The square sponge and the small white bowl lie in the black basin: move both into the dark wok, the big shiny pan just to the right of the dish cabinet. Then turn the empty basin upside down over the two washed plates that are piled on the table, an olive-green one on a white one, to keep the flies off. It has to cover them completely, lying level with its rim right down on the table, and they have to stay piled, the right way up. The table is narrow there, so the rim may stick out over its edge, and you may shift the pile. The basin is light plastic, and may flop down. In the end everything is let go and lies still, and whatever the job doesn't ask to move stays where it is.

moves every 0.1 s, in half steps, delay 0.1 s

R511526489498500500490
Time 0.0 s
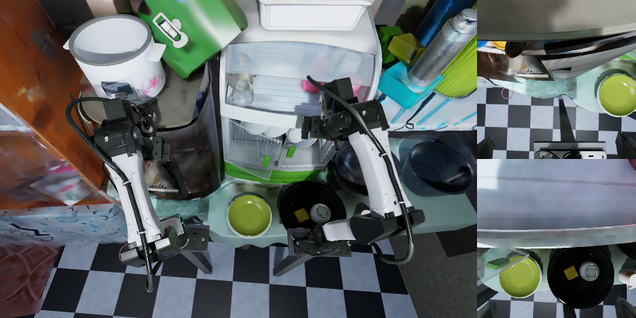C559 R563655364497588548600503500092 L439654348498590544600504498092

R522552478496500500490
R530568468496500500495
R526544474
R524542474500498500500
R526552474498498502500
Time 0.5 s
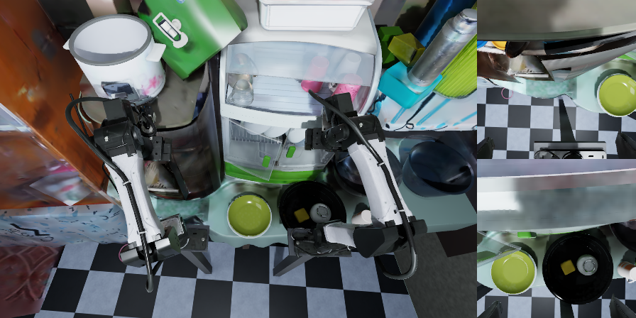C559 R567666360499589545600502499083 L439654348498590544600504498092

R532568468
R522548476
R520548475498496500500
R524554478498496500500
R530570472496498500500
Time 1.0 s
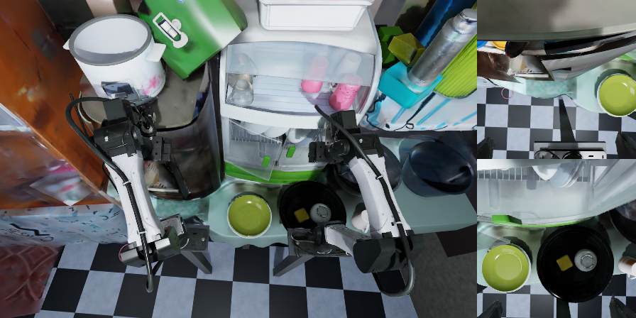C559 R572678355499591542600502498083 L439654348498590544600504498092

R520550479
R520550479498496502500
R521558482498496502500
R528572476494496502500
R517552483496494502500
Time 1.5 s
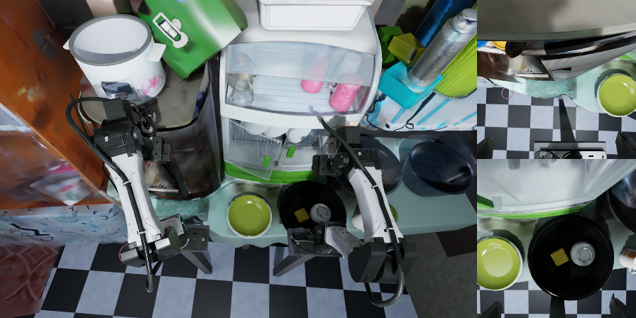C559 R578691350499592539600503496083 L439654348498590544600504498092

R517552485496494500500
R519560487498496500500
R526576480494496500500
R517556483496496502500
R517554485496496502500
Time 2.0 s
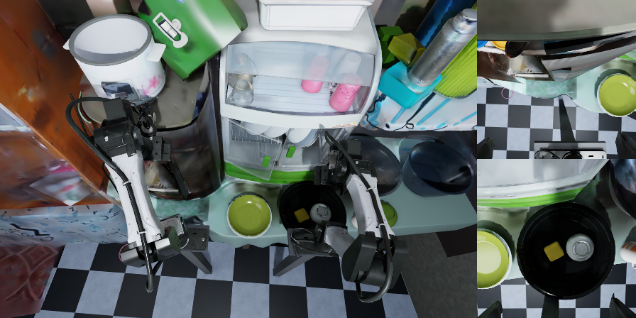C559 R583707346499594533600502495083 L439654348498590544600504498092

R519562491496496502500
R523578486492496501500
R515560485492496501500
R515560485492496501500
R519566489494496502500
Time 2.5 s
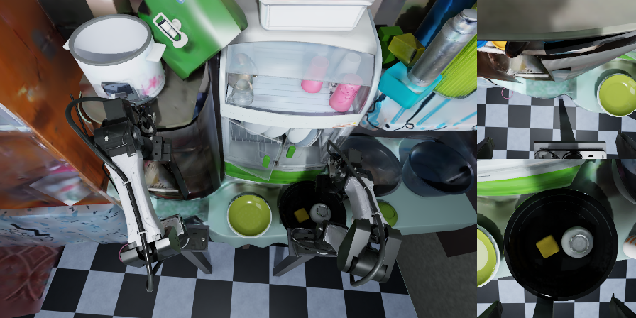C559 R588719345500595530600502495083 L439654348498590544600504498092

R523582484490498501500
R513560483490496501500
R513558483492496503500
R521566488494498502500
R523582482490498503500
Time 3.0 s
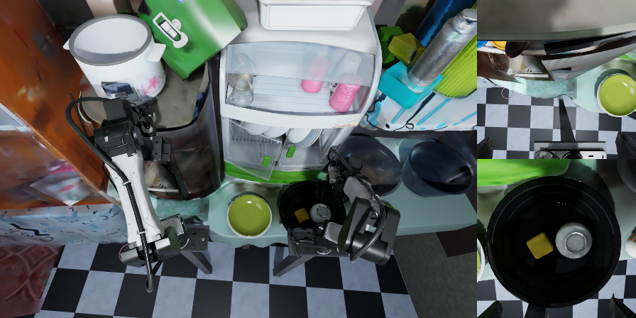C559 R592731343500597526600502494083 L439654348498590544600504498092

R512562479490496503500
R511558481490496503500
R519564487492498501500
R521576482490498501500
R512560477490498501500
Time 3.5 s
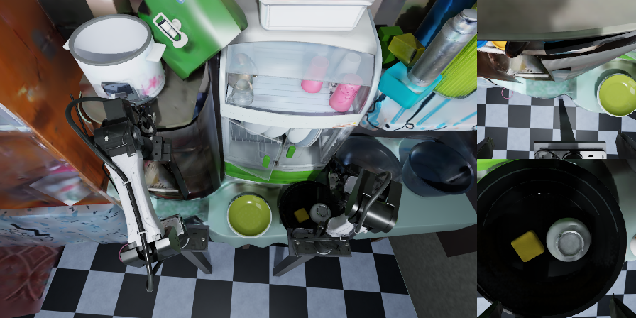C559 R597748342499598519600502493083 L439654348498590544600504498092

R512550479492498501500
R515544485494498500500
R513542483492498499500
R511536485492498499500
R513528489
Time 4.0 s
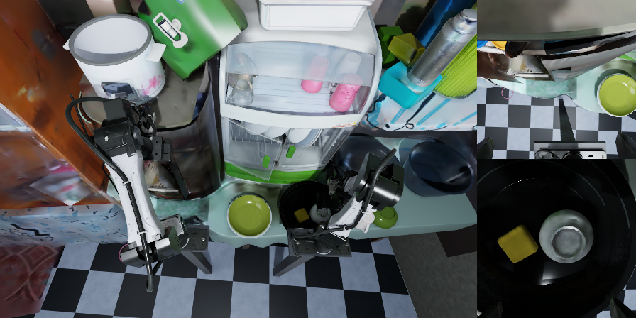C559 R599757339498599515600504493083 L439654348498590544600504498092

R513522491
R514518495
R512518495496500498500
R513518493
R516516497
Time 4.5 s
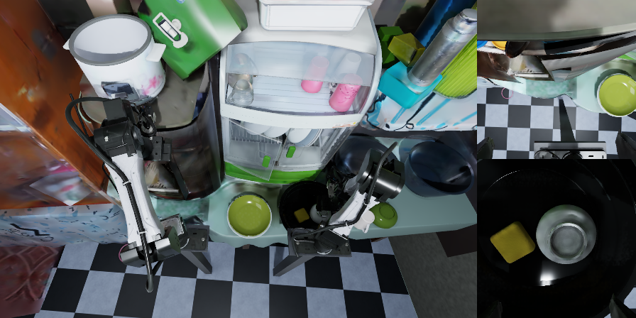C559 R599761338497599513600504493083 L439654348498590544600504498092

R518510503
R516504505
R514500507
R516500507
R516500507
R514500507
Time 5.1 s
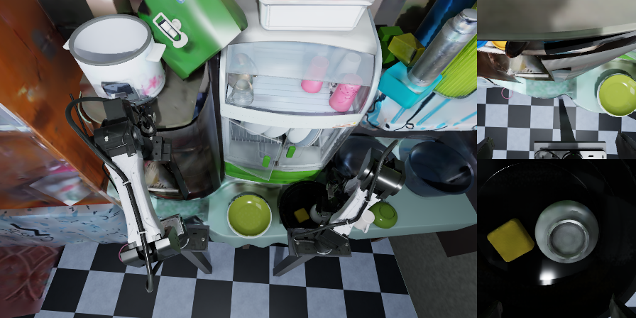C559 R599763337496599512600505493083 L439654348498590544600504498092

R512500507
R508500505
R506500502
hold
hold
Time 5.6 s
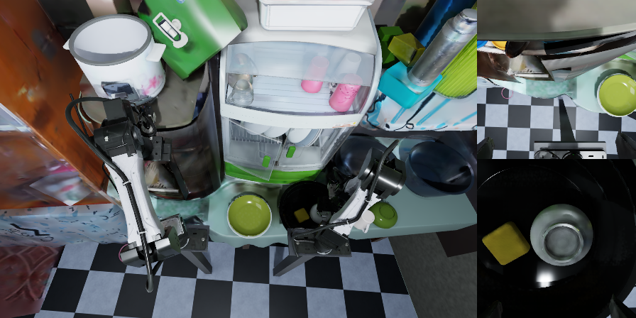C559 R601763338498599513600503493083 L439654348498590544600504498092

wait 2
R505526510
R510554521
R508570523
R501554512
R498544504
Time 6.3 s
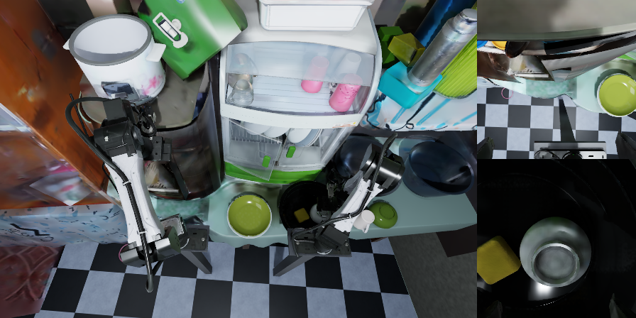C559 R603772342499599513600502493083 L439654348498590544600504498092

R496540502
R494540500
R492534495
R492528497
R492522497
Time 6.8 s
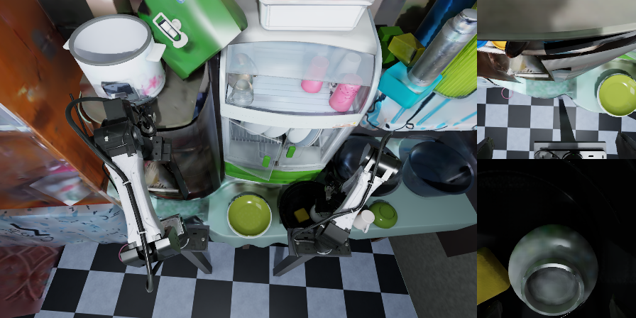C559 R604780343499599513600502493083 L439654348498590544600504498092

R492520497
R492518497
R494518498
R492518497
R492512497
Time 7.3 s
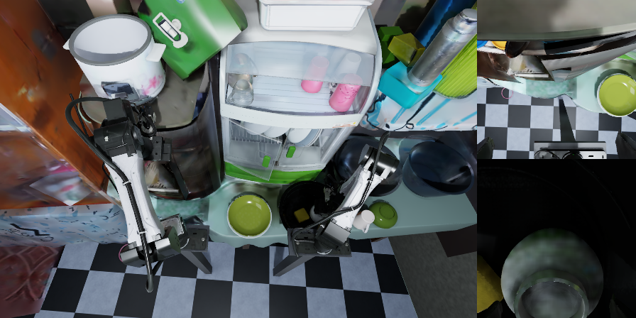C559 R604785343499599513600502493083 L439654348498590544600504498092

R492506497
R492502497
R492500497
R492500495
R492500495
R492500495
R494500496
R494500496
R494500496
R496500498
hold
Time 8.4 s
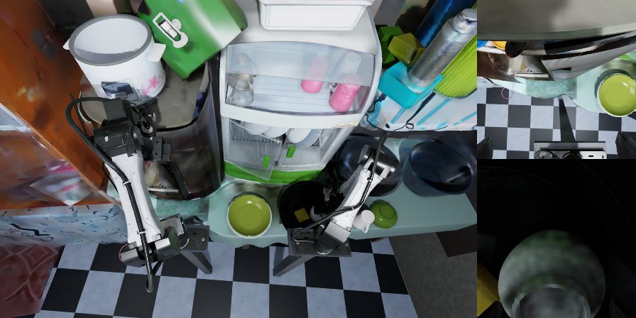C559 R604785343499599513600502492083 L439654348498590544600504498092

R498500498498500500460
R498500498498500500460
R500502498498500500477
R498506494498500502485
R498504494498500502485
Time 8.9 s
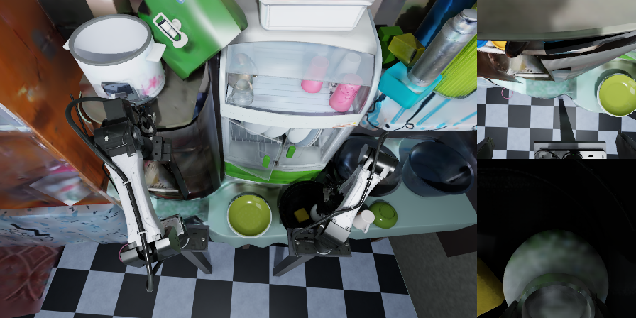C559 R604785343499599513600502493056 L439654348498590544600504498092

R498504496498500502485
R496468496
R496432496
R508398507
R522382528510502495490
R533382537513504493490
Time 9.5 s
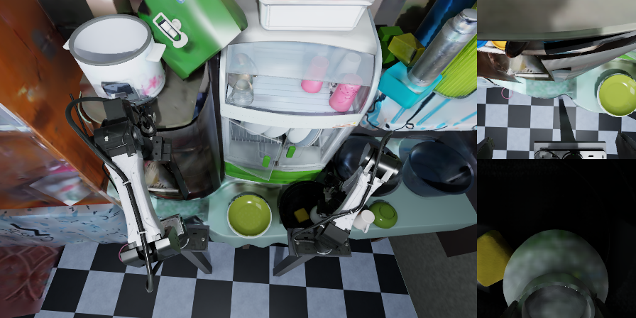C559 R602775340495600507600505493055 L439654348498590544600504498092

R537386537513504493490
R545388537511506493490
R559388546513508493490
R553418548515506491490
R541450539517504489490
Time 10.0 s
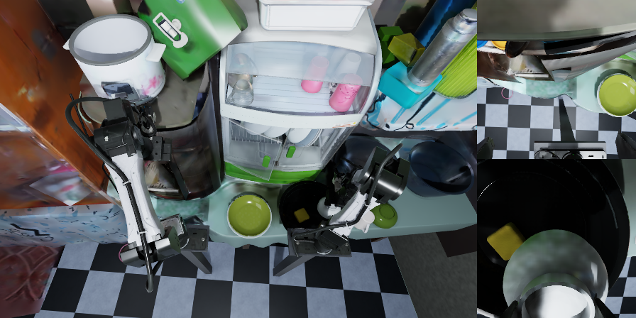C559 R607753344496600508599505489055 L439654348498590544600504498092

R522474522511502493490
R517480513508502497490
R515480513506502496490
R517480513508502497490
R517482515508500495490
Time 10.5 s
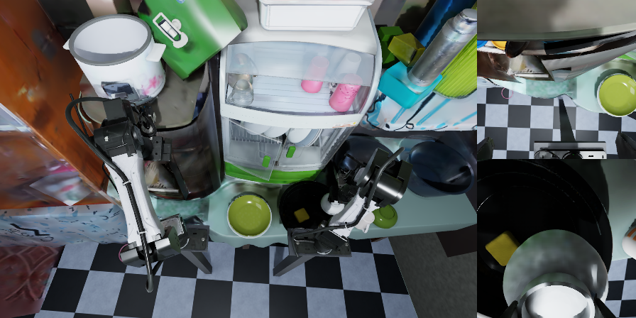C559 R608752345497599510599504488055 L439654348498590544600504498092

R513486513506500496490
R505492508
R504496506
hold
hold
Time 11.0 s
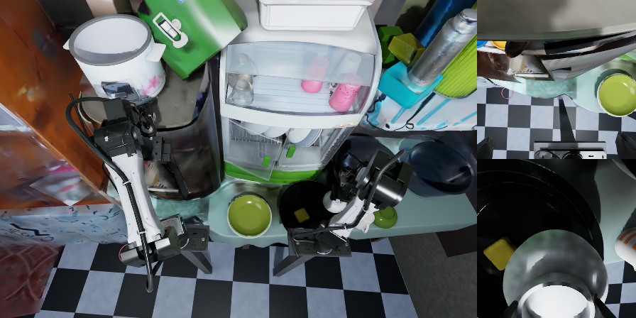C559 R610751346499599512599502488055 L439654348498590544600504498092

hold
hold
R527496512500502500490
R554494524500506500490
R572496533500508500490
R570498531498508502490
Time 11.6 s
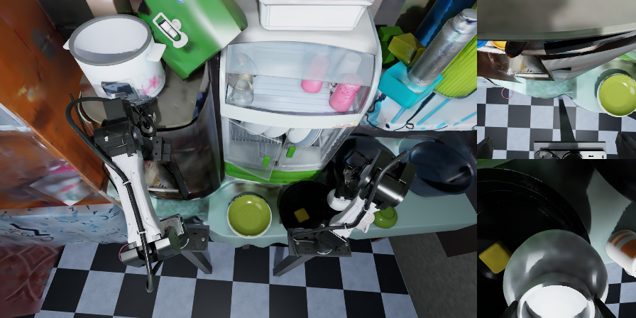C559 R616748349501599514599501485055 L439654348498590544600504498092

R562498525496508504490
R560494525498508504490
R562496531498508504490
R563500537498508504490
R561504539498508504490
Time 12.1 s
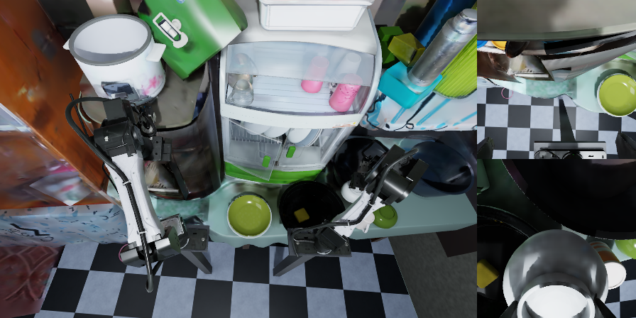C559 R633743358502599513598501478055 L439654348498590544600504498092

R561512541498508504490
R561518543498508504490
R559524543496510506490
R557534542496510506490
R559542545498510504490
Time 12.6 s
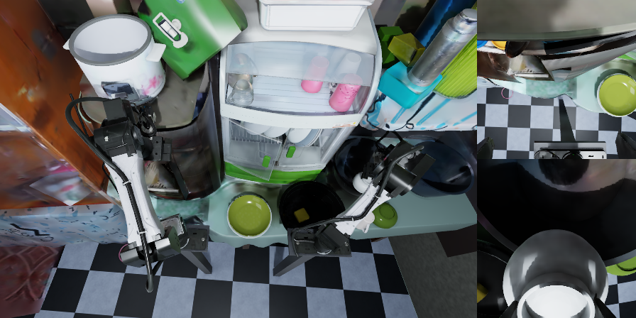C559 R647742367502599513597501475055 L439654348498590544600504498092

R555548540498510504490
R551560538496512506490
R547568538496512506490
R543574535496512506490
R538582529496512504490
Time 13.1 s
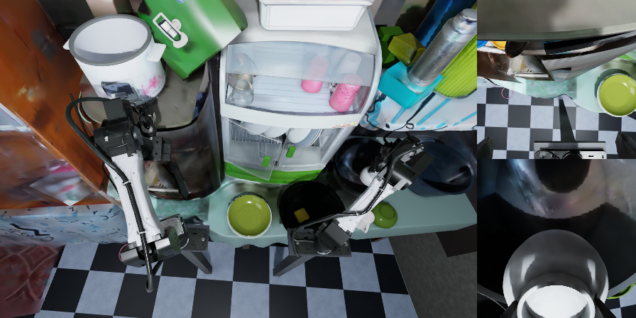C559 R661750379503599514595501470055 L439654348498590544600504498092

R536588525496512504490
R531594520496510506490
R523602514494510506490
R517606509494508504490
R510602505494508504490
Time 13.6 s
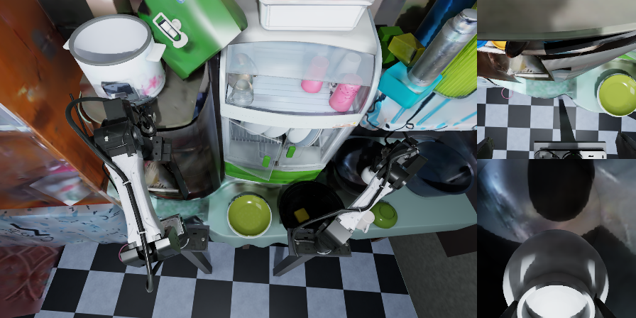C559 R669764385503599514594502467055 L439654348498590544600504498092

R502582498494506506490
R500572496496506504490
R500564496496506502490
R498564494496506502490
R496564494496504502490
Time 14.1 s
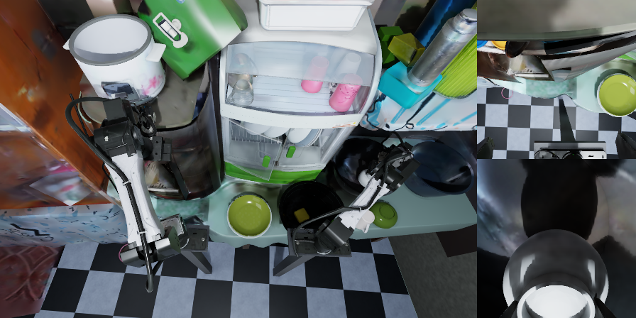C559 R670773386502599513594503466055 L439654348498590544600504498092

R497560492
R496554494
R498550494
R498550494
R496550494
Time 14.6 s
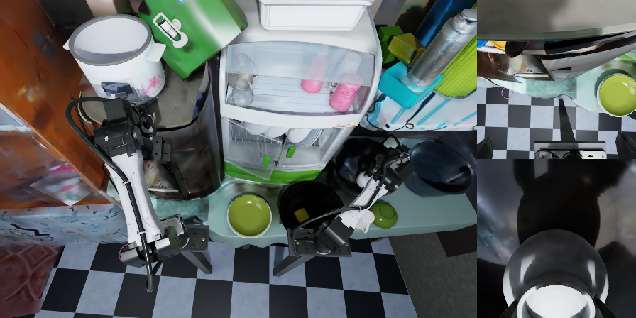C559 R670779386502599513594503466055 L439654348498590544600504498092

R497550492
R495544492
R495538492
R495534492
R495532492
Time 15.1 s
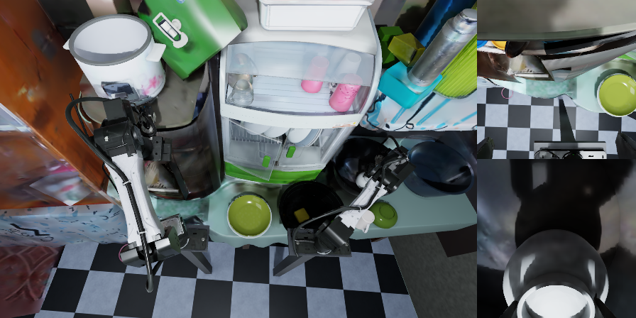C559 R670781387502599513594503466055 L439654348498590544600504498092

R495532492
R495532492
R493530489
R494520494
R500506498
R498506498
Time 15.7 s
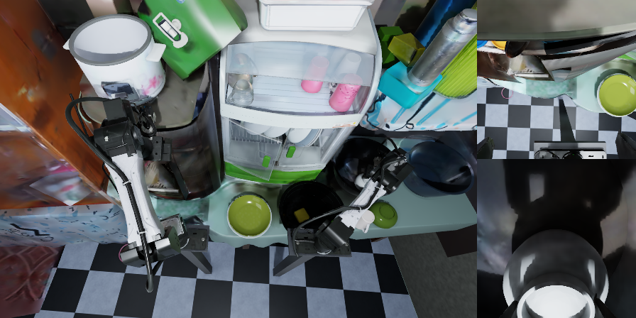C559 R670784386501599512594503465055 L439654348498590544600504498092

R498506498
R498506498
R498506498
R496506498
R496506496
R496506496
R496504496
R496504496
R496506496
R496504496
R496504496
R496504496
R496504498
R496504496
R496504496
R496502498500500502537
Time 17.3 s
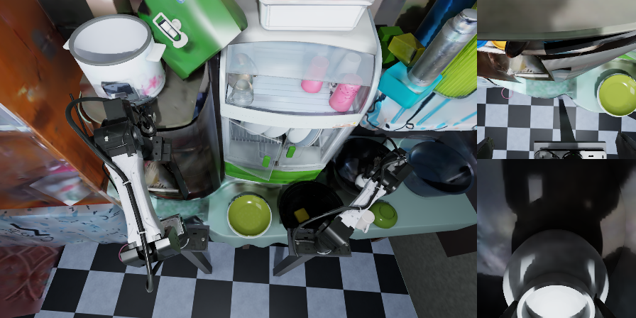C559 R670784386502599512593503464055 L439654348498590544600504498092

R496500496500500502537
R487456489500500502523
R483406487
R463366479504490498500
R459342483513480493500
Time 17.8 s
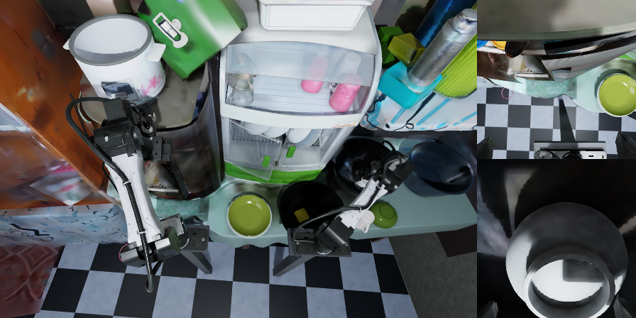C559 R662783378497600505593505464090 L439654348498590544600504498092

R461352489519474489500
R457380491519472491500
R447412486514472497500
R456436495512478499500
R456442499514478497500
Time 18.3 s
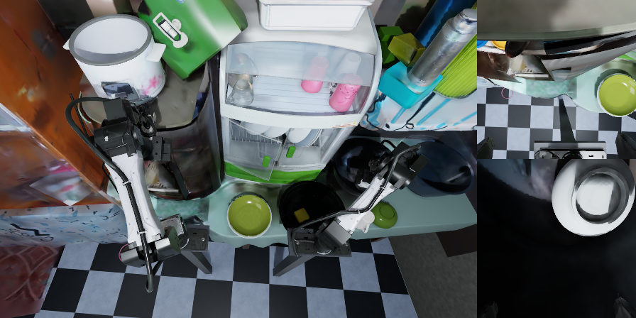C559 R653768370498600508597504475090 L439654348498590544600504498092

R452440498516476495500
R438436491516474497500
R444448492510478501500
R444458498512476499500
R444458502516476495500
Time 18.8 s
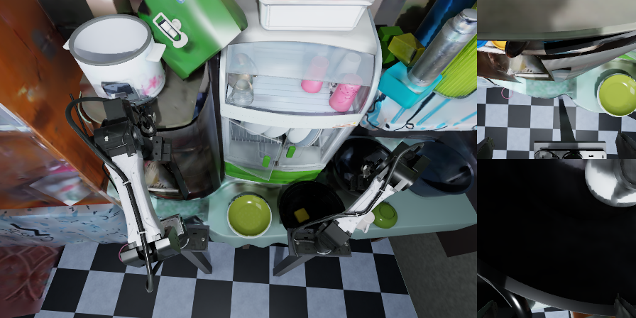C559 R643765361497599510599504484090 L439654348498590544600504498092

R426458492516474499500
R446460504514478499500
R447462506516476499500
R443466506518476497500
R428470495516474497500
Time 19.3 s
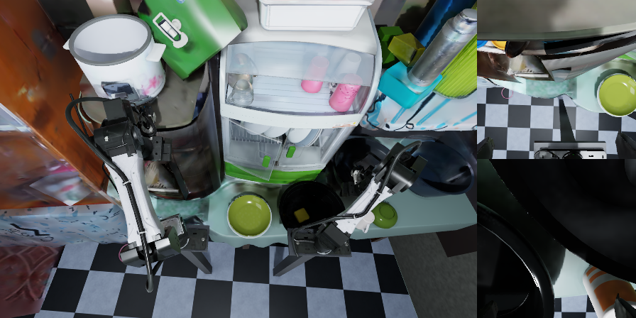C559 R631765354496599512600505494090 L439654348498590544600504498092

R445470506514478499500
R445474506514478499500
R443476508516476497500
R426480496516474499500
R444480504514478501500
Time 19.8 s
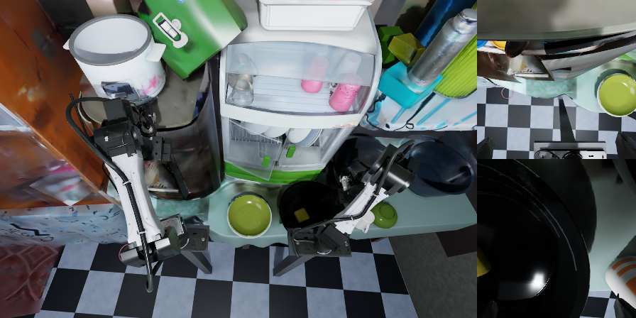C559 R616765347495599513600504507090 L439654348498590544600504498092

R443484506514478501500
R439488508516476499500
R424492500516472499500
R442488504512478501500
R441490506512476503500
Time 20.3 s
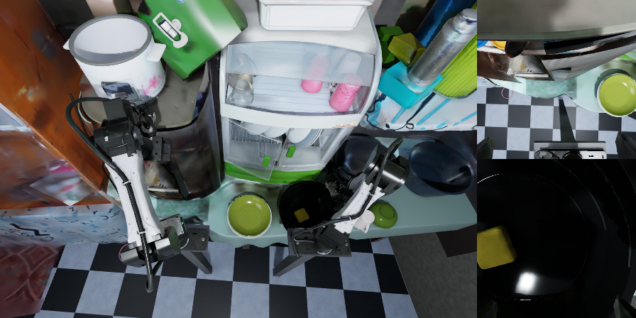C559 R604768342493599514598504518090 L439654348498590544600504498092

R439494508516474501500
R426500500514472503500
R436500497510478505500
R442504494508480507500
R448504496508484507500
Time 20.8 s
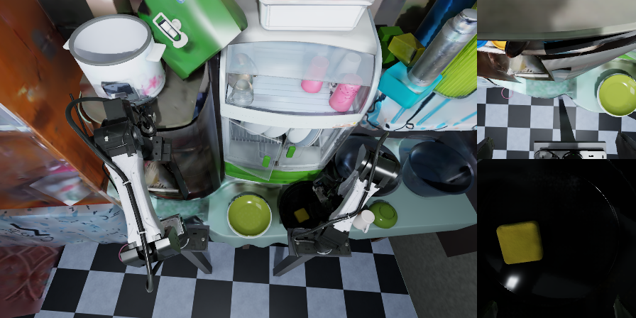C559 R594769339493598518595501532090 L439654348498590544600504498092

R450504496506484506500
R454502497506486506500
R462500501506488506500
R468498502506492506500
R470498504506492506500
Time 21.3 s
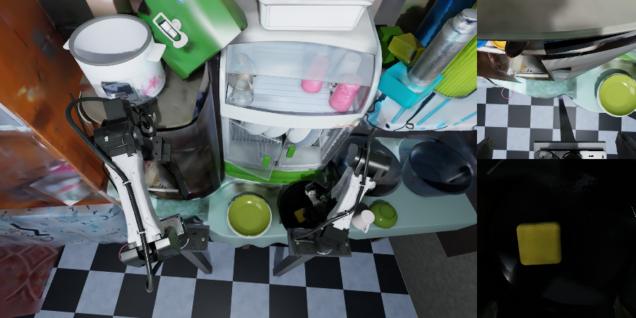C559 R587771337491598519591500541090 L439654348498590544600504498092

R472498504506492506500
R470498504506492506500
R470498504506492506500
R476496504504494506500
R482494505504496506500
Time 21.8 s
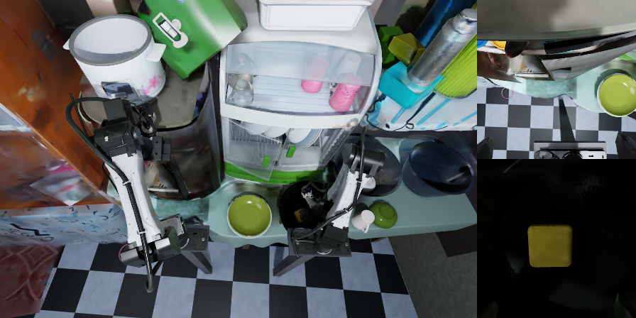C559 R584773336490598519590500544090 L439654348498590544600504498092

R485492509504498506500
R485492509504496506500
R487492511504496506500
R487492511506496506500
R489492511506496504500
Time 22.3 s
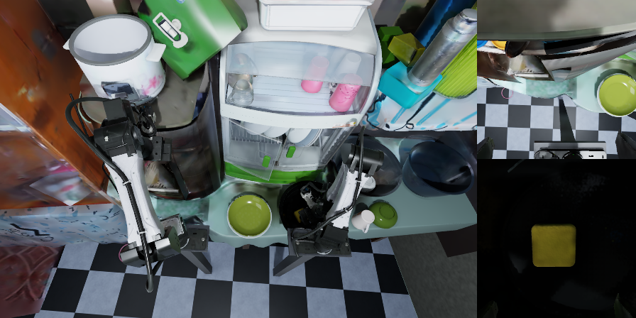C559 R583773335489598519590501544090 L439654348498590544600504498092

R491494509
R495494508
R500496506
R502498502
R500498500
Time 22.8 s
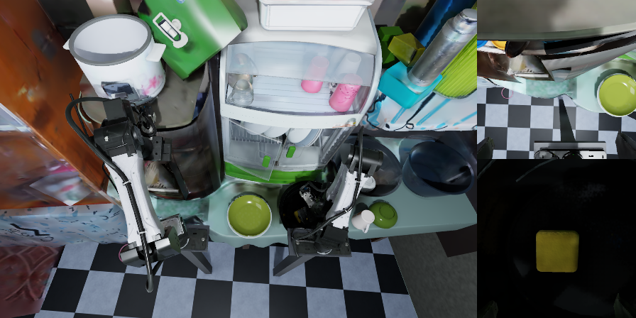C559 R582772337487597521589502546090 L439654348498590544600504498092

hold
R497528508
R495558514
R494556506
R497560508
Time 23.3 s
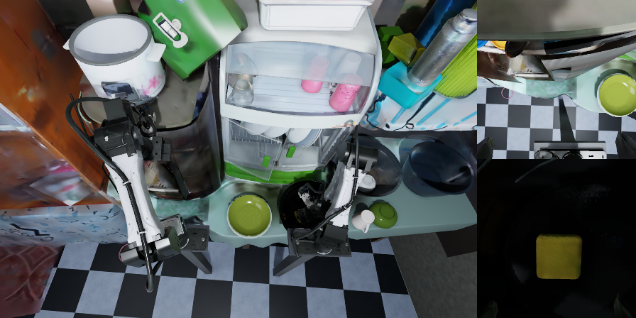C559 R581776337487597521589502546090 L439654348498590544600504498092

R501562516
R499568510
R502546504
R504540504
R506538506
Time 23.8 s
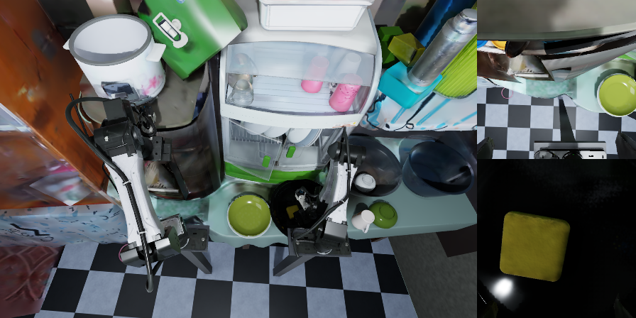C559 R580786339486597521589503546090 L439654348498590544600504498092

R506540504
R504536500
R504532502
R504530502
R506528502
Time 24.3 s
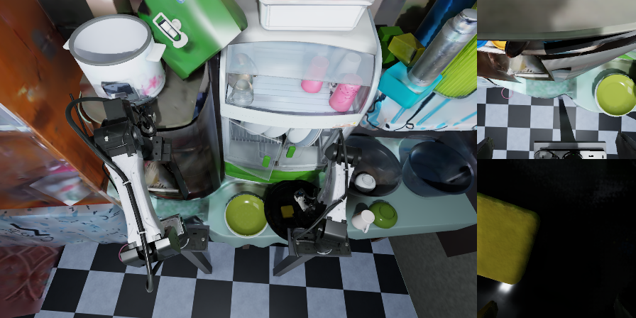C559 R580792339486597521589503546090 L439654348498590544600504498092

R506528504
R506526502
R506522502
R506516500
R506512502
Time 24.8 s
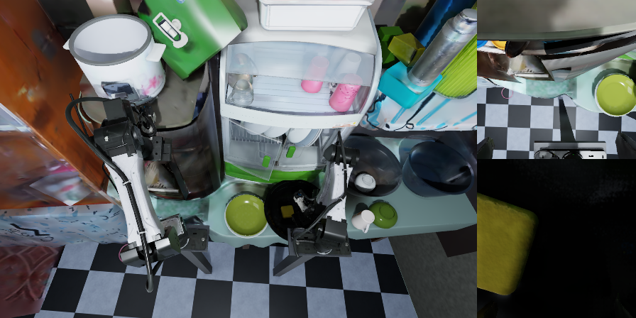C559 R580795339486597520589503546090 L439654348498590544600504498092

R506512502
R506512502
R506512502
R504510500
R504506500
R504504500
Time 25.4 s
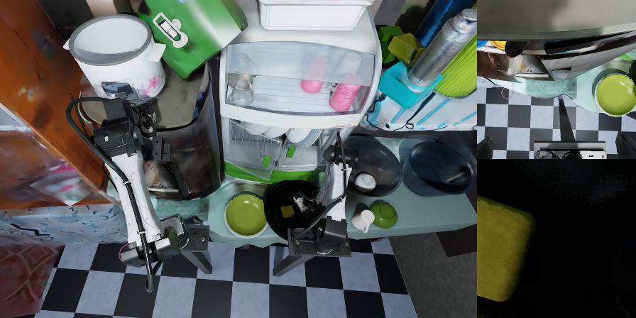C559 R580796339486597521589503546090 L439654348498590544600504498092

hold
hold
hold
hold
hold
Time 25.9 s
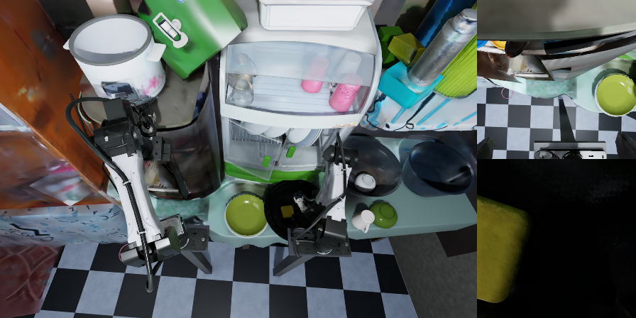C559 R581796339488597521589502546090 L439654348498590544600504498092

R500460500
R502420498
R477410508498512502500
R454426525498524504500
R447452518494528506500
R443478512492540505500
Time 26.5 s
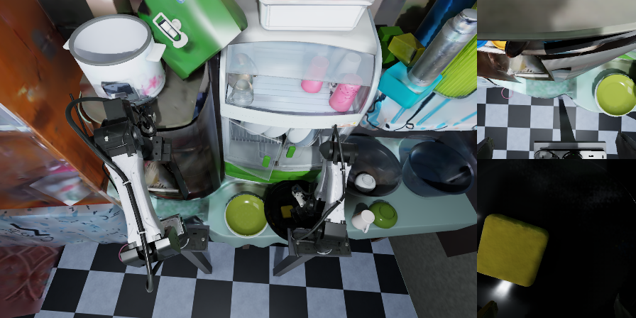C559 R575785342487597520589503545090 L439654348498590544600504498092

R443498512492544505500
R449506512492542505500
R473520514496536504500
R493532508496528502500
R502538494494518500500
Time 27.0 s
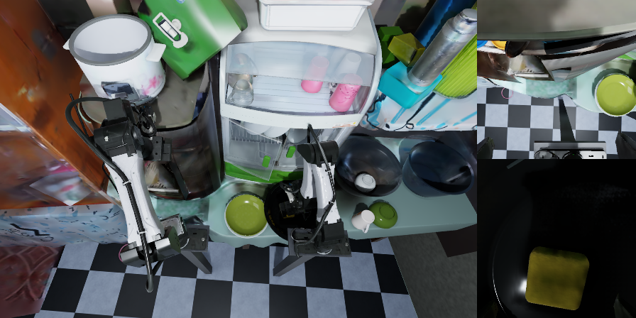C559 R564787345487597518596508526090 L439654348498590544600504498092

R502532494496510500500
R500524500500506500500
R500520500
R500518498
R502518498498504498500
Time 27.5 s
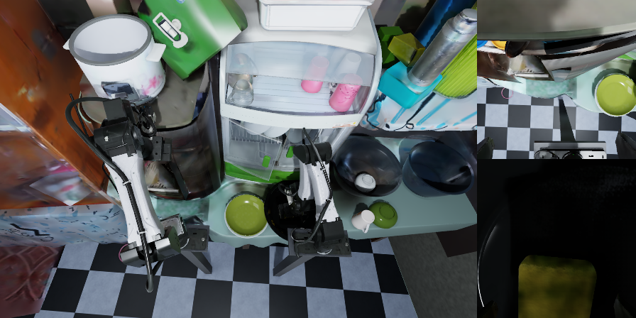C559 R564792344487598517597509522090 L439654348498590544600504498092

R502516500
R502516502
R502510500
R502504500
hold
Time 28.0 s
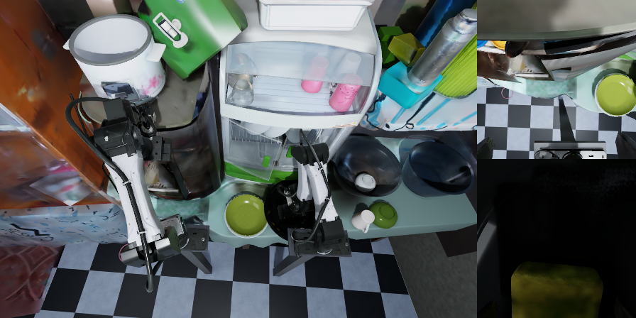C559 R564795344488598517597509521090 L439655348498590544600504498092

hold
hold
R502500500500500500460
R502500500500500500460
R502500502500500500475
R502500500500500500493
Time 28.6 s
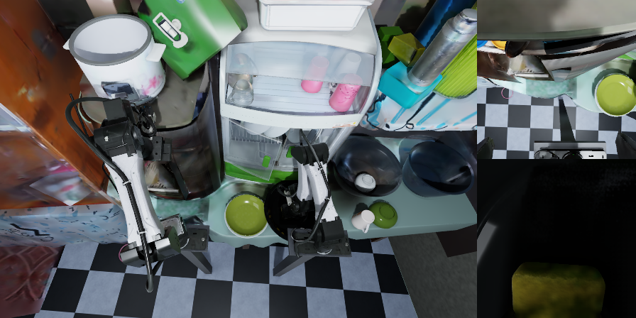C559 R564795344488598517597508521053 L439655348498590544600504498092

R500500500500500500494
R500500500500500500494
R500500500500502500494
R502460500500502500504
R502420500
R510386505502506500500
R519378517506510500500
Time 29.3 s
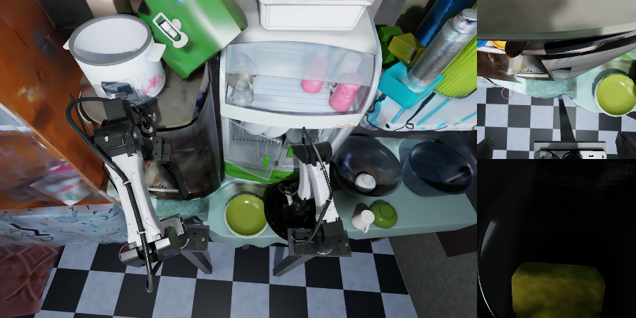C559 R564788343488598514597509521052 L439655348498590544600504498092

R545390517506520500500
R565400517504530500500
R577410516504534500500
R581412520506534500500
R553442514506520500500
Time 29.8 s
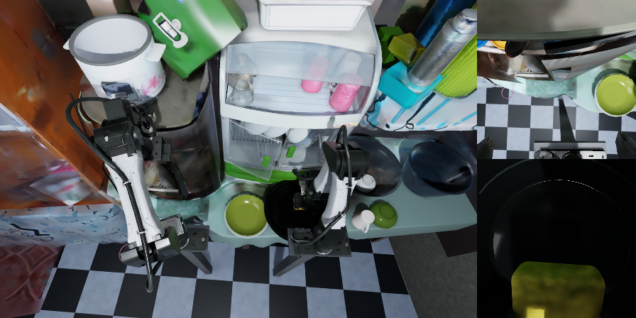C559 R575767346492598516600508501052 L439655348498590544600504498092

R523470512506508500500
R504490504
R500494502
R502492504
R502492504
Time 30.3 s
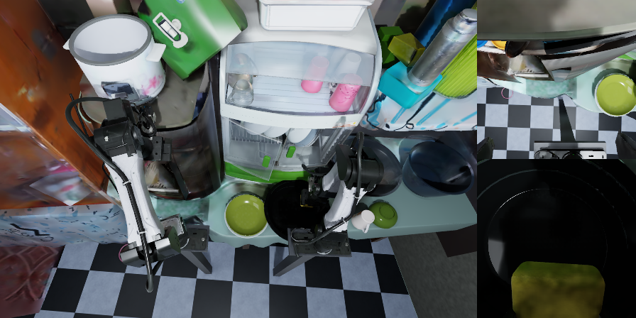C559 R579762346493598518600508494052 L439655348498590544600504498092

R502492506
R502494506
R500498504
hold
hold
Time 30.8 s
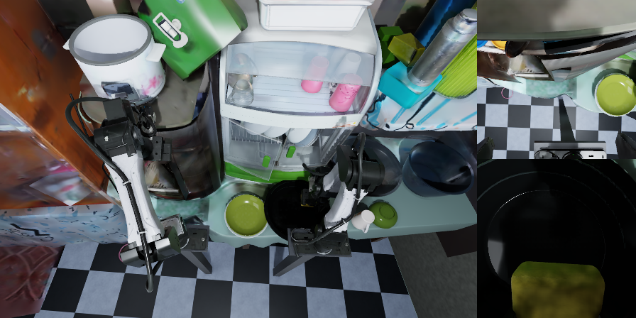C559 R580762347494598519600508494052 L439655348498590544600504498092

R523488508500516502500
R549478514500532504500
R568468527502542502500
R574466534504544502500
R552476526504534502500
R554476526504534502500
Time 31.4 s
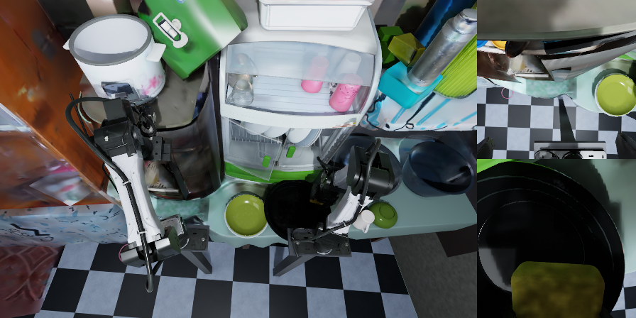C559 R591757349497598518596508473052 L439655348498590544600504498092

R560476525500536504500
R556476526502534502500
R561476539504534500500
R563478539502538502500
R560484535500536502500
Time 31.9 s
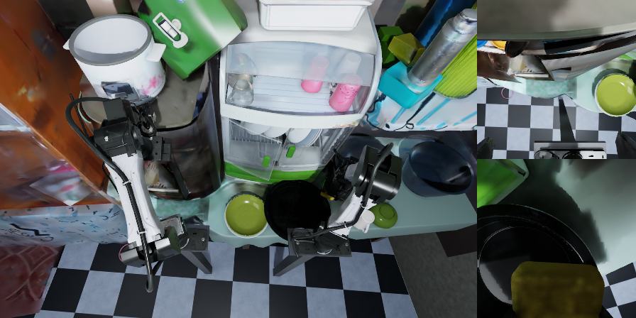C559 R603751355499598518587509451052 L439655348498590544600504498092

R561494537500538502500
R560504535496540504500
R552508528494536504500
R555510538496538504500
R559516543494542502500
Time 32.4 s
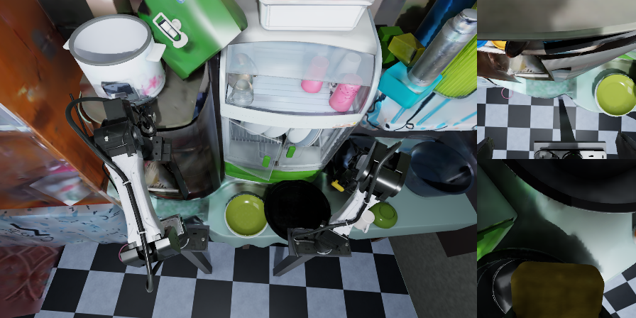C559 R614748364501598519576511436052 L439655348498590544600504498092

R555520538494540502500
R553526542494542502500
R555530546494544502500
R549534542494540502500
R549540542494542502500
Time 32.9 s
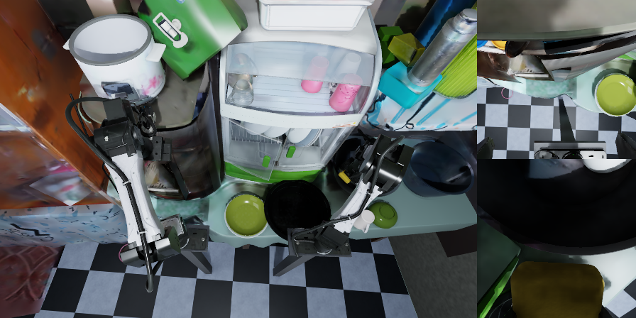C559 R625750375504598518559512420051 L439655348498590544600504498092

R549548546494544502500
R545552541492542501500
R539560539492542501500
R539564541492544499500
R535568539492542499500
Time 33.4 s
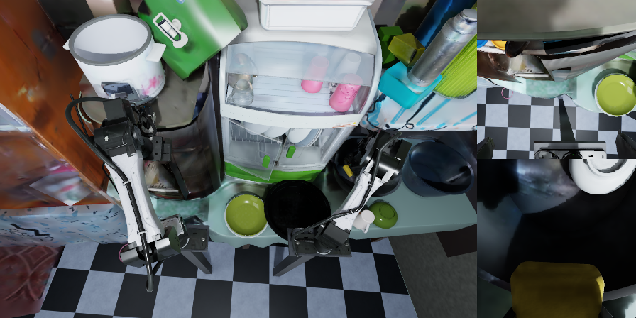C559 R634756387506599515539512409051 L439655348498590544600504498092

R529576536492542499500
R527582536494542500500
R522586534494542502500
R516592525492538501500
R514598521492534499500
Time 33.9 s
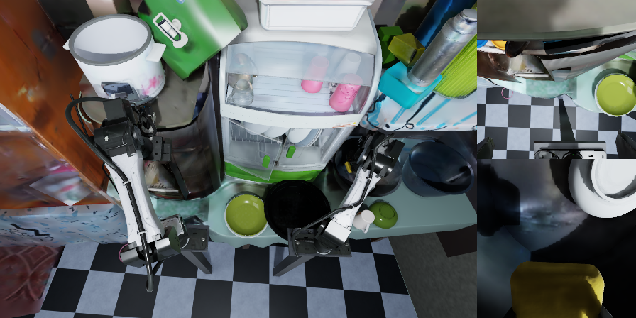C559 R642768397508599513516511402051 L439655348498590544600504498092

R513598517492530499500
R504578506492522499500
R500570500492514499500
R500564498494508498500
R498566498494506498500
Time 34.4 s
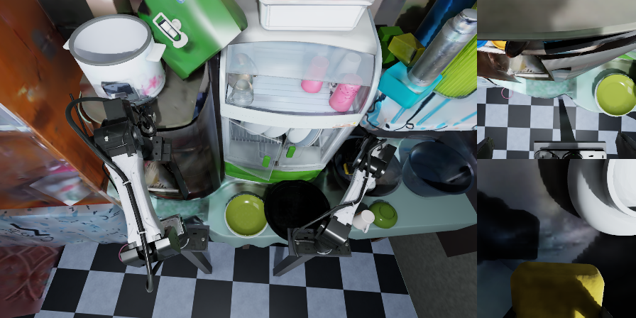C559 R645781401508599510503510401051 L439655348498590544600504498092

R493566489492504499500
R495560492492504497500
R494552494494502498500
R494546494494502498500
R495546492494502498500
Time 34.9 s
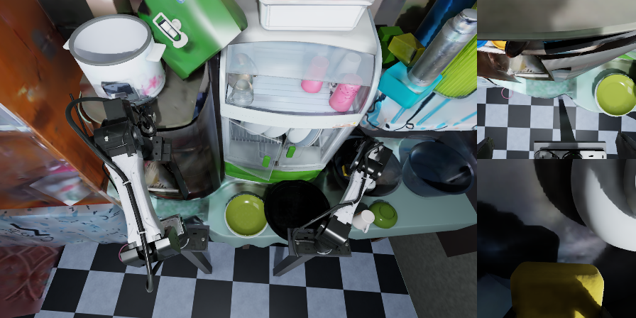C559 R645788402508599510502510400051 L439655348498590544600504498092

R495546492494502498500
R493548491494502498500
R493544491494502498500
R491538491494502498500
R493532491494502498500
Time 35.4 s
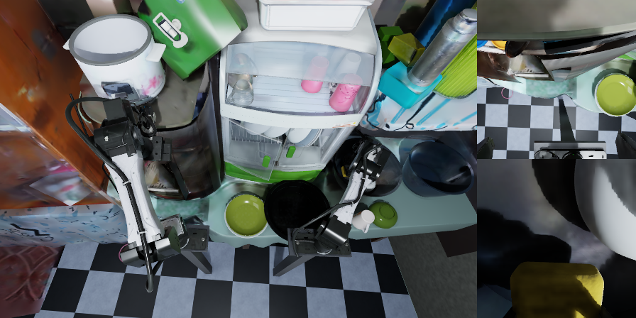C559 R646791402507599509502509400051 L439655348498590544600504498092

R493530491494502498500
R491530491494502498500
R489532487494502498500
R491528487494502498500
R494518494
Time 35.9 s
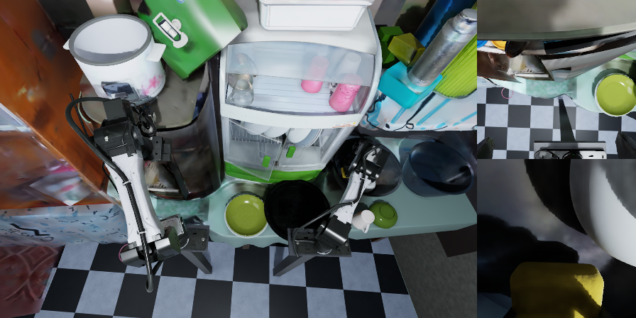C559 R646793401508599508501508400051 L439655348498590544600504498092

R496508498
R496502502
R496500502
hold
hold
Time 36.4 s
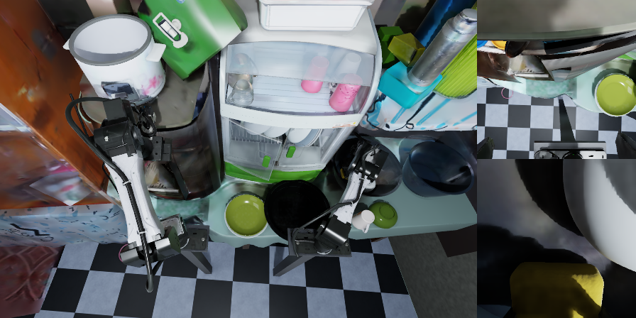C559 R645794401510599507501507400051 L439655348498590544600504498092

hold
hold
hold
hold
hold
hold
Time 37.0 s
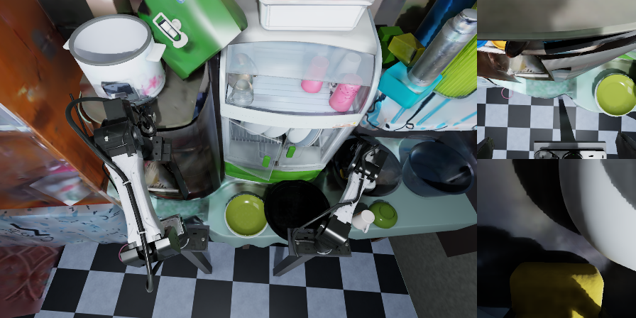C559 R645795400509599507501507400051 L439655348498590544600504498092

R502496502
R502496502
R502494502500500500528
R502492502500500500528
R500448494500500500516
R501402486
R505368482500490498500
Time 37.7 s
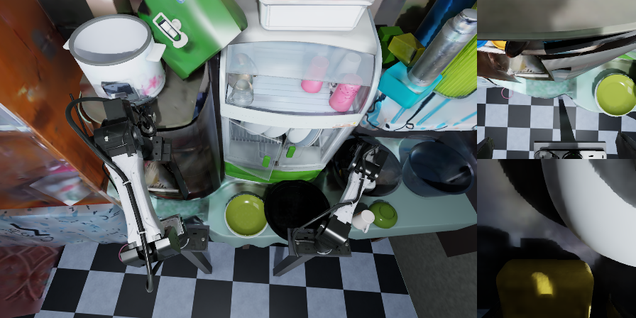C559 R643794397507600504501504400078 L439655348498590544600504498092

R515346491505480492500
R508362479501464490500
R499390454493454491500
R489418435486448493500
R485426429484446493500
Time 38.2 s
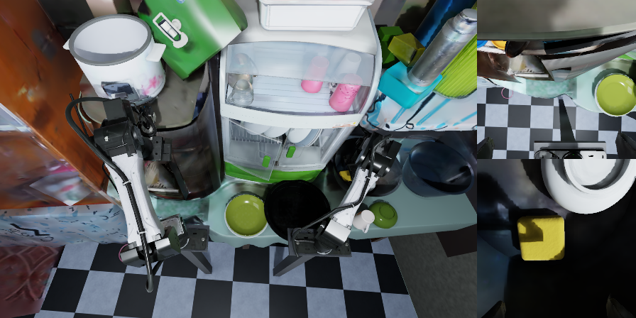C559 R640771391509600503517501401078 L439655348498590544600504498092

R483432433489448491500
R486434441493448489500
R493446457495458492500
R485452457493460491500
R477458452493458491500
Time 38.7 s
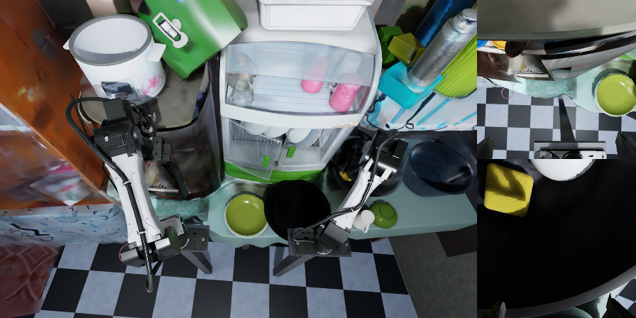C559 R632762375511599496547491412078 L439655348498590544600504498092

R477460454495462492500
R471462458495462492500
R463464457495460492500
R461468459492462493500
R459472459492462493500
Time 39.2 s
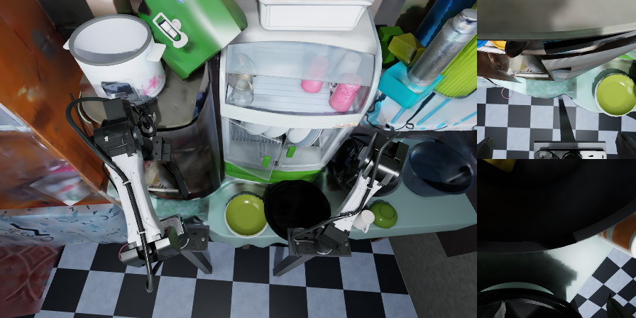C559 R625758363514599493563485424078 L439655348498590544600504498092

R457476459495460492500
R455478459494462494500
R451480458492462493500
R449482460492462493500
R449484460492464493500
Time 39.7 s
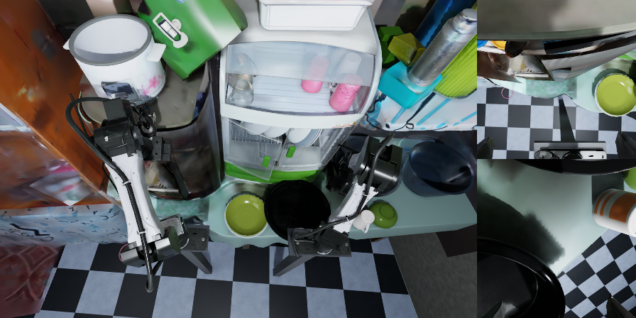C559 R612755350519598490580479444078 L439655348498590544600504498092

R447488462492464493500
R443490464494464494500
R441492463494466494500
R438492465494466494500
R438494469494468494500
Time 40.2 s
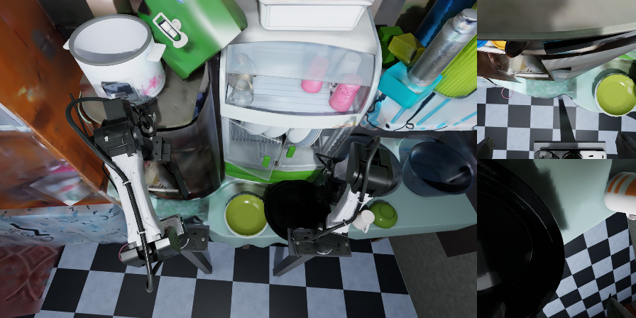C559 R599754341523597489590474465078 L439655348498590544600504498092

R438496471494470494500
R436500473496472494500
R432502473496474494500
R432502473496476496500
R432502475496478496500
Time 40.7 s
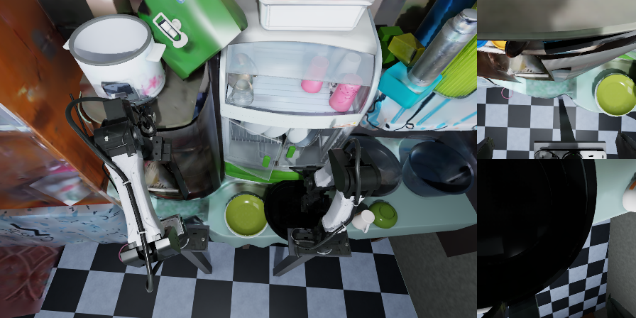C559 R584755333529595490595470493078 L439655348498590544600504498092

R428506473494478496500
R432508469492480495500
R430512469488480495500
R422514476490480497500
R421514488492482501500
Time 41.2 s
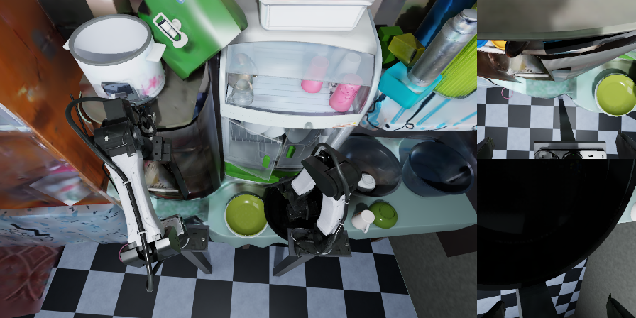C559 R569757326537593493591465520078 L439655348498590544600504498092

R419514490492482501500
R415516486488478501500
R427514487490482501500
R433516489490482501500
R442514492488482499500
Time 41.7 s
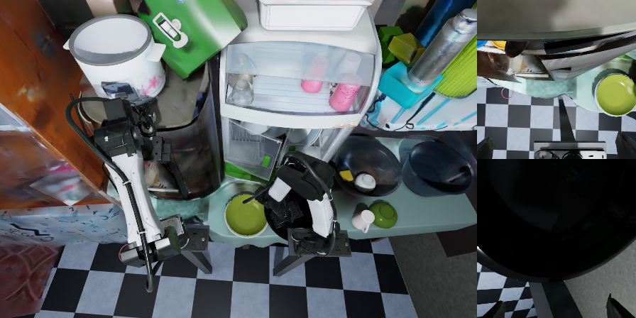C559 R555759324540592496586465538078 L439655348498590544600504498092

R444514492488480499500
R454512495490484501500
R462510495490484501500
R468510496488486499500
R470508496488486499500
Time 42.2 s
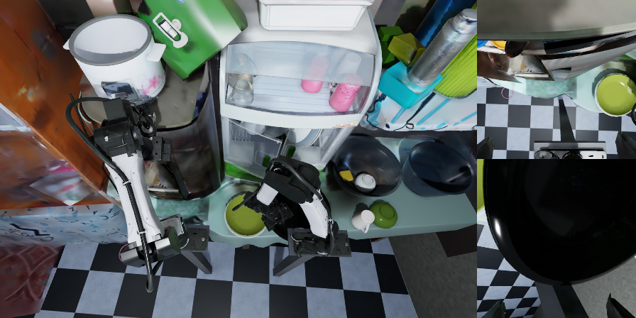C559 R547761324542591497580465549078 L439655348498590544600504498092

R472508496490486501500
R474508494490486501500
R476508494490486499500
R476510496488486499500
R482506497490490499500
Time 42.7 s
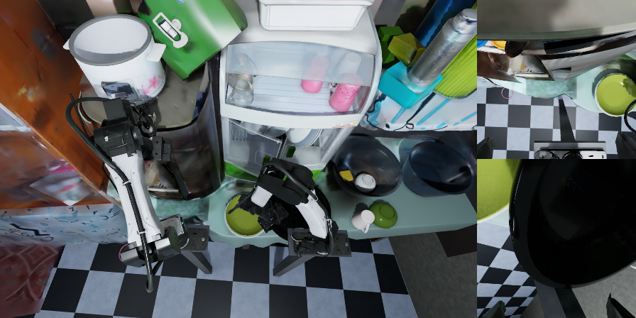C559 R544763324543590499574466557078 L439655348498590544600504498092

R486504497492494501500
R490502495492496501500
R490502495494498502500
R490502495494498502500
R490502495494500502500
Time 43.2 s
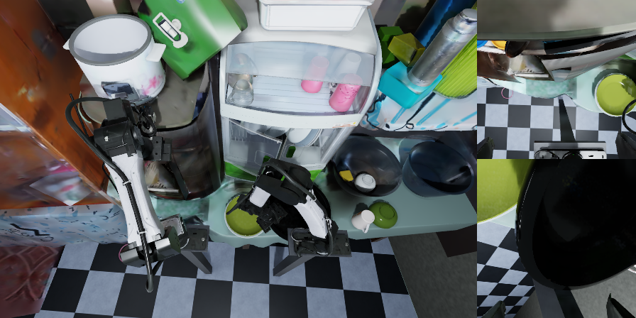C559 R542763324543590499573466560078 L439655348498590544600504498092

R492502495
R496502496
hold
hold
hold
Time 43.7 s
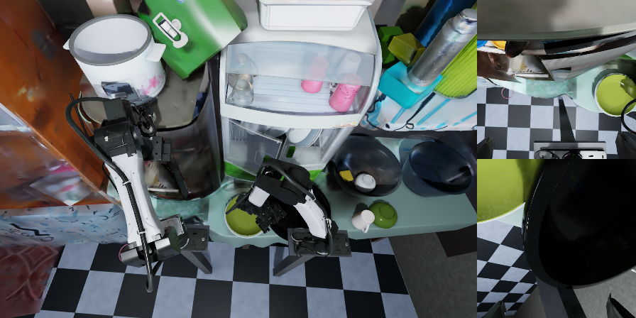C559 R542763323542590496573468561078 L439655348498590544600504498092

hold
hold
R500530502500500498464
R498560502500500500464
R500578500500500500482
R500558500
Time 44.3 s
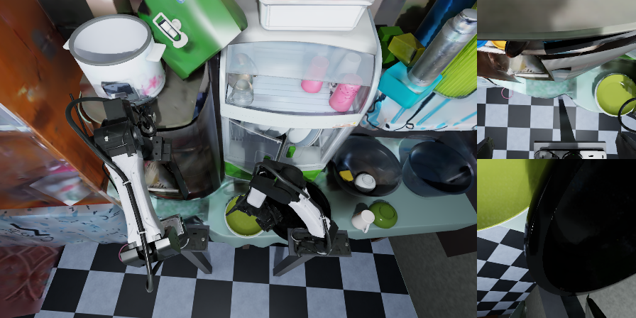C559 R542769323544590496572468561043 L439655348498590544600504498092

R504546502
R506542504
R510540503
R512534503
R510526505
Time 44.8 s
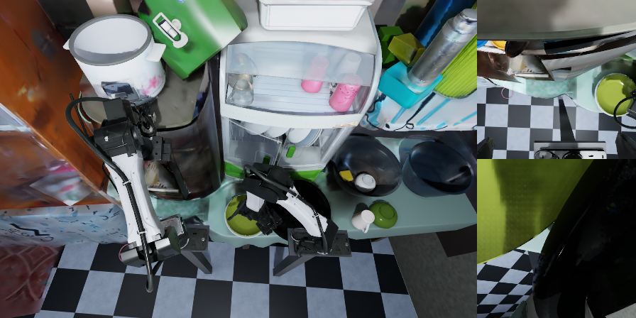C559 R543780322544590495572468562043 L439655348498590544600504498092

R510522507
R507518509
R507518509
R509518509
R509518511
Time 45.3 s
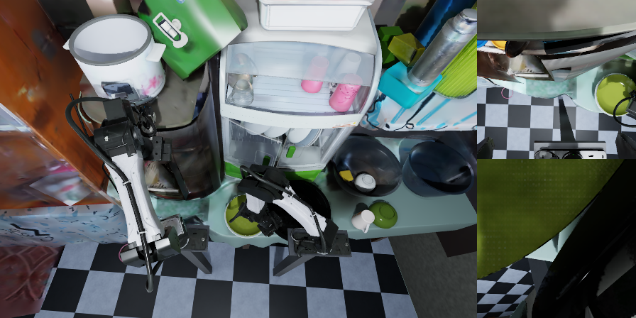C559 R545784321544590495571469563043 L439655348498590544600504498092

R507512511
R505506510
R503502510
R503502510
R503502510
R503502510
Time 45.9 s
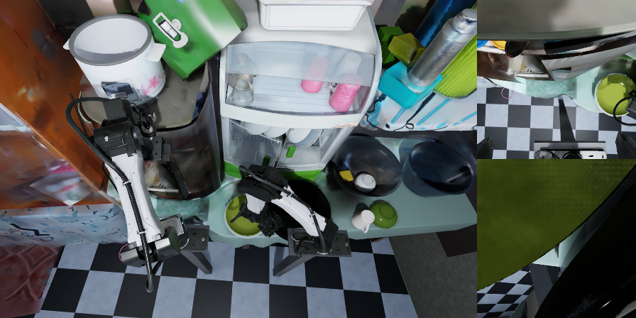C559 R545786321543590495572469563043 L439655348498590544600504498092

R505500508
R506500504
R506500502
R506500500
R504500500
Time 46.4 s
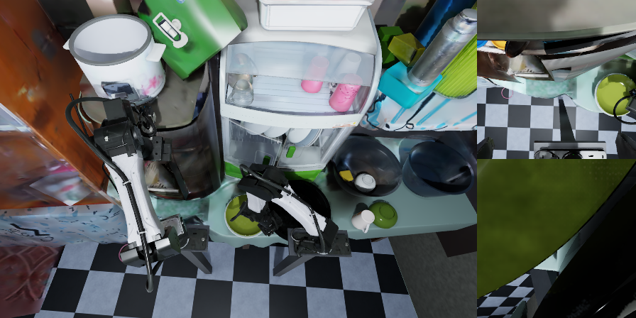C559 R545786323543590496572469561043 L439655348498590544600504498092

hold
hold
hold
R500500500500500500460
R500500500500500500460
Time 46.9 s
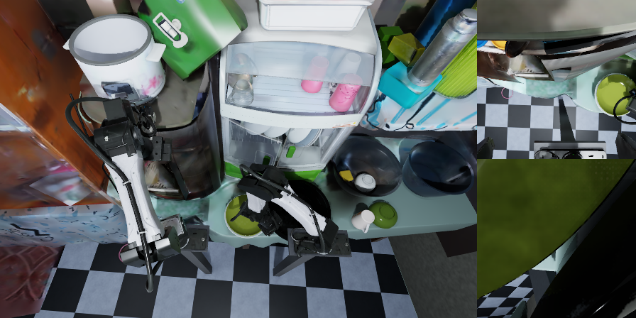C559 R545786323543590496572468562031 L439655348498590544600504498092

R500500500500500500481
R502498500500496500494
R500498500500496500494
R498500502500496500494
R504476498498496502494
R513452493496496506494
R505428492493496512494
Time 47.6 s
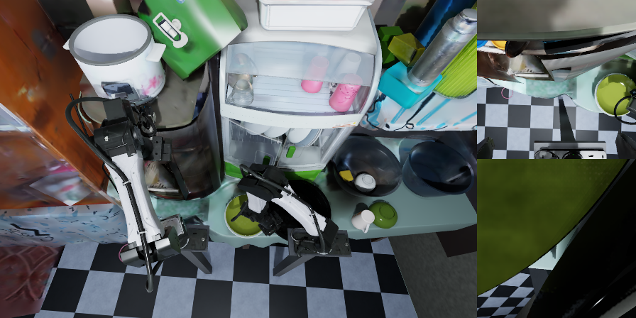C559 R548784322543590495572469562006 L439655348498590544600504498092

R490418497491498517494
R470418500489500519494
R462420497487500519494
R466446499493500516494
R478470498495502512494
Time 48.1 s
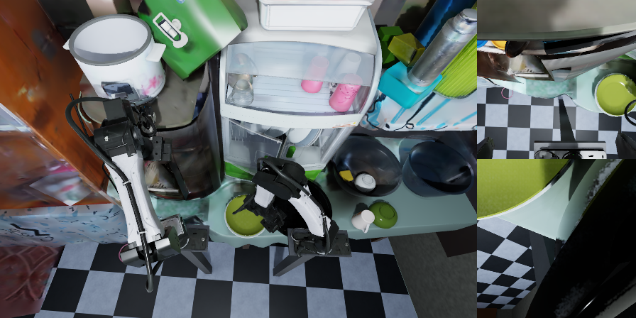C559 R545770321535593490572480566006 L439655348498590544600504498092

R492486497498504506494
R496488498
R496488500
R494488500502506502495
R496488500
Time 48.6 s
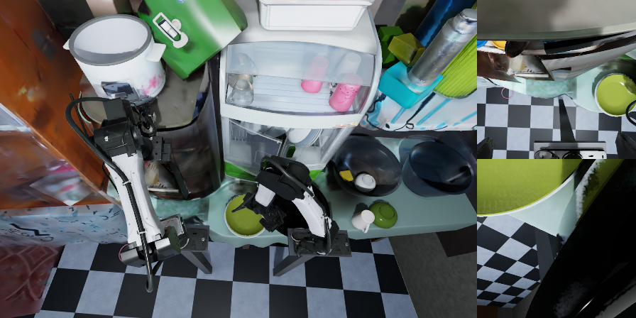C559 R544769321533594488572483568006 L439655348498590544600504498092

R498492500
R500496498
hold
hold
hold
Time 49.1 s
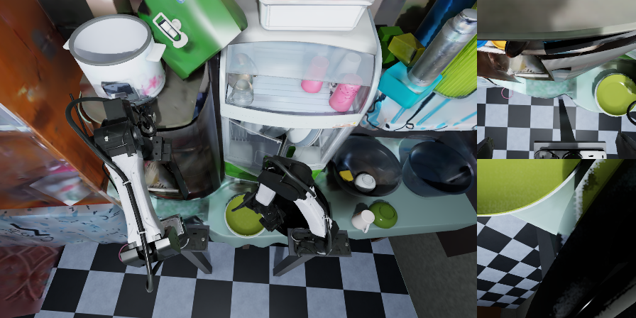C559 R544768321532594488573484566006 L439655348498590544600504498092

hold
hold
hold
R470480498494498506495
R440460494489498513494
R400446499486502523495
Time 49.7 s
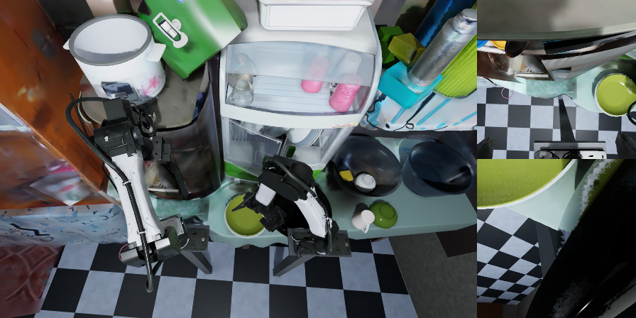C559 R544765320534593485574484566006 L439655348498590544600504498092

R371442504488502531495
R366436494486508533495
R371434482482514533495
R380428473479522535495
R384422467477528538495
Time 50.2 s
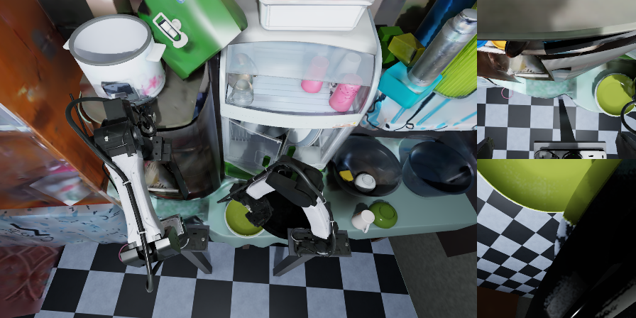C559 R525752319519595476577500563006 L439655348498590544600504498092

R400414470475532540495
R411408477475532542495
R427406487475530544495
R434406495474530546495
R443414506474528550495
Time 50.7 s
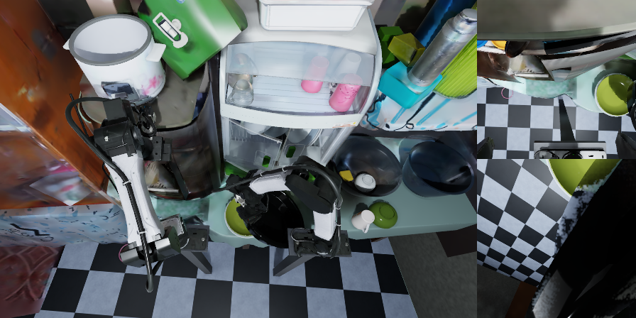C559 R512736316493593464585525547006 L439655348498590544600504498092

R454420505472524550495
R462432499472518550495
R462436499474516554495
R460438499476514558495
R462438497476514558495
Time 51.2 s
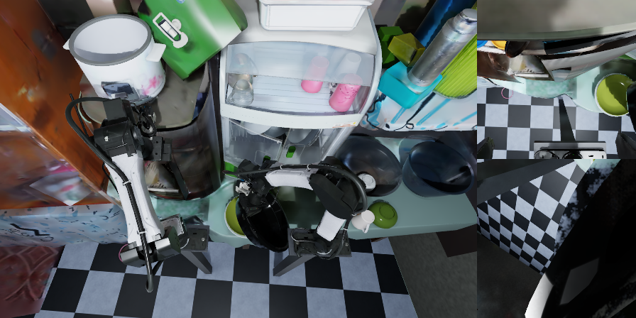C559 R508724319461582458580552529006 L439655348498590544600504498092

R464440495476512558495
R466440493475510560495
R468440496477508560495
R470440494477508560495
R476442496479504563495
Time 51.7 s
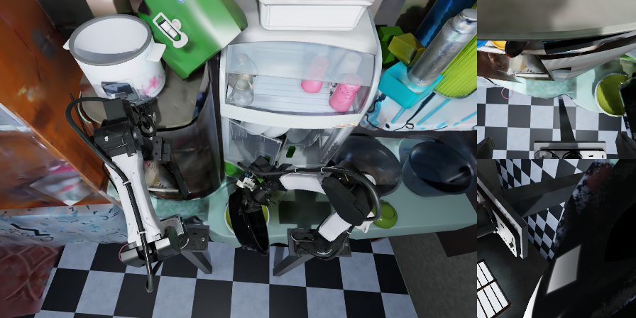C559 R504718321432561460561578516006 L439655348498590544600504498092

R482444497481502561495
R490448499486500559495
R496450500488498557495
R500460502490496549495
R504476500489492541495
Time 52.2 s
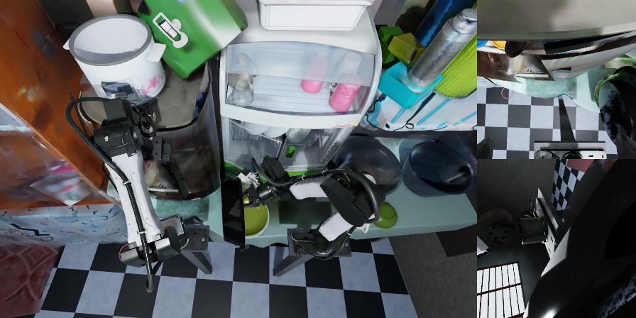C559 R501712325410531468527595517006 L439655348498590544600504498092

R506494502489490533495
R506502506494490528495
R499514512498492522495
R495522516503494520495
R483538517503494512495
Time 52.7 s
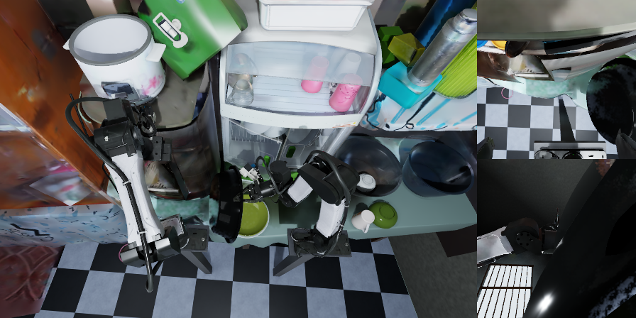C559 R500712330405511472505598521006 L439655348498590544600504498092

R472548520502494506495
R457546515500496502495
R447542512502496500495
R444540500494498496495
R446536498492498493495
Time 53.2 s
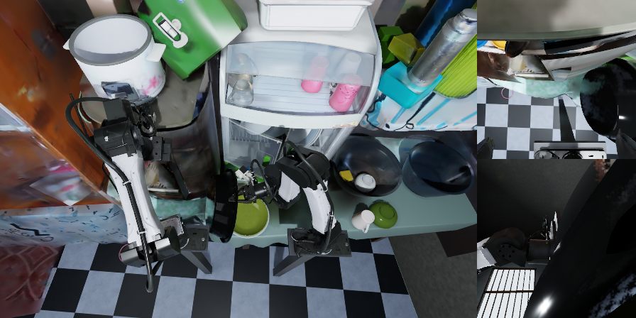C559 R495722333404511472506599515006 L439655348498590544600504498092

R460524499494500496495
R464520503494500498495
R465518505494500498495
R464520503494500498495
R472514500
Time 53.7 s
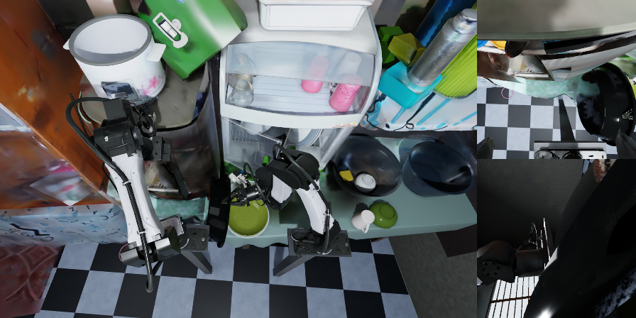C559 R488728333405515474514599505006 L439655348498590544600504498092

R476510502498498502495
R477510506498498502495
R475508508500498502495
R475510506500498502495
R476510504498498502495
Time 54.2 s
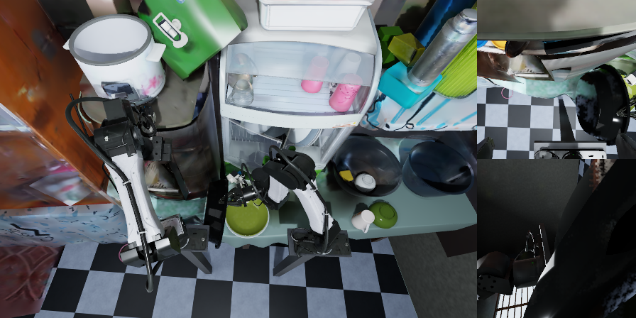C559 R485730334404516476517599500006 L439655348498590544600504498092

R478512502
R482512499
R486514497
R488514495
R488514495
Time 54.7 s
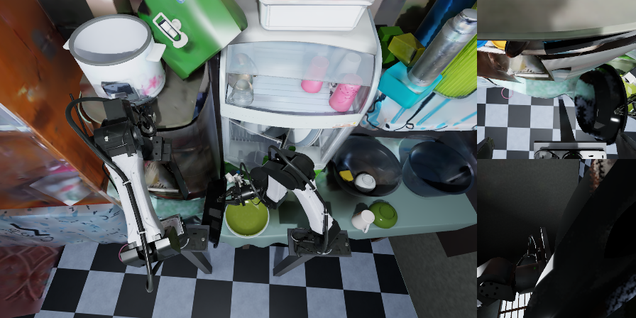C559 R484729335404516477517599498006 L439655348498590544600504498092

R488514495
R488514495
R490512493
R490512495
R490512495
R513520493504496500509
R537528493506498498500
R563536489506498496500
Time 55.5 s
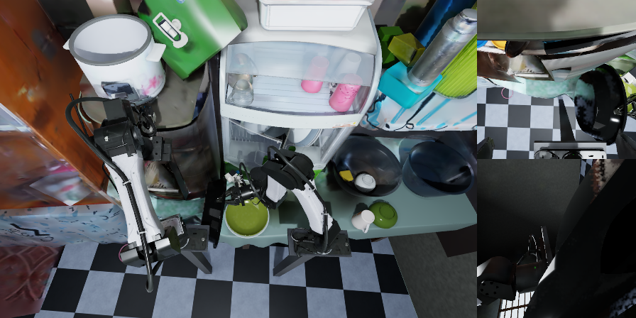C559 R484729335404515476516599499006 L439655348498590544600504498092

R587542484506498494500
R591544489507500492500
R571540495509502493500
R562542497509504493509
R556542500507506492500
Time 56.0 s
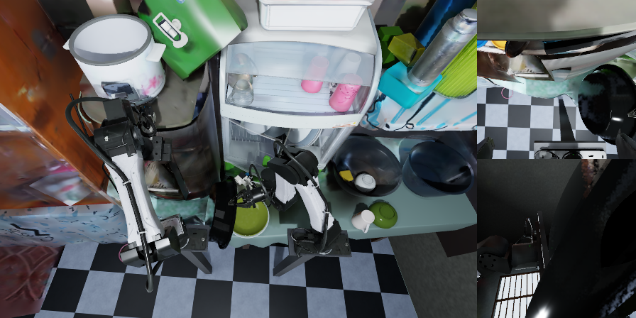C559 R496731332405515472514599503009 L439655348498590544600504498092

R554544502505508492500
R548542504505508490500
R542542503503510490509
R538540505503512490500
R534540507503514488500
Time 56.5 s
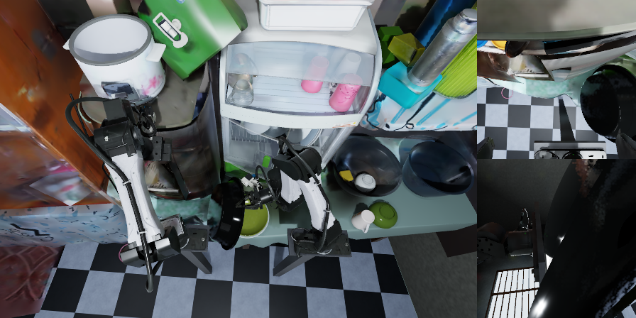C559 R503733331406514470513599506011 L439655348498590544600504498092

R532540506501514488500
R529538508501514488509
R529538510501514488500
R525536512501514488500
R519534511501512488500
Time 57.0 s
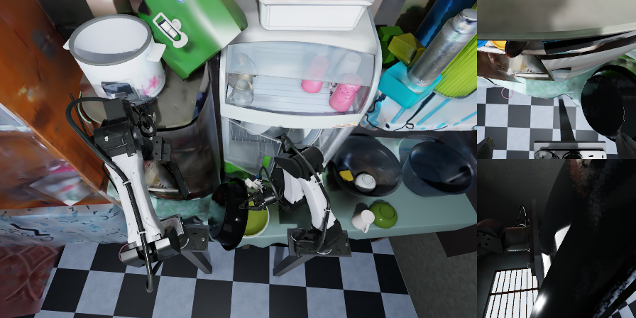C559 R507735330405515471513599507013 L439655348498590544600504498092

R515532511501512488500
R513530513501514488500
R509530515499516488500
R509530515499516488500
R511532513497516488500
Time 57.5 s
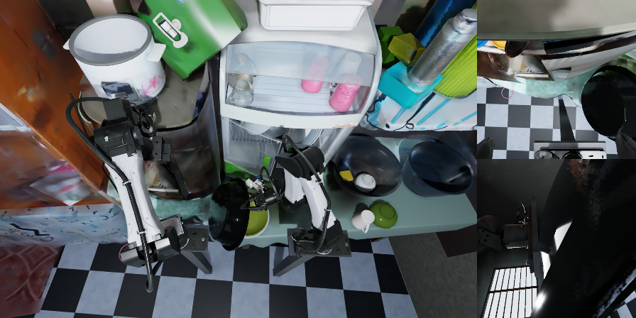C559 R507735330406515470513599508013 L439655348498590544600504498092

R509532513497516488500
R509530515497516488500
R509530515495516486500
R509530515497516486500
R526514506499518484540
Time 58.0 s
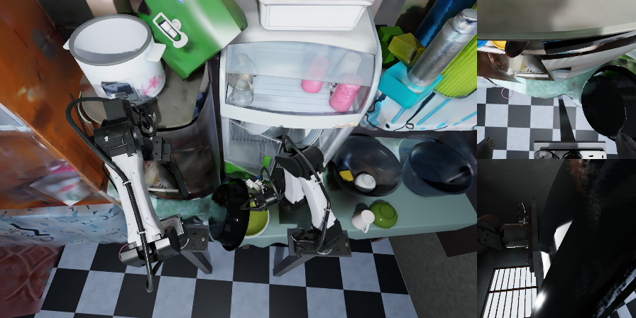C559 R508735330406515470513599508013 L439655348498590544600504498092

R544498497499522480540
R550510496509516481540
R544522505523506490540
R538540505525502492529
R536550503525500490510
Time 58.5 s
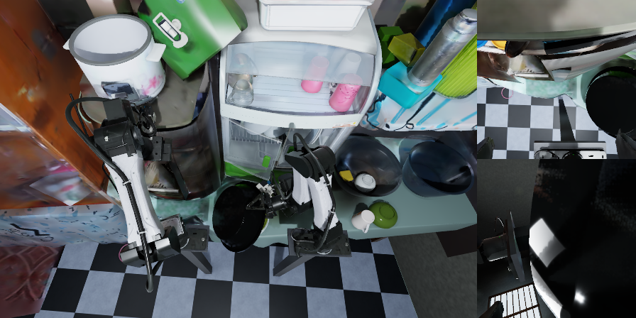C559 R517742329407532483533594499090 L439655348498590544600504498092

R538562501519498485500
R536560503517498485500
R537556517521498488500
R538554529521500490500
R530542528519498493500
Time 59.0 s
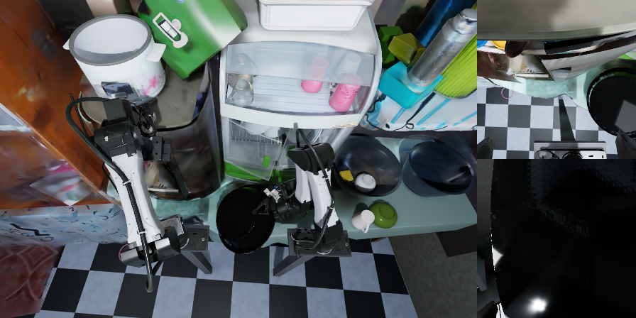C559 R525755328413547487547588498090 L439655348498590544600504498092

R534536535518498499500
R539534541516498503500
R542532551518498507500
R538526555521496510500
R532520551523494514500
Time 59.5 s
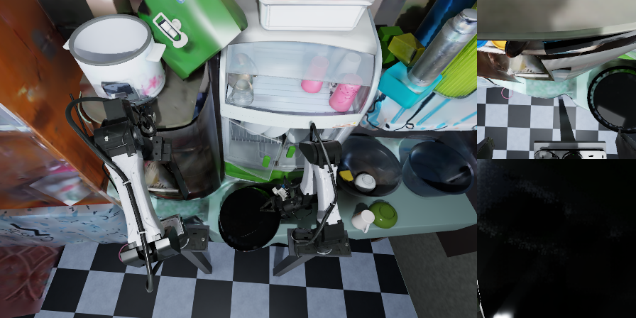C559 R535765335416554491554584495090 L439655348498590544600504498092

R533516547523496518500
R536508535521496518500
R540498527521498516500
R547482522521498512500
R551472520521496508500
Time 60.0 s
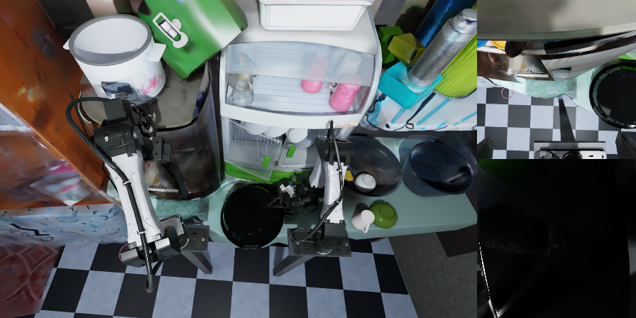C559 R545770340415552492552585494091 L439655348498590544600504498092

R547440522526494506500
R544410533532494504500
R529380542536496505500
R517372537532496504500
R504412522524498506500
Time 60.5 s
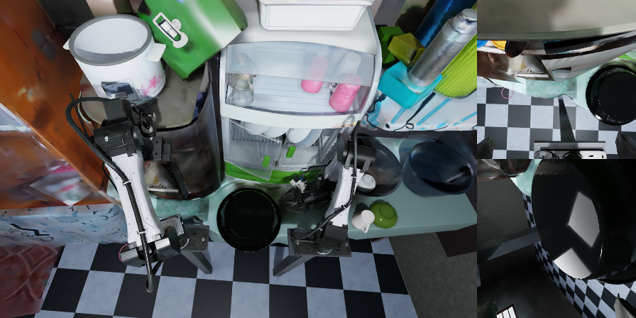C559 R554752342415551491552585496091 L439655348498590544600504498092

R501458518520500505500
R497486510514502507500
R495488508512502507500
R497486510510502507500
R497486512512502507500
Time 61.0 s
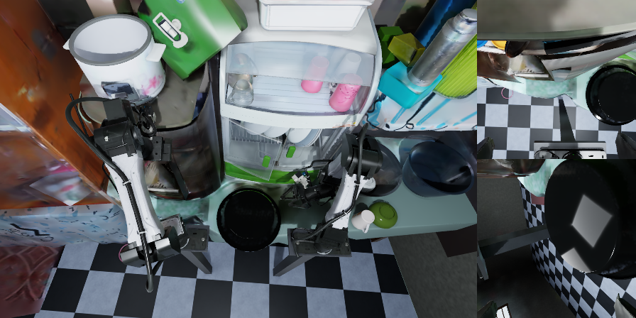C559 R554748342415552492552585500091 L439655348498590544600504498092

R497488514512502507500
R495488512508502507500
R495490510506502504500
R497494508
R500498504
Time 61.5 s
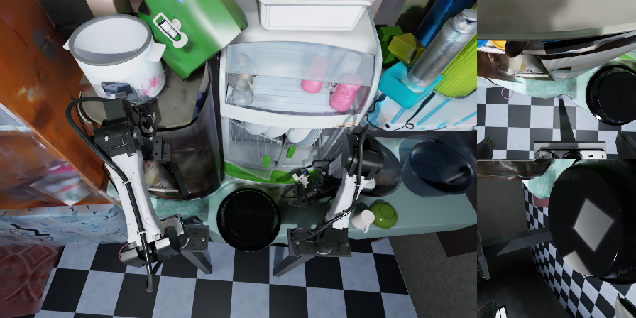C559 R554746343414550495550587503091 L439655348498590544600504498092

hold
hold
hold
hold
hold
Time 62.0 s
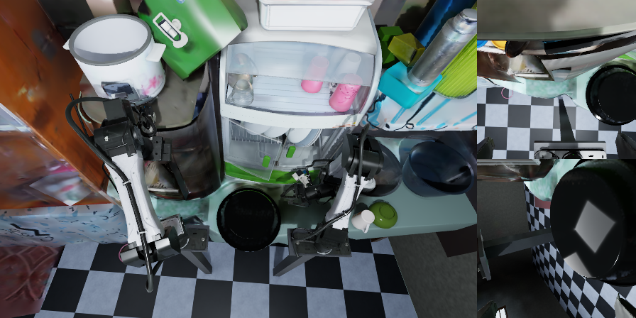C559 R554746343413550495550587503091 L439655348498590544600504498092

hold
hold
hold
hold
hold
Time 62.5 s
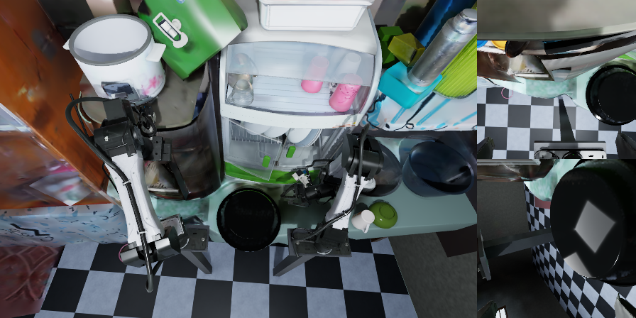C559 R554746343413550495550587503091 L439655348498590544600504498092

hold
hold
hold
hold
hold
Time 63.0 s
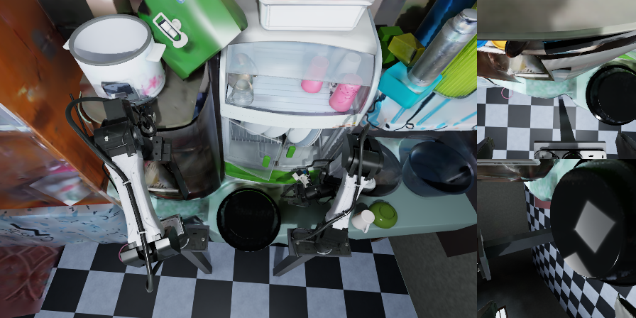C559 R554746343413550495550587503091 L439655348498590544600504498092

done
